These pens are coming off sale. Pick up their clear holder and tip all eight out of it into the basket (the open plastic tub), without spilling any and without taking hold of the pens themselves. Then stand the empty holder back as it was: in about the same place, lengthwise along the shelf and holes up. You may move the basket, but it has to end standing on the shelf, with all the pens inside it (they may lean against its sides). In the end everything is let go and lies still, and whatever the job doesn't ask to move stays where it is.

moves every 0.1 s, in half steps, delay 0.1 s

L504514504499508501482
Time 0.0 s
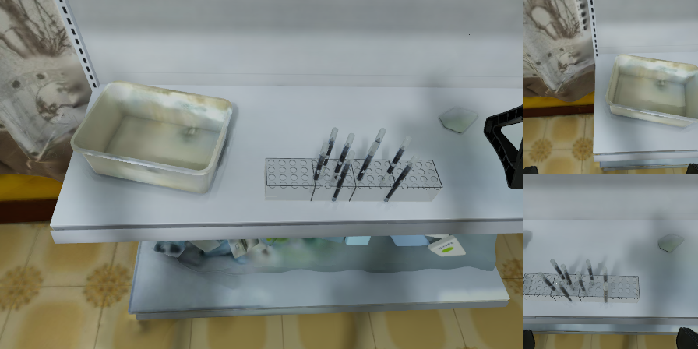C554 R567559311494556583600503506092 L434558306498555583600502502092

L509526508499516504482
L520546517496530507491
L530558523496542510500
L534564528496550513500
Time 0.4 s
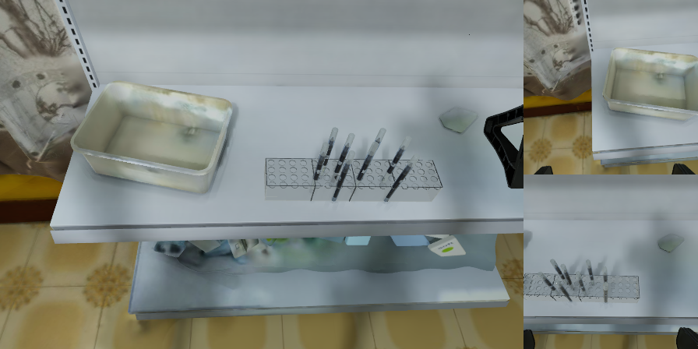C554 R567559311494556583600503506092 L434562307500557582600503498075

L539562529496554513500
L542554529499556513500
L542550529499558513500
L543548530500560514500
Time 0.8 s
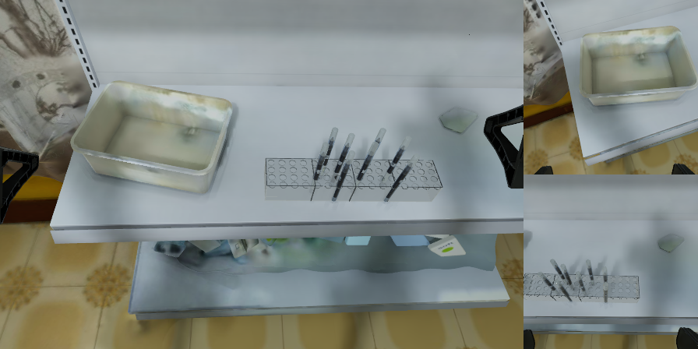C554 R567559311494556583600503506092 L438576312517563576596508472075

L542546532502560513500
L542542532502560513500
L544538532503560511500
L546528536504560513500
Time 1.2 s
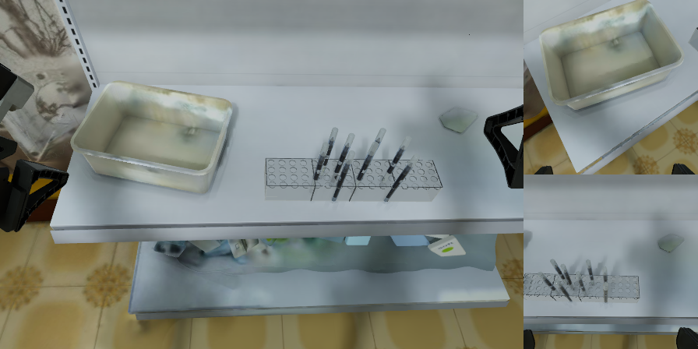C554 R567559311494556583600503506092 L442587316532568565585510448075

L543516539507560513500
L540506542510560513500
L540506542509560511500
L540508542509560511500
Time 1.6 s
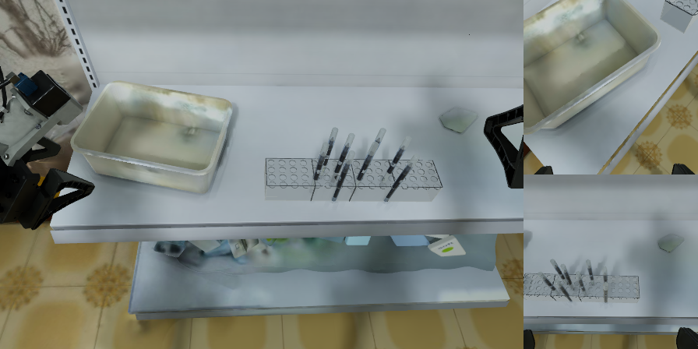C554 R567559311494556583600503506092 L447595321544574551567510427075

L539508543510560510500
L536508543510558510500
L533508543510558510500
L533510543509558508500
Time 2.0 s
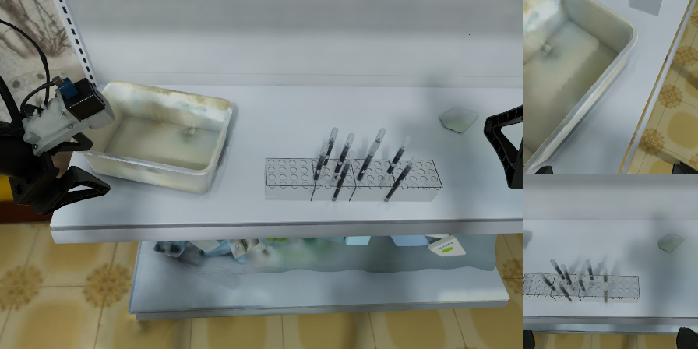C554 R567559311494556583600503506092 L451601326552578534544510411075

L531512543509558508500
L532518545509558508500
L531524546510556510500
L528532546509556511500
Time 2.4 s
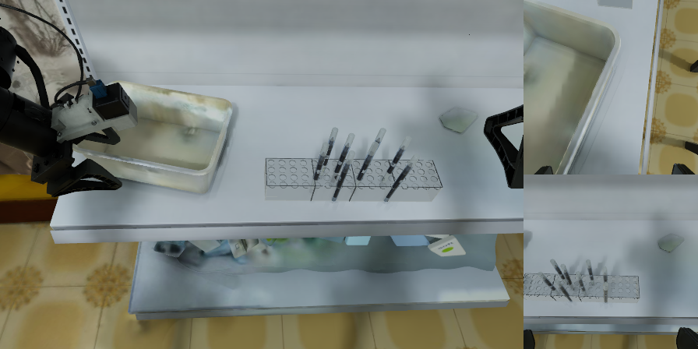C554 R567559311494556583600503506092 L455605332556581517518508402075

L526538545507554510500
L522542541507548510500
L519542535507538507500
L516536527507530504500
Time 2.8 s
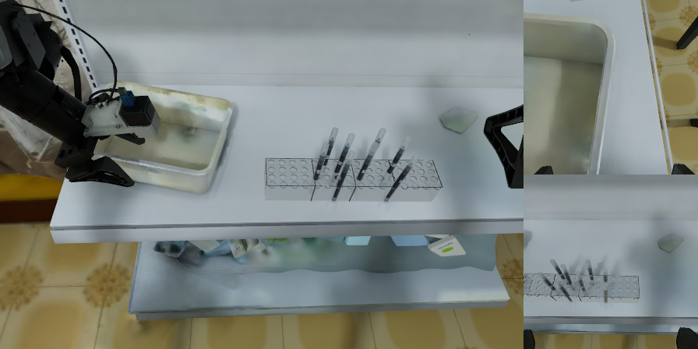C554 R567559311494556583600503506092 L459613337554584502492507401074

L515526522506524503500
L512520517504516501500
L513518515504510499500
L513516512504506499500
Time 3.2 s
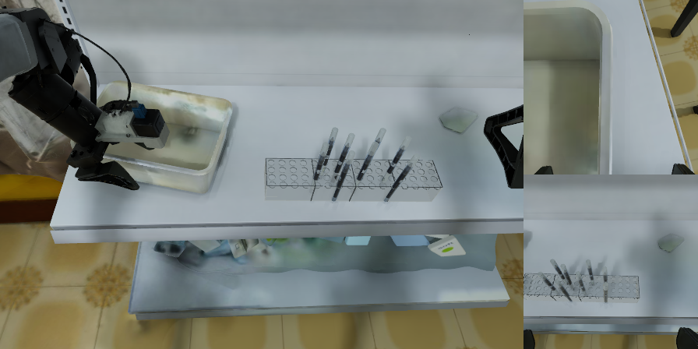C554 R567559311494556583600503506092 L460618339552586497483508402074

L513516512503506497500
L513520510503504497500
L511524508
L511522505
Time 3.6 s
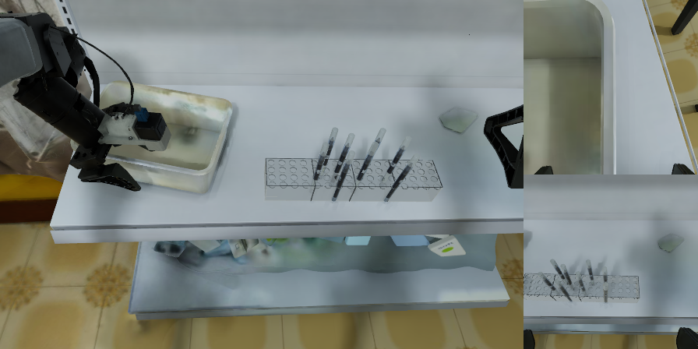C554 R567559311494556583600503506092 L460620340551586498481509402074

L513520498
L513518498497504497500
L513514498
L513514498
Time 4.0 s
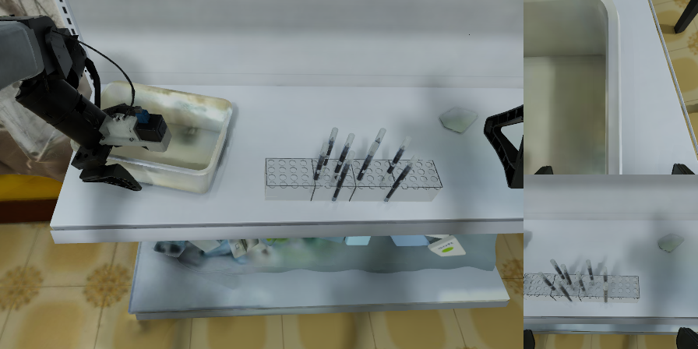C554 R567559311494556583600503506092 L460622341551586498481509402074

L513512498
L513512498
L511510500
L508506500
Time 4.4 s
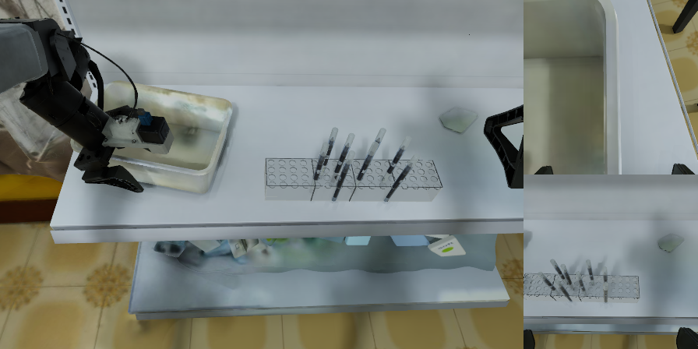C554 R567559311494556583600503506092 L460623340551586497480509402074

L504500501
L503498500
L504498501
hold
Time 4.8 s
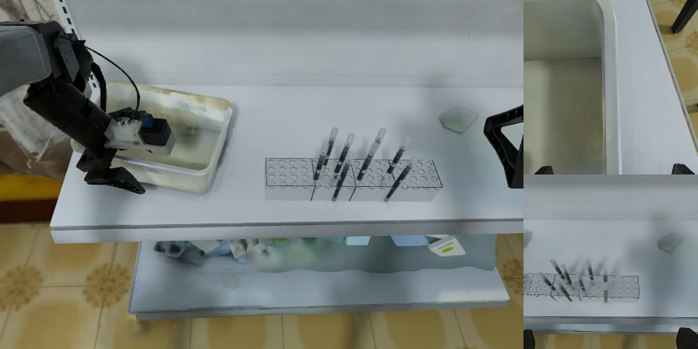C554 R567559311494556583600503506092 L461623340551586497480509402074

hold
hold
hold
hold
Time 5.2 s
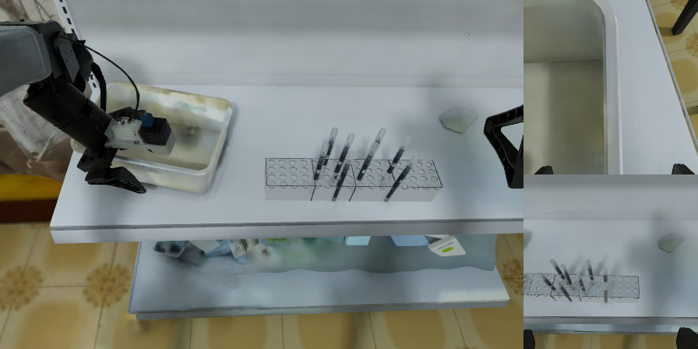C554 R567559311494556583600503506092 L461623340552585497480509402074

L500500500500500500495
L500500500500500500495
L500500500500500500490
L500500500500500500490
L500500500500500500490
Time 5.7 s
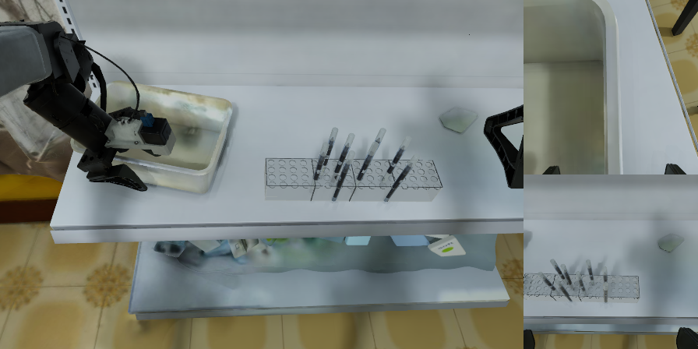C554 R567559311494556583600503506092 L461623340552585497480509402066

L500500500500500500490
L500500500500500500490
L500500500500500500490
L500500500500500500490
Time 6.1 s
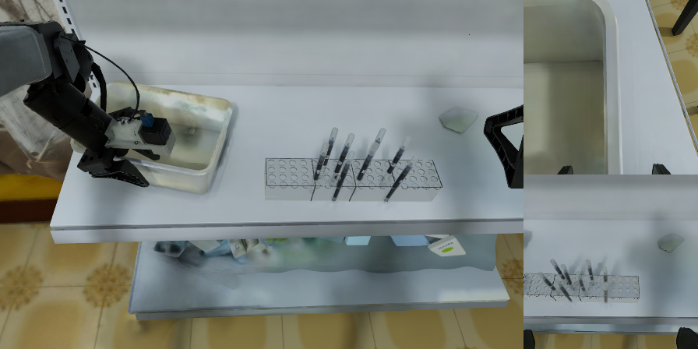C554 R567559311494556583600503506092 L461623340552585497480509402048

L500500500500500500490
L500500500500500500490
L500500500500500500490
L500500500500500500490
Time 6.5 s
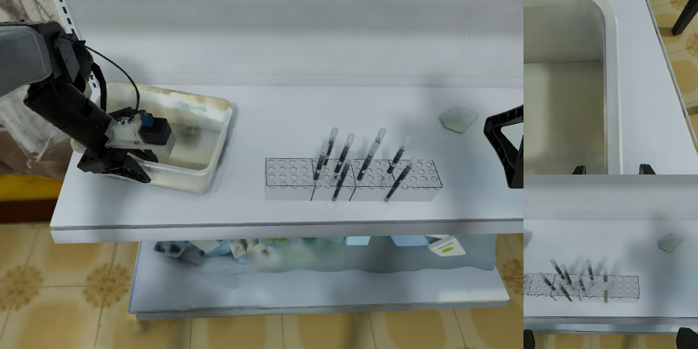C554 R567559311494556583600503506092 L461623340552585497480509402032

L500500500500500500490
L500500500500500500490
L500500500500500500490
L500500500500500500491
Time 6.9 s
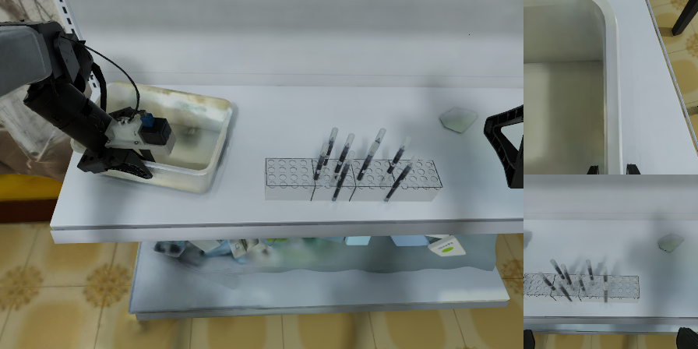C554 R567559311494556583600503506092 L461623340552585497480509402017

L500500500500500500493
L500500500500500500495
L500500500500500500495
L499500499500500500495
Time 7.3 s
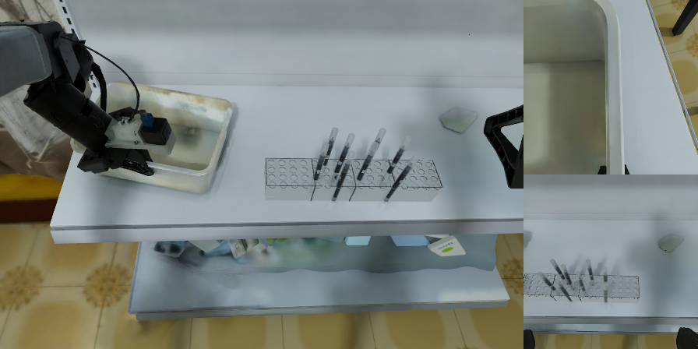C554 R567559311494556583600503506092 L461623341552585497480509402007

L499500499500500500495
L499500499500500500505
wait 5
L504492507500496500500
L507484515500494500500
L518480536500484500500
L528474560500476500500
L534476574500470500500
L534478577501470499500
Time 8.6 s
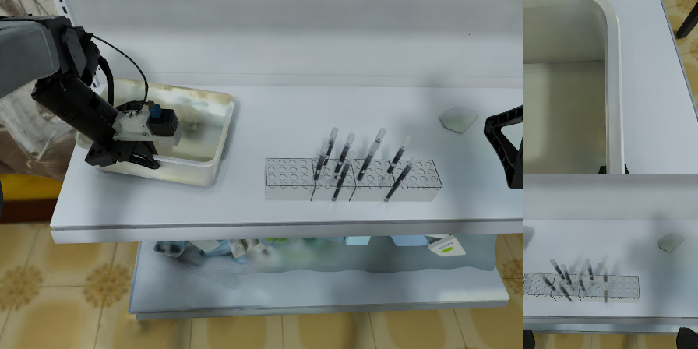C554 R567559311494556583600503506092 L464622345552585499485508402007

L522482558500474500500
L517486552500476500500
L515488551501478501500
L515492551501478501500
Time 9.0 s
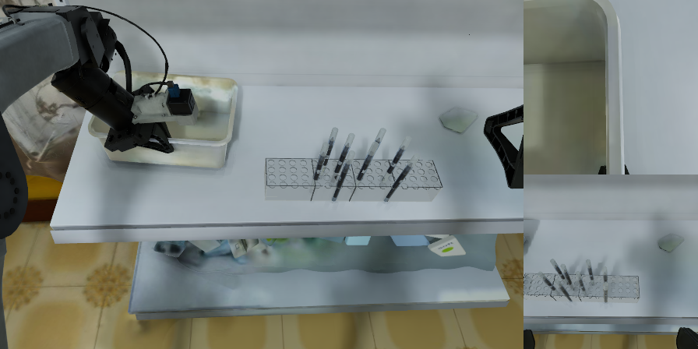C554 R567559311494556583600503506092 L468622353552585504495508400007

L514492544501480501500
L508492532501486501500
L503496528501488501500
L502500530501490501500
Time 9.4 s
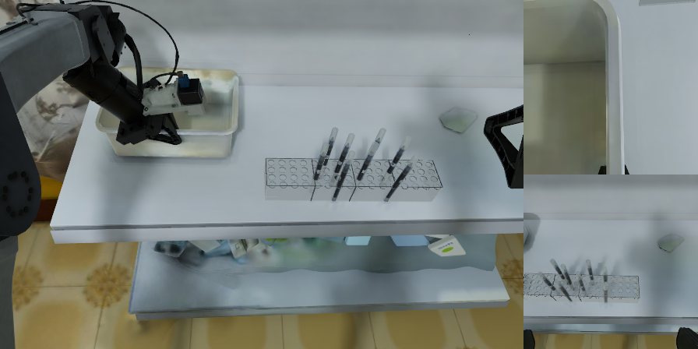C554 R567559311494556583600503506092 L471622357552585508502508400007

L503502531501490501500
L505504530500490503500
L505506527500490503500
L505506524500492503500
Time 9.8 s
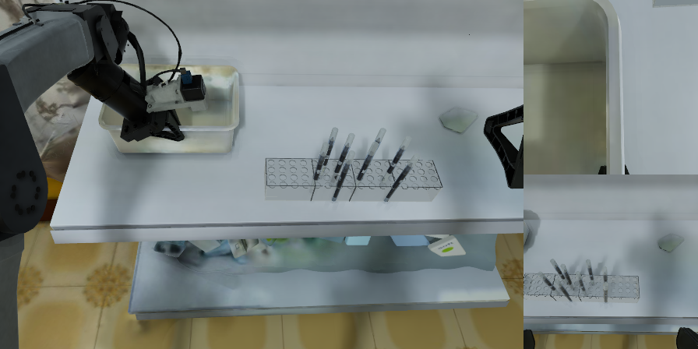C554 R567559311494556583600503506092 L471623359553584509504509400007

L502504518500492503500
L499504516499494504500
L497502511499494504500
L497502511499494504500
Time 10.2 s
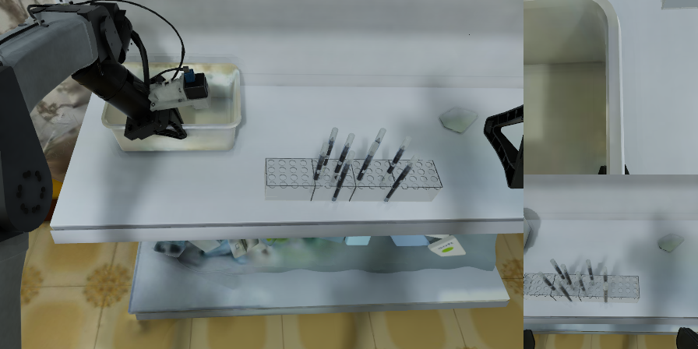C554 R567559311494556583600503506092 L472623361553584511505509401007

L497502509499494504500
L497502509499494504500
L496502507499494504500
L494502506
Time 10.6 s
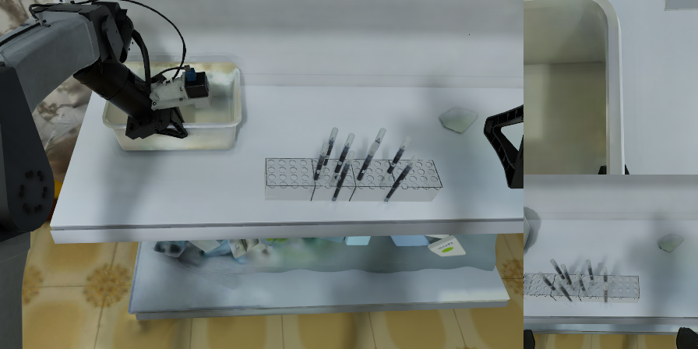C554 R567559311494556583600503506092 L472623362553584511506509401007

L493502504
L493502504
L493504502
L494502500
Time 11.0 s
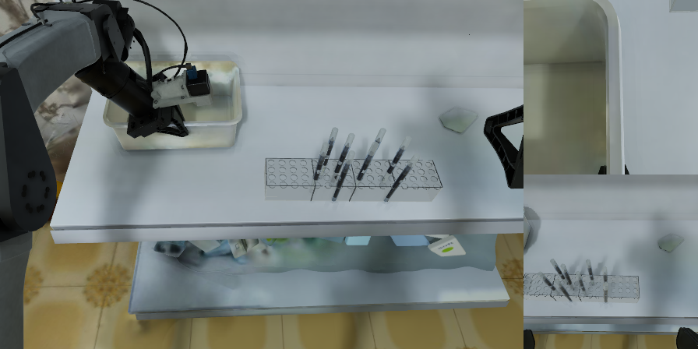C554 R567559311494556583600503506092 L473623362552585511507509401007

L494502500
L496502499
L496502499
L496502499
L496502499
L496502499
L496502499
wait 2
L499490499500500500540
L500480497500500500540
L520442491501502496540
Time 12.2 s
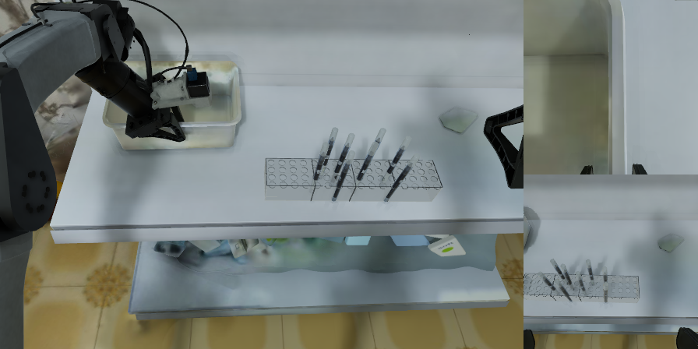C554 R567559311494556583600503506092 L471624362548587512508509401036

L538404487504504490540
L567378479509506479535
L594362468513508466516
L583376471515510467500
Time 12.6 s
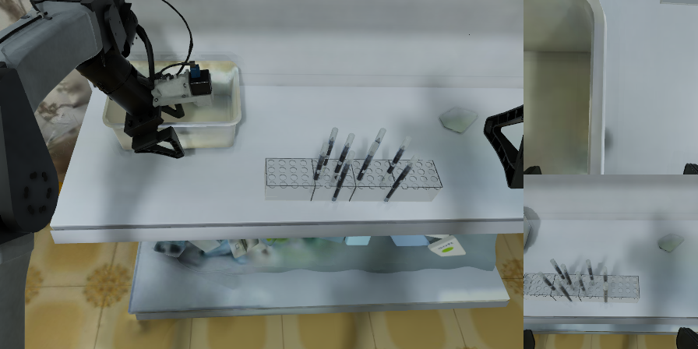C554 R567559311494556583600503506092 L473620359546588507510503401090

L585394460511510460500
L588420452505510455500
L595430447502510449500
L606438444502512443500
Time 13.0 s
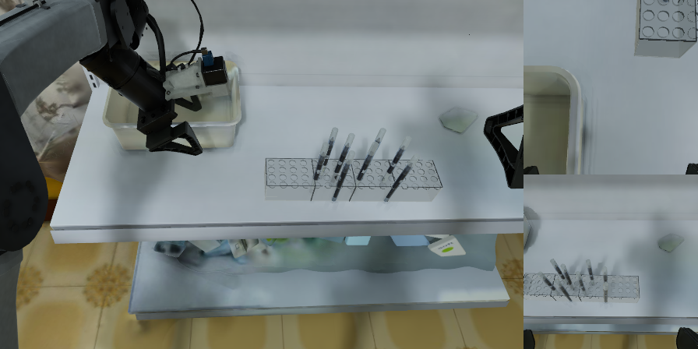C554 R567559311494556583600503506092 L482613354555583508510503401092

L609440444503512439500
L594442449503512445500
L584454453500512445500
L573458462502512446500
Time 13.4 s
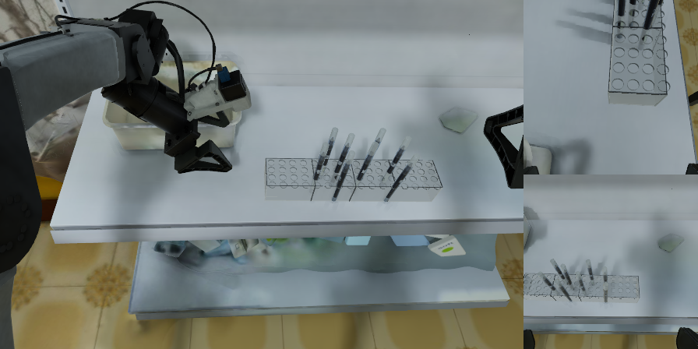C554 R567559311494556582600503506092 L494615348569572506509501400092

L566462463500512448500
L556454468500512453500
L549454472502512460500
L541458478502512466500
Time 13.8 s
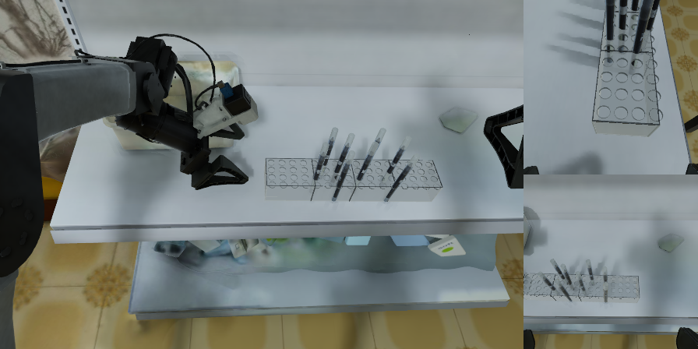C554 R567559311494556582600503506092 L500619345579560506508498400092

L536462479502512469500
L534466482504512473500
L532474481502512474500
L531480480501512476500
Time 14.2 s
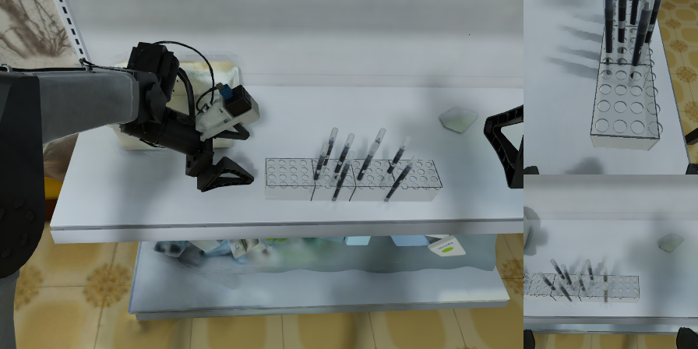C554 R567559311494556582600503506092 L502619345583556506508499400092

L531484480499512475500
L529486478500512477500
L526484478498512479500
L524480478500512480500
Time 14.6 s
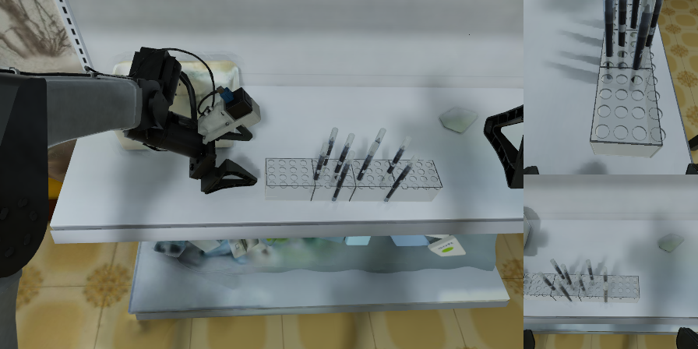C554 R567559311494556582600503506092 L503620345584553506508499400092

L524476481500512480500
L522476480501512482500
L522476480501512482500
L522476480501512482500
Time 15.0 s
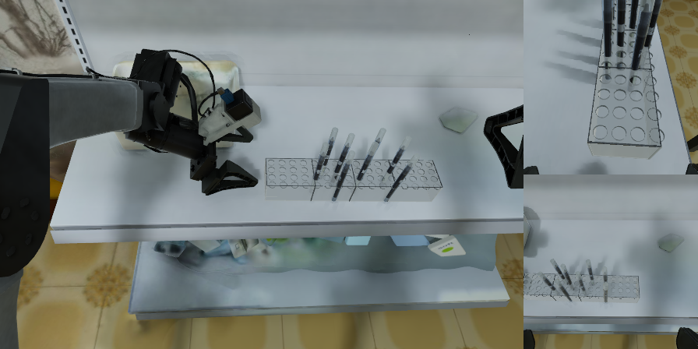C554 R567559311494556582600503506092 L503620345585552506508498400092

L519476483502512483500
L514480488503508486500
L510484493503506489500
L504490496501504493500
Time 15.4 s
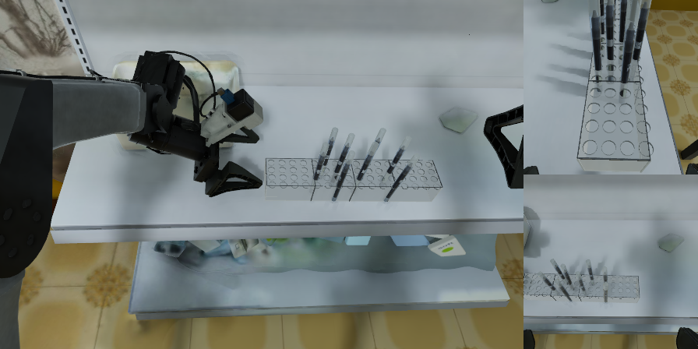C554 R567559311494556582600503506092 L506619343588547503505498400092

L503492497
L500496500
hold
hold
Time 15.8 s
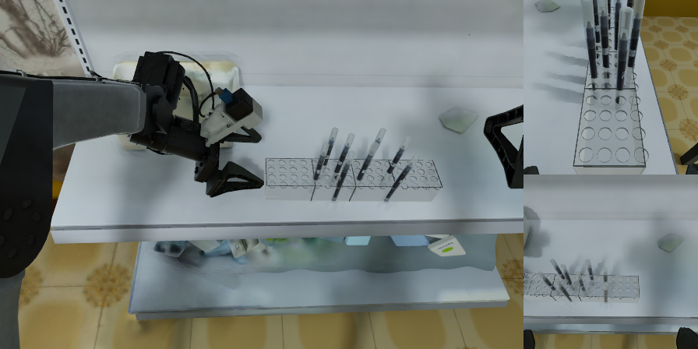C554 R567559311494556582600503506092 L506617343589545502503498400092

hold
L514518503500500503494
L528534502500500506494
L540550499499500507500
L537562496493498510500
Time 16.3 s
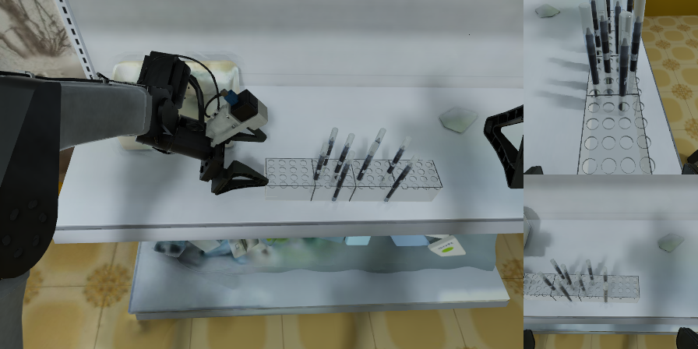C554 R567559311494556582600503506092 L509618343590544502501502400087

L527560498489496512500
L516550501490494510500
L511540505495494509500
L510532504496494507500
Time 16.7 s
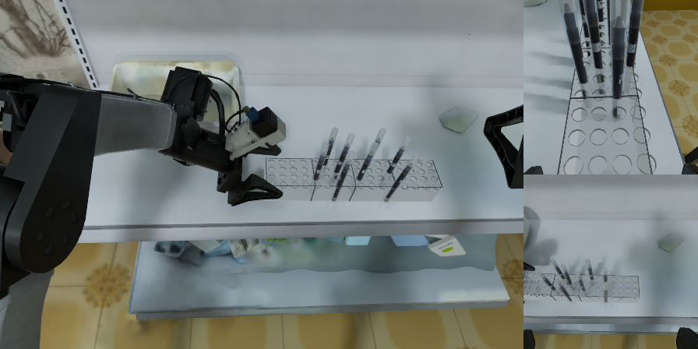C554 R567559311494556582600503506092 L515625342589546500499500400087

L509532503495494509500
L508534500493494507500
L509534503493494507500
L507534501493494507500
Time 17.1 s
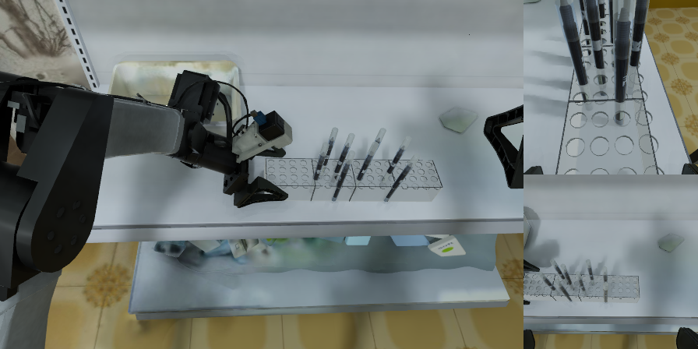C554 R567559311494556582600503506092 L517627343588547500500501400087

L506534503495496509500
L503526503496496507500
L500520506497496506500
L499514507497494506500
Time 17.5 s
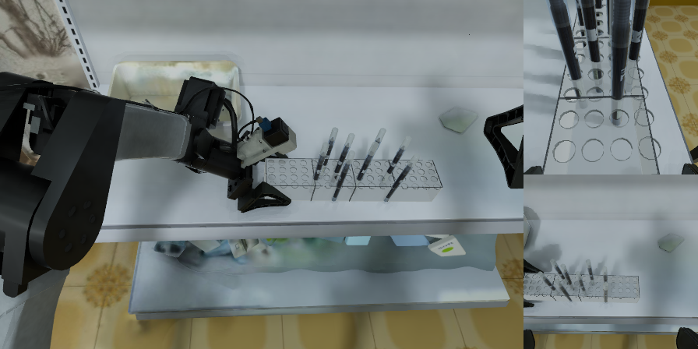C554 R567559311494556582600503506092 L518630342588548499500499400087

L499512507499494504500
L499512507499494504500
L499514504497496506500
L497514500496496504500
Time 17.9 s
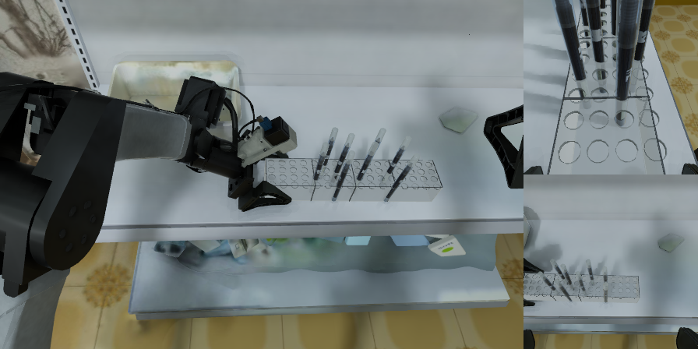C554 R567559311494556582600503506092 L518630343587549500501500400087

L499510501
L497506500
hold
hold
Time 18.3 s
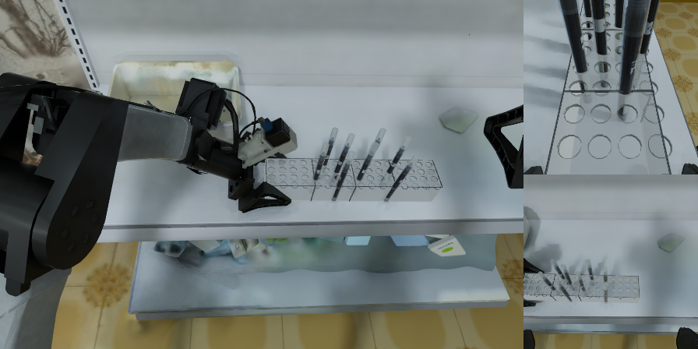C554 R567559311494556582600503506092 L518632343587550501502498400087

hold
L500500500500500500460
L500500500500500500460
L500500500500500500460
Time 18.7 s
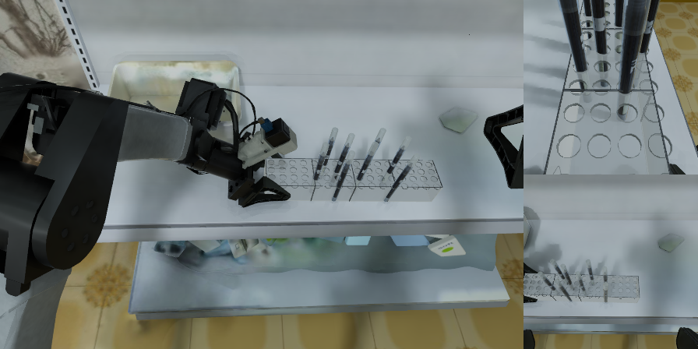C554 R567559311494556582600503506092 L518632343586550501502498400065

L500500500500500500460
L500500500500500500460
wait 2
L497490500
L494480500
L484450502501500499490
L473418505506500497490
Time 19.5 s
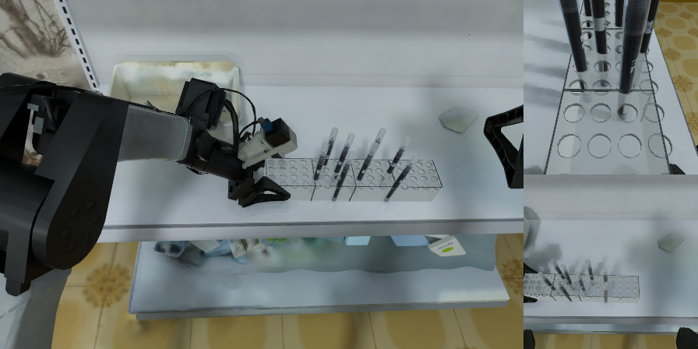C554 R567559311494556582600503506092 L518632342586550501502498400065

L455384515520498497490
L438356532539498494490
L451366536541498492490
L455362535551504488490
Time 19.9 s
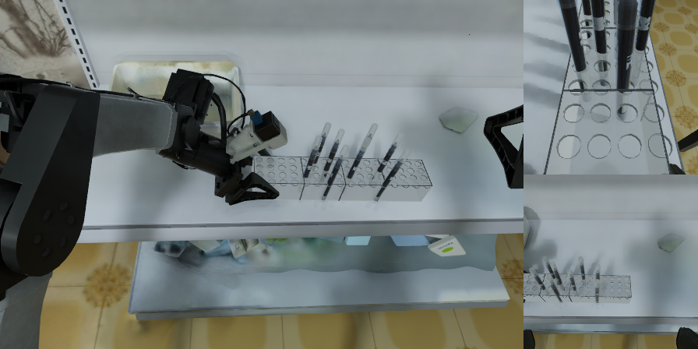C554 R567559311494556582600503506092 L511626342584554502505496400065

L457364528556508488490
L452364526565510487490
L450360529569510489490
L443360539572508489490
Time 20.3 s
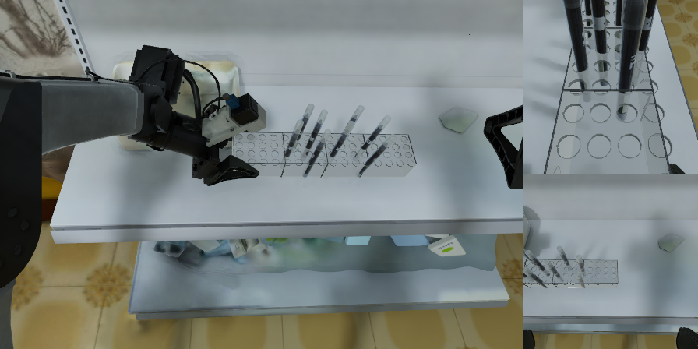C554 R567559311494556582600503506092 L503617347583554513505516401065

L440362542573510490490
L440370542572510492490
L440372542572512492490
L462382528558512489490
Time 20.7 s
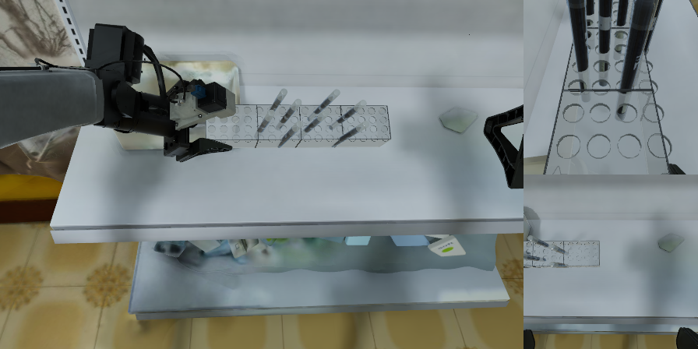C554 R567559311494556582600503506092 L493610354582550526505540408065

L464378529558514489490
L458372535563514489490
L471376527555514489490
L460380536558514492490
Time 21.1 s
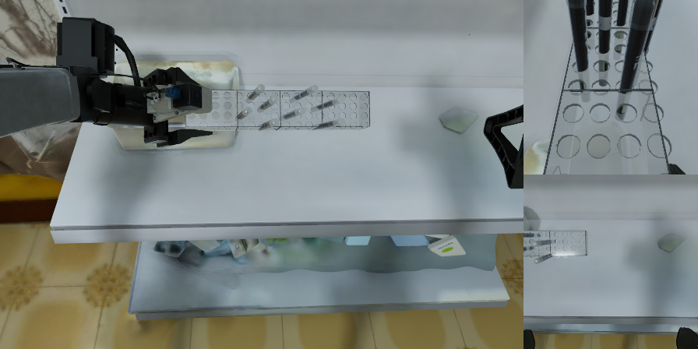C554 R567559311494556582600503506092 L484607360582544536504559420065

L454382545564514495490
L467388537556514493490
L457408539554512493490
L456428540552514495490
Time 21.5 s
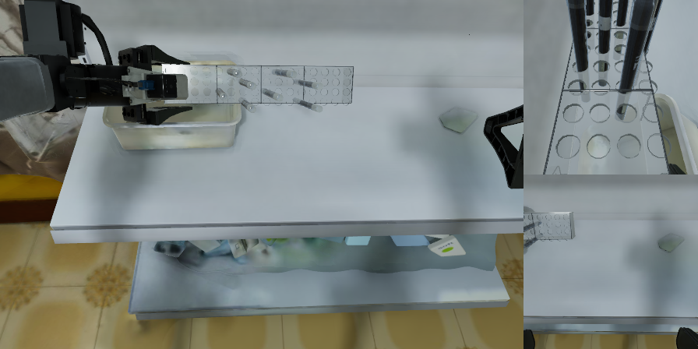C554 R567559311494556582600503506092 L476599367582536545502576435065

L464434535544514495490
L462436530541512498490
L468430528542512496490
L471426527542512496490
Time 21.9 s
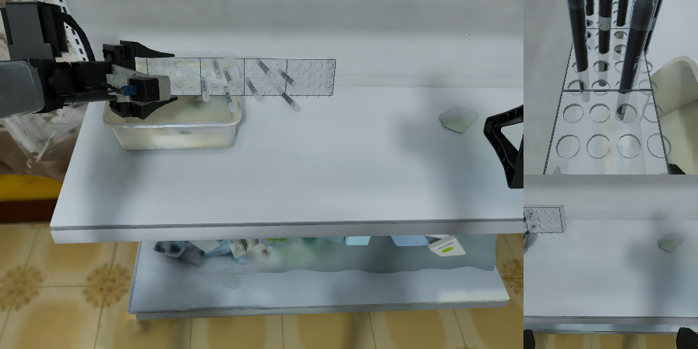C554 R567559311494556582600503506092 L470599372581531549500584446065

L474432522535512498490
L480434515530512498490
L483434514530512498490
L485434513528510497490
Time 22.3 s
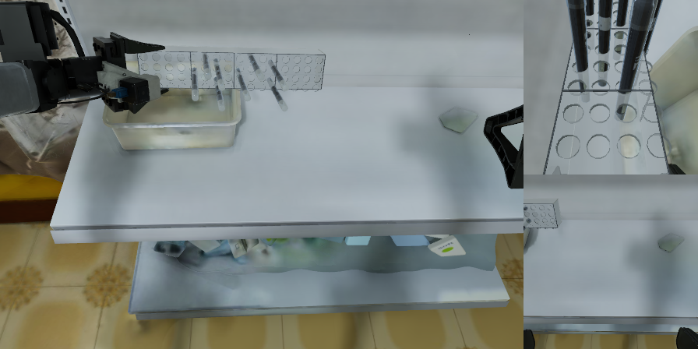C554 R567559311494556582600503506092 L466599376582526551498590457065

L483434512528510497490
L482436510525510497490
L480438512525510497490
L483438512525510497490
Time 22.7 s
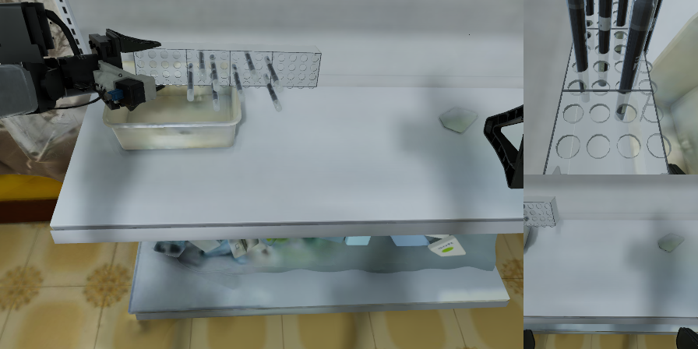C554 R567559311494556582600503506092 L464598378582523552497593464065

L487438507521508498490
L492438503517508497490
L494436503517508497490
L494436503517508497490
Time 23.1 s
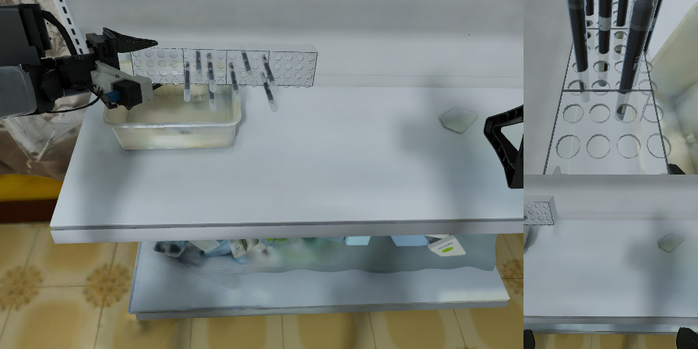C554 R567559311494556582600503506092 L463598379582521553497594466065

L494436503517508497490
L496436501517508497490
L494446500513508498490
L497462497507504498490
L499476496
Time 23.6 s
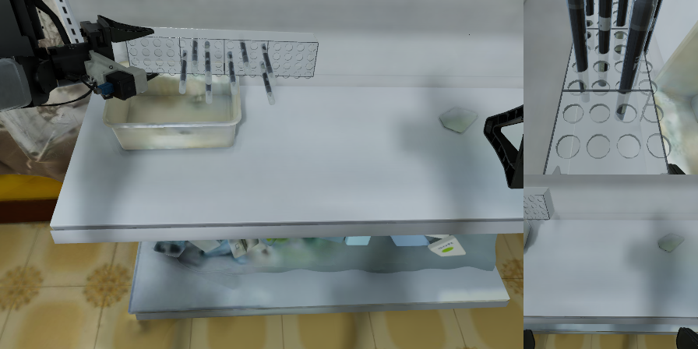C554 R567559311494556582600503506092 L462593380584518552497596472065

L501486496
L500488497
L500488497
L500488497
L500488497
L500488497
L500490497
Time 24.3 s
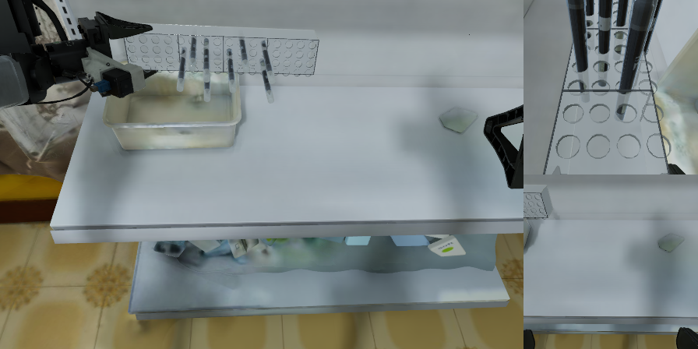C554 R567559311494556582600503506092 L462591380584517551497596473065

hold
L500504500
L500510500
L500510500
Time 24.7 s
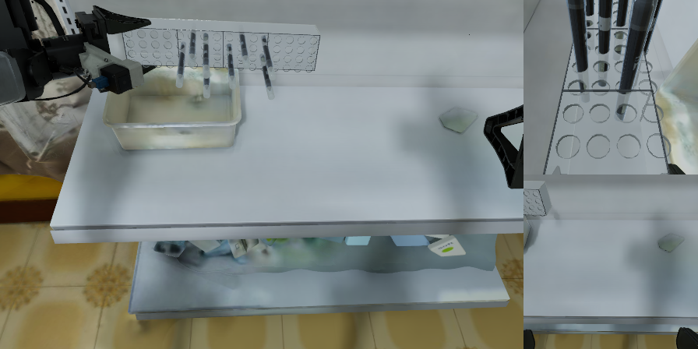C554 R567559311494556582600503506092 L462589379584516551497597475065

L500510500
L500510500
L500508500
L500506503
hold
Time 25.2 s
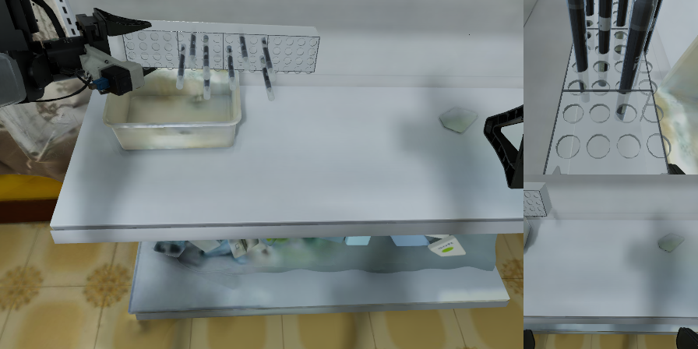C554 R567559311494556582600503506092 L462590379584517551497596474065

hold
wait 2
L489502512510502501490
L476502522518502504490
L458506535531502505490
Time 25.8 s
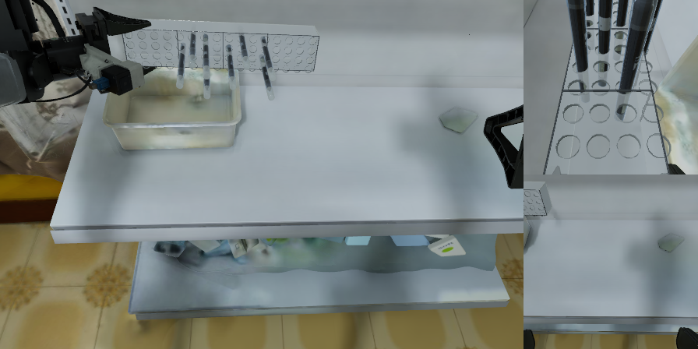C554 R567559311494556582600503506092 L462589380584516552497597476065

L446514548541504506490
L443528548541504509490
L446534545540506511490
L455528538541506512490
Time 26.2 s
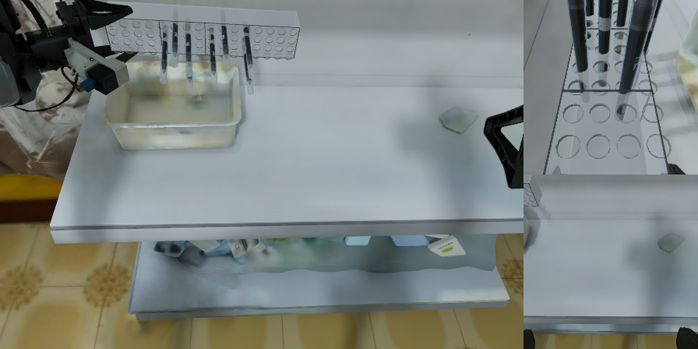C554 R567559311494556582600503506092 L453587386583507555493600499065

L461520535544508512490
L467516529543506513490
L469518526541506512490
L476516519538504512490
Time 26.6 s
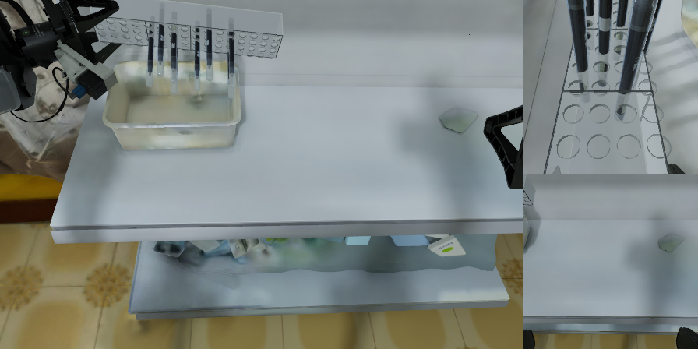C554 R567559311494556582600503506092 L448586391586498552486595528065

L479514516534502511490
L485512513531502511490
L486508512533500509490
L490508510531498508490
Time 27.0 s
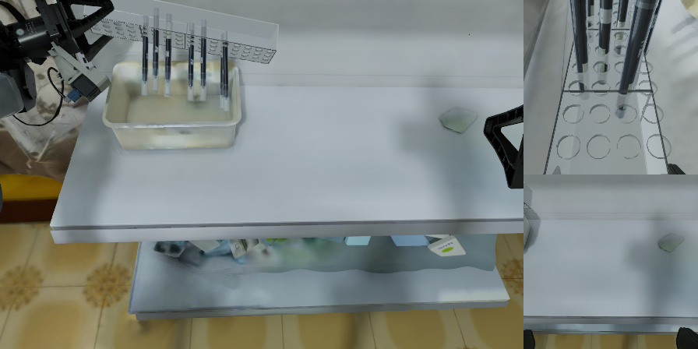C554 R567559311494556582600503506092 L447584390589493544480583552065

L492510511527498507490
L493510513528496505490
L495510511530496506490
L497514511528494505490
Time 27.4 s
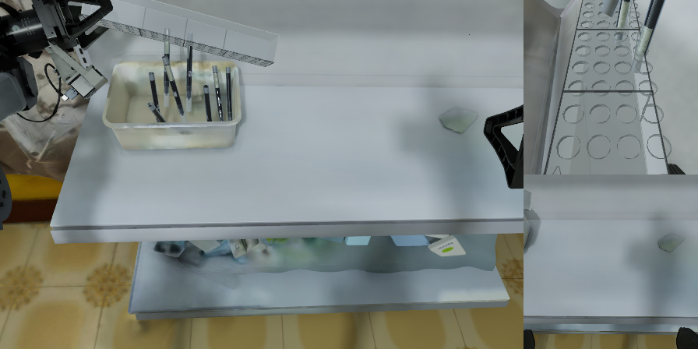C554 R567559311494556582600503506092 L448580388592492538477568570065

L502514510530494504490
L502514510531494505490
L500516514528494502490
L496518518520492497490
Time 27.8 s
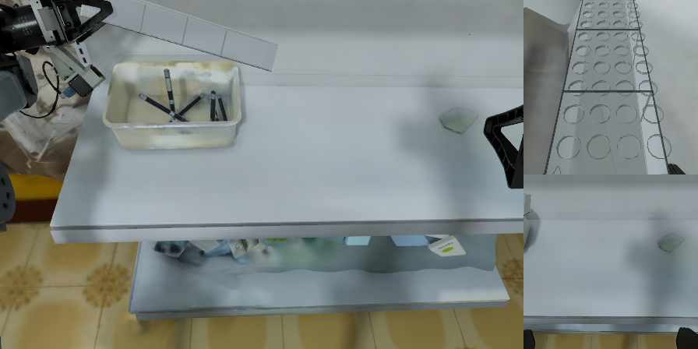C554 R567559311494556582600503506092 L449578385594494534474554580065

L493522521510490493490
L492524526503490489490
L492522526503490489490
L492522526501490487490
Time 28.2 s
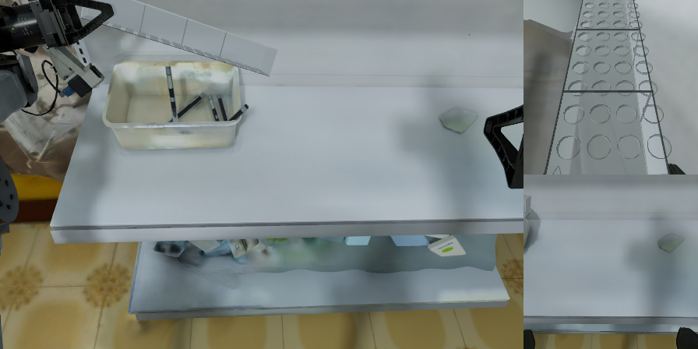C554 R567559311494556582600503506092 L449578385594494533474548584065

L491522524501490487490
L492516523498490487490
L493500519500490489490
L496486513503492491490
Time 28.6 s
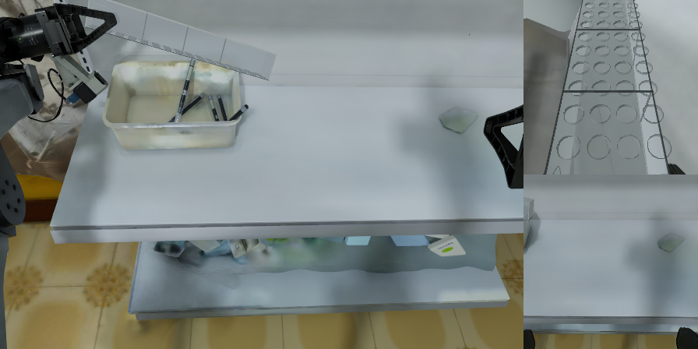C554 R567559311494556582600503506092 L448583386594493534473549583065

L497486509506494494490
L499492504
L500496503
hold
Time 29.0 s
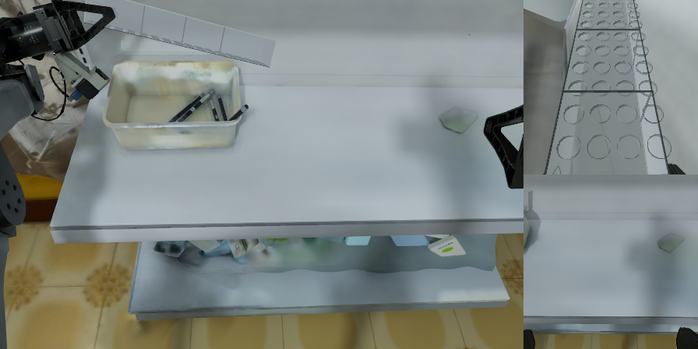C554 R567559311494556582600503506092 L448581388592489537472549583065

hold
hold
hold
L501504499
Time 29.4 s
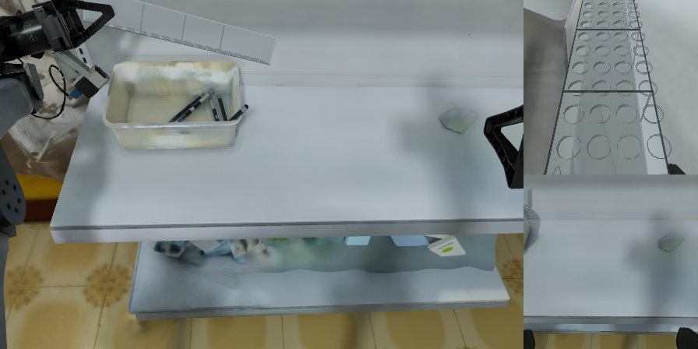C554 R567559311494556582600503506092 L448580388592489537472548583065

L501506499
L501506499
L500506500
L501506499
L501504499
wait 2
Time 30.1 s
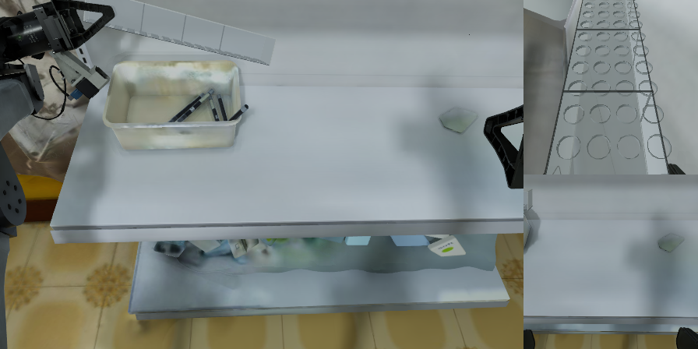C554 R567559311494556582600503506092 L447581388592489537472548583065

L508496497490498496490
L515490493480498492490
L528472482476496488490
L539426474479494488490
L545400468480492486490
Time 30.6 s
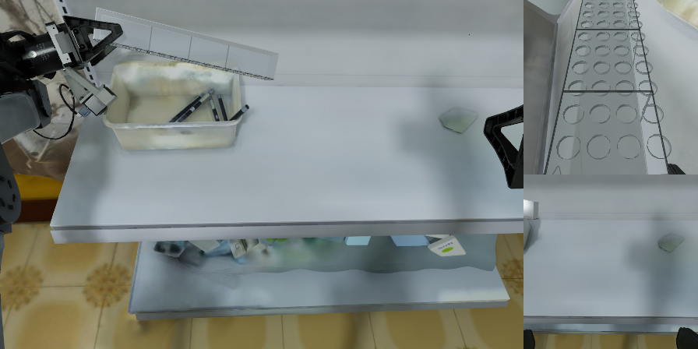C554 R567559311494556582600503506092 L449589388591491540476567570065

L547400465481490488490
L546420461476490488490
L544438460471490489490
L546448455471492489490
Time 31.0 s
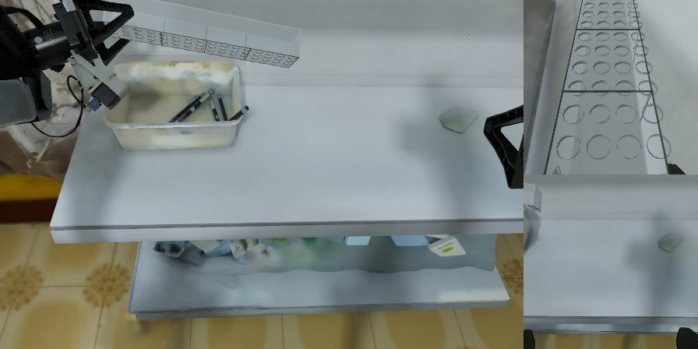C554 R567559311494556582600503506092 L457582384588492546480583552065

L549448452471492489490
L550450448470494491490
L553454445466496489490
L553456442466498489490
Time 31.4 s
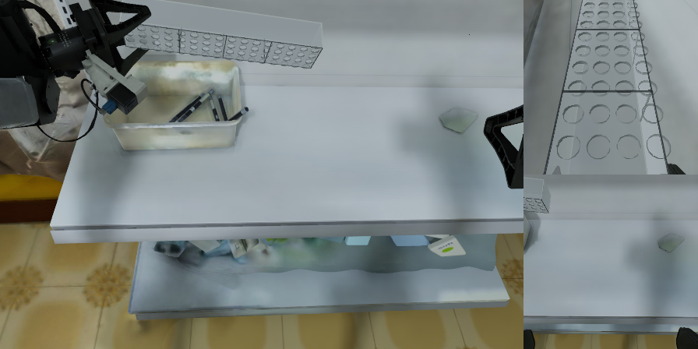C554 R567559311494556582600503506092 L464581378585498552484594530065

L553460440466498489490
L554466438463500489490
L555470437463500489490
L555472437463502489490
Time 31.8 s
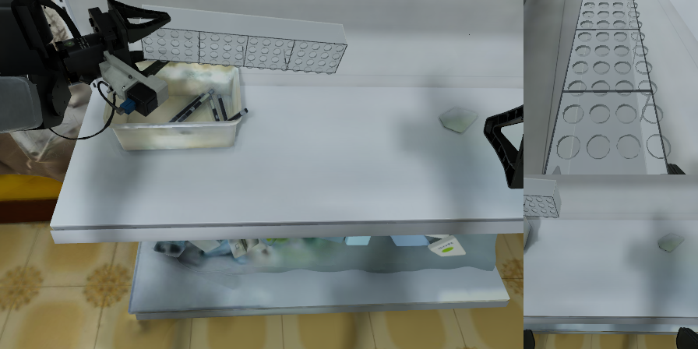C554 R567559311494556582600503506092 L472582372583508555488599504065

L557474435462502488490
L555478434462504488490
L557480432460504487490
L557482432460504487490
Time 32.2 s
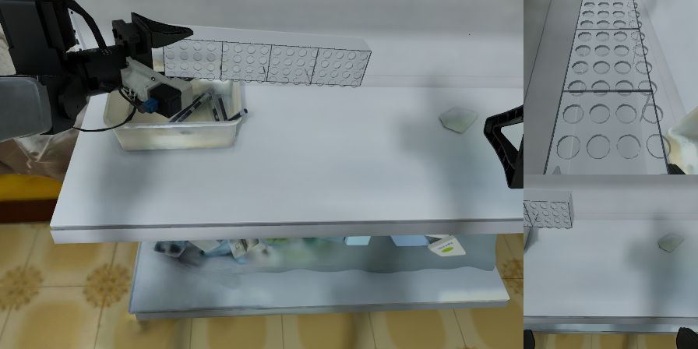C554 R567559311494556582600503506092 L481584366582519555492597478065

L557484432460504487490
L557486435459504488490
L557488435457506487490
L555488437459506485490
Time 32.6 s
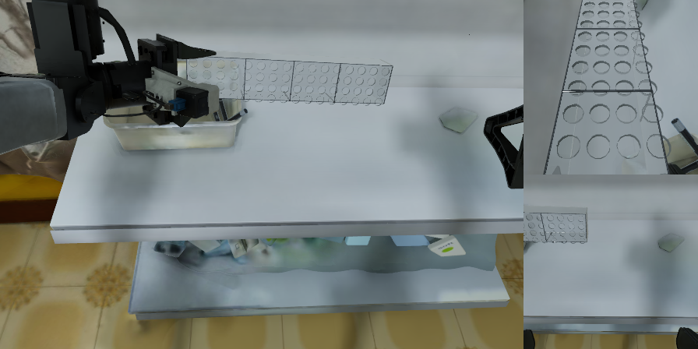C554 R567559311494556582600503506092 L489589359581532550496588452065

L555490437460506484490
L554492438459506482490
L554494438456506482490
L554498441456506482490
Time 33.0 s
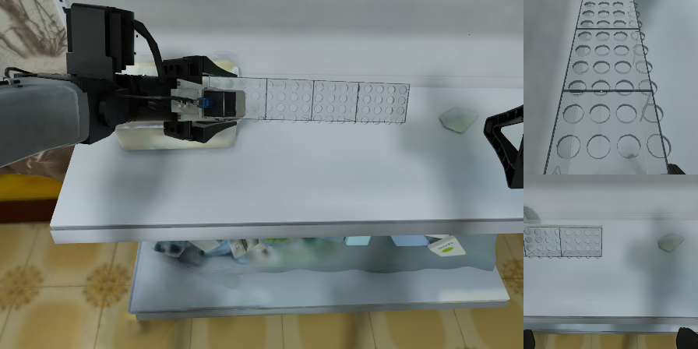C554 R567559311494556582600503506092 L497595353580542543499573431065

L553498445456506482490
L553504451454506481490
L551510455453506483490
L552518464452508481490
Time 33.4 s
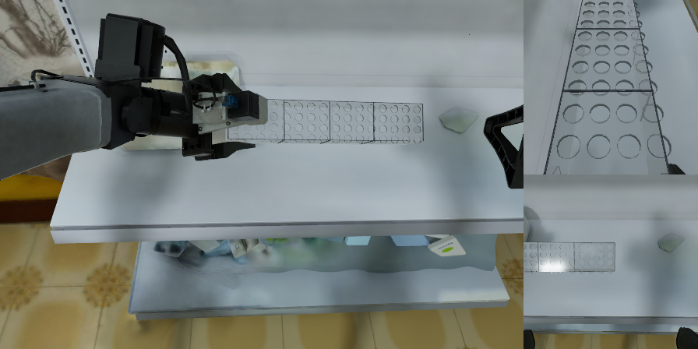C554 R567559311494556582600503506092 L503601346580550533503553415065

L552522469452508481490
L550520476453506480490
L550516476453508477490
L552522478453510474490
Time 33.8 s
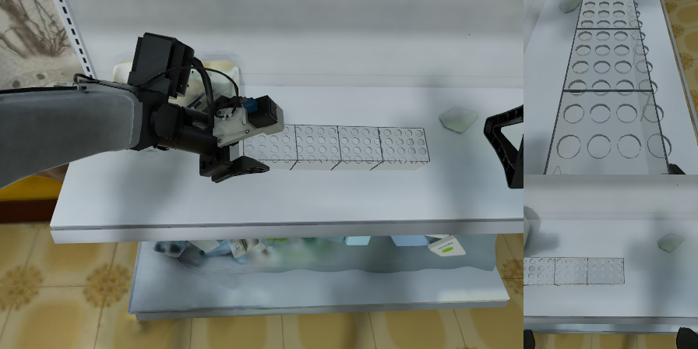C554 R567559311494556582600503506092 L508611343579557521506528404065

L553530479454510470490
L551534485463512470490
L545526488471514469490
L538502492485514469490
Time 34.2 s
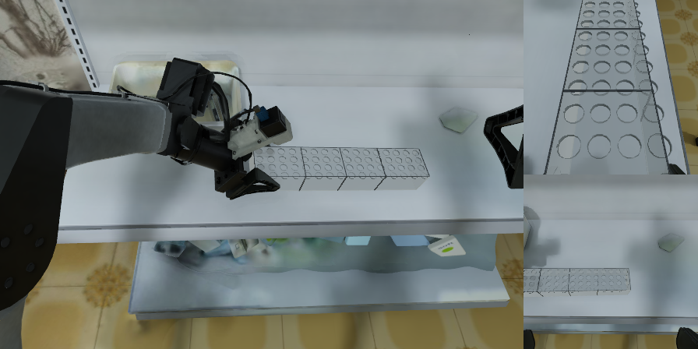C554 R567559311494556582600503506092 L513624342581558510509504401065

L534490494494514472490
L528492494497514475490
L525496494497516477490
L524496492497514480490
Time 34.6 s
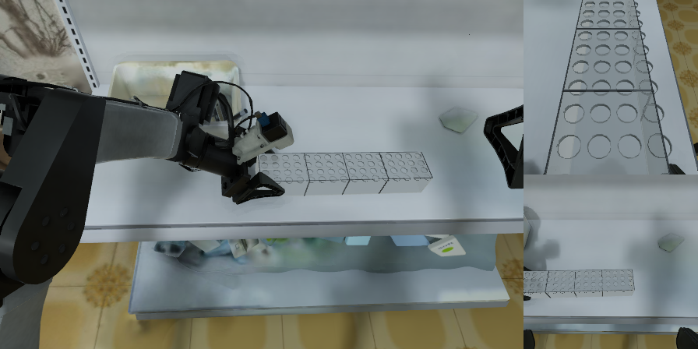C554 R567559311494556582600503506092 L515629343584554507509499400065

L520496491500514483490
L517498488500512486490
L517502488500512489490
L514506488500512492490
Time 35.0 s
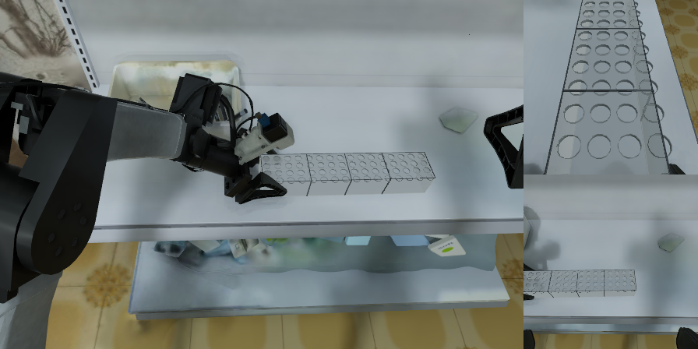C554 R567559311494556582600503506092 L516630344585553505507498400065

L514510488500512492490
L512508487498510493490
L512508484500510494490
L510506484500510494490
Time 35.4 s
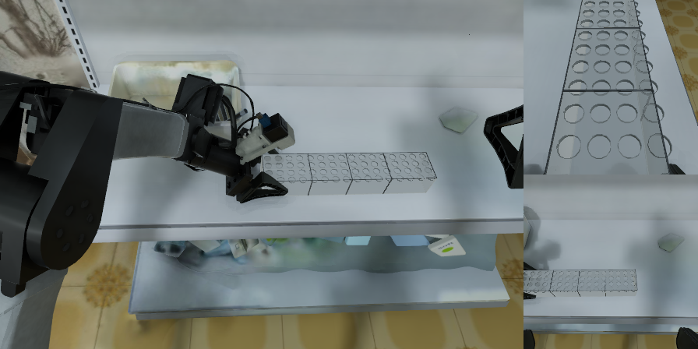C554 R567559311494556582600503506092 L517631345585552504506499400065

L510506484500508494490
L510506484500508494490
L510506481498508493490
L508504483500508494490
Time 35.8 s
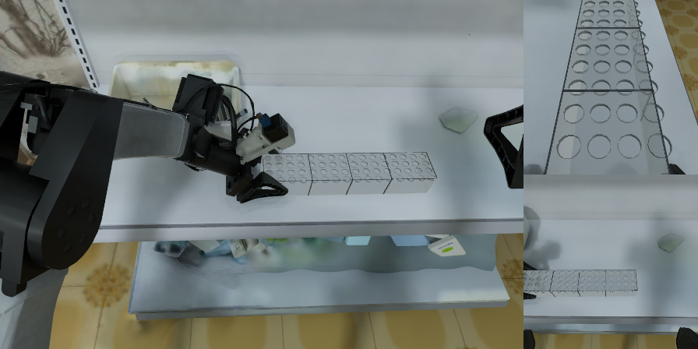C554 R567559311494556582600503506092 L517631345586552504505499400065

L507502484499506496490
L504502487499506496490
L504502487496504496490
L504502490496504496490
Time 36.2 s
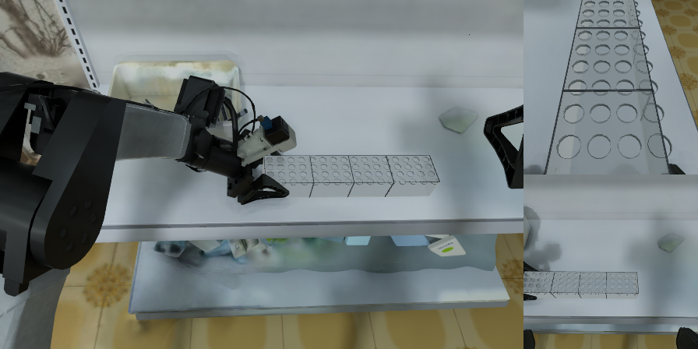C554 R567559311494556582600503506092 L518631344586551503503500400065

L501502490496502496490
L503502491
L501502493
L500504494
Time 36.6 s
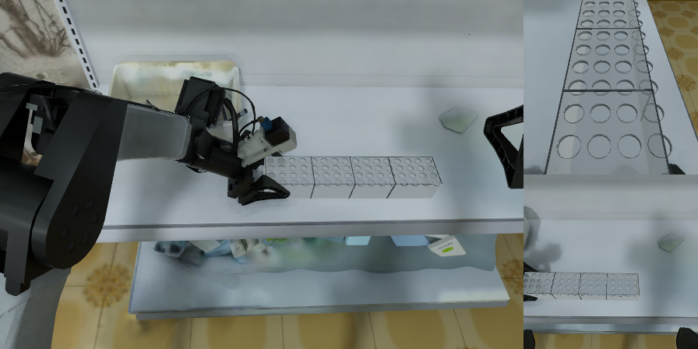C554 R567559311494556582600503506092 L518631344586550502502500400065

L500504494
L499502496
hold
L497504500
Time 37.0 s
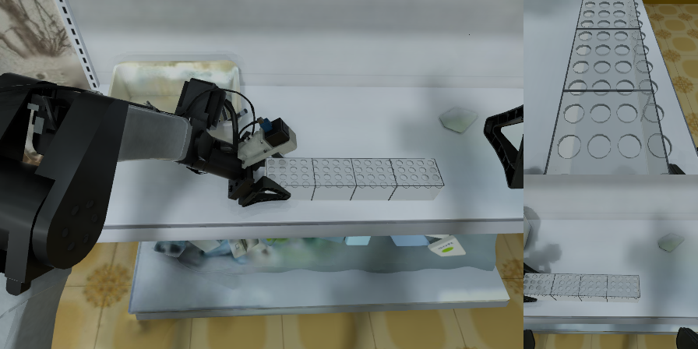C554 R567559311494556582600503506092 L518631343587549501501499400065

L497504500
L497504500
L497504500
L496504501500498503522
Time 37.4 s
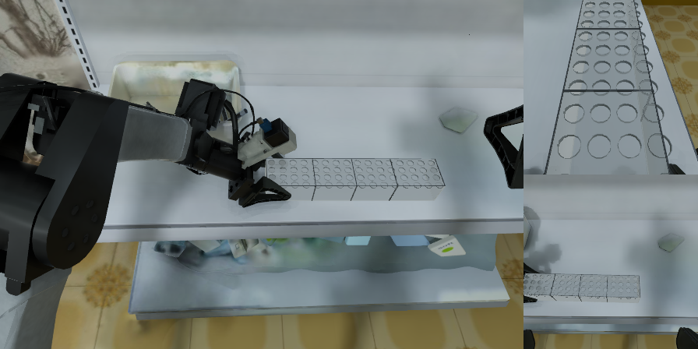C554 R567559311494556582600503506092 L518631343587549501501499400065

L497502503500498503522
L497502503500498503518
L497494509
L499492510
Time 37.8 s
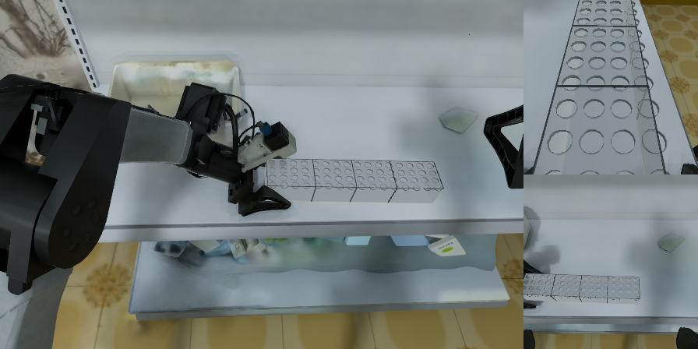C554 R567559311494556582600503506092 L518633342587549500501497400086

L499492510
L499492510
L499492507
L493480510
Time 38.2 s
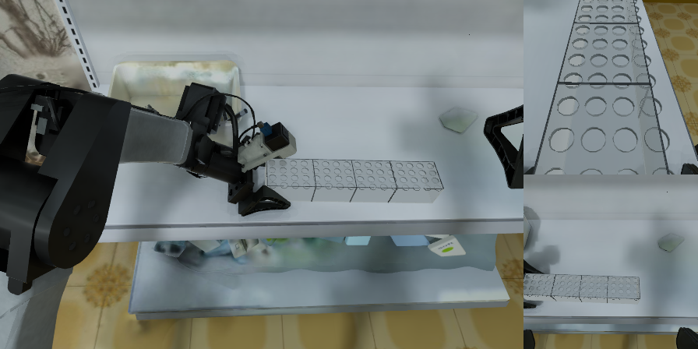C554 R567559311494556582600503506092 L518633342587550500502498400086

L486470512
L478454515504500501500
L474436522510502501500
L465418525517502500500
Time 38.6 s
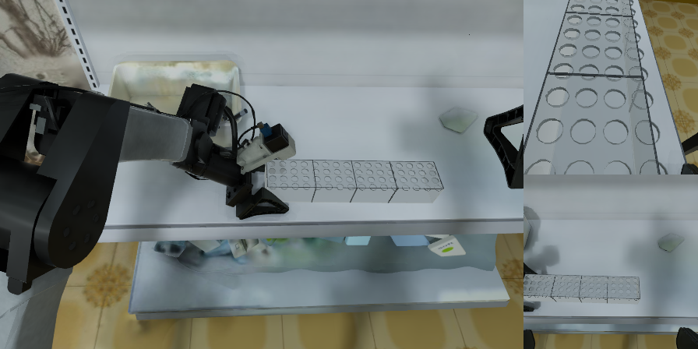C554 R567559311494556582600503506092 L517634339585552496502490401086

L458402526521500498500
L451384519524500498500
L448376511524502498500
L443374501525502499500
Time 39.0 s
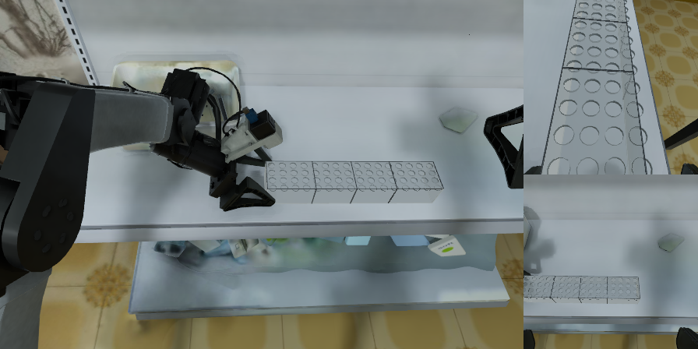C554 R567559311494556582600503506092 L510626339584554495502488401086

L442376491525504499500
L460406498524504498500
L479434510525504497500
L492458514520502497500
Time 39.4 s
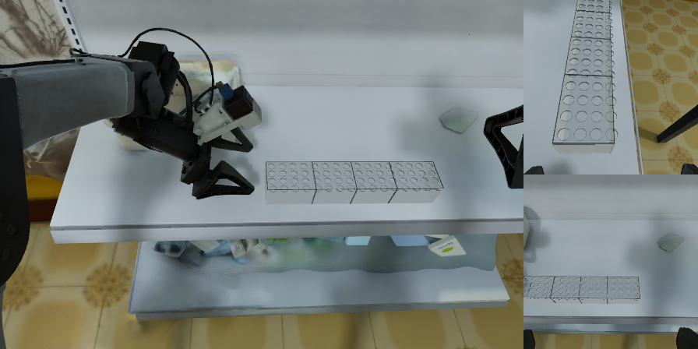C554 R567559311494556582600503506092 L502613336583555496502490400086

L495464511517502497500
L495466509514500497500
L495466509514500497500
L495468509513500498500
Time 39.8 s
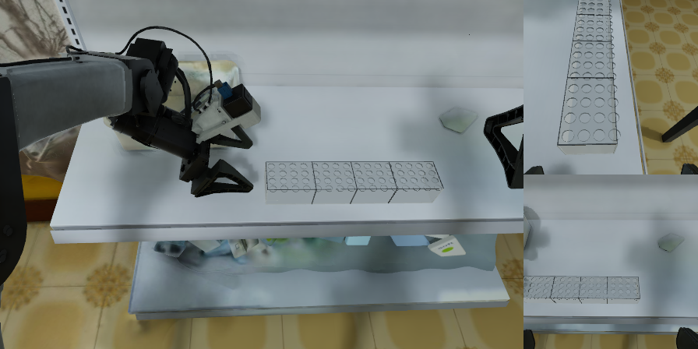C554 R567559311494556582600503506092 L502612336583555497501493400086

L496478507510500498500
L499490507
L500496506
L500496503
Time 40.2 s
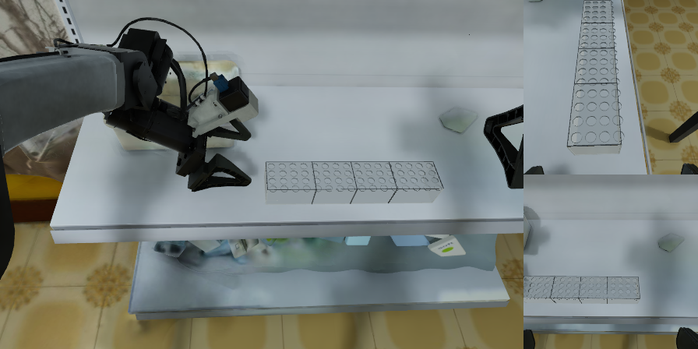C554 R567559311494556582600503506092 L501609337584555500501498400086

L500496503
hold
hold
hold
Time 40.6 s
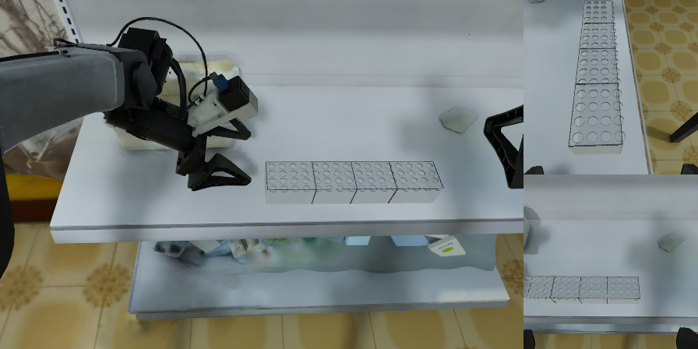C554 R567559311494556582600503506092 L501608337584555500501498400086

hold
hold
hold
hold
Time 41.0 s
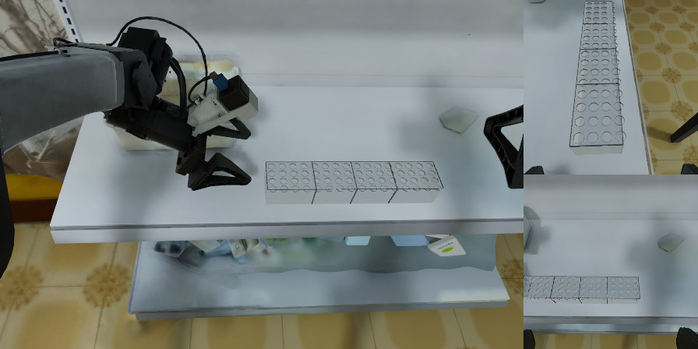C554 R567559311494556582600503506092 L501608337584555500501498400086

hold
hold
hold
hold
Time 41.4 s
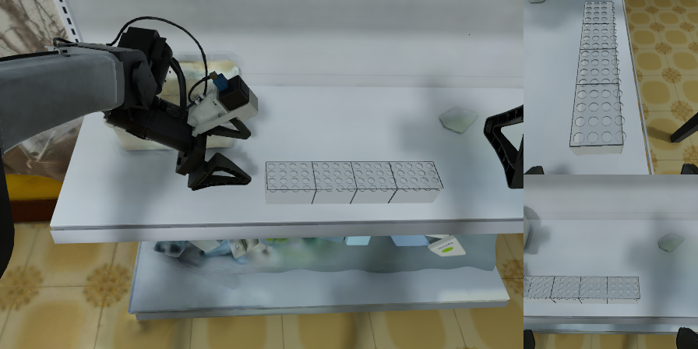C554 R567559311494556582600503506092 L501608337584555500501498400086

done
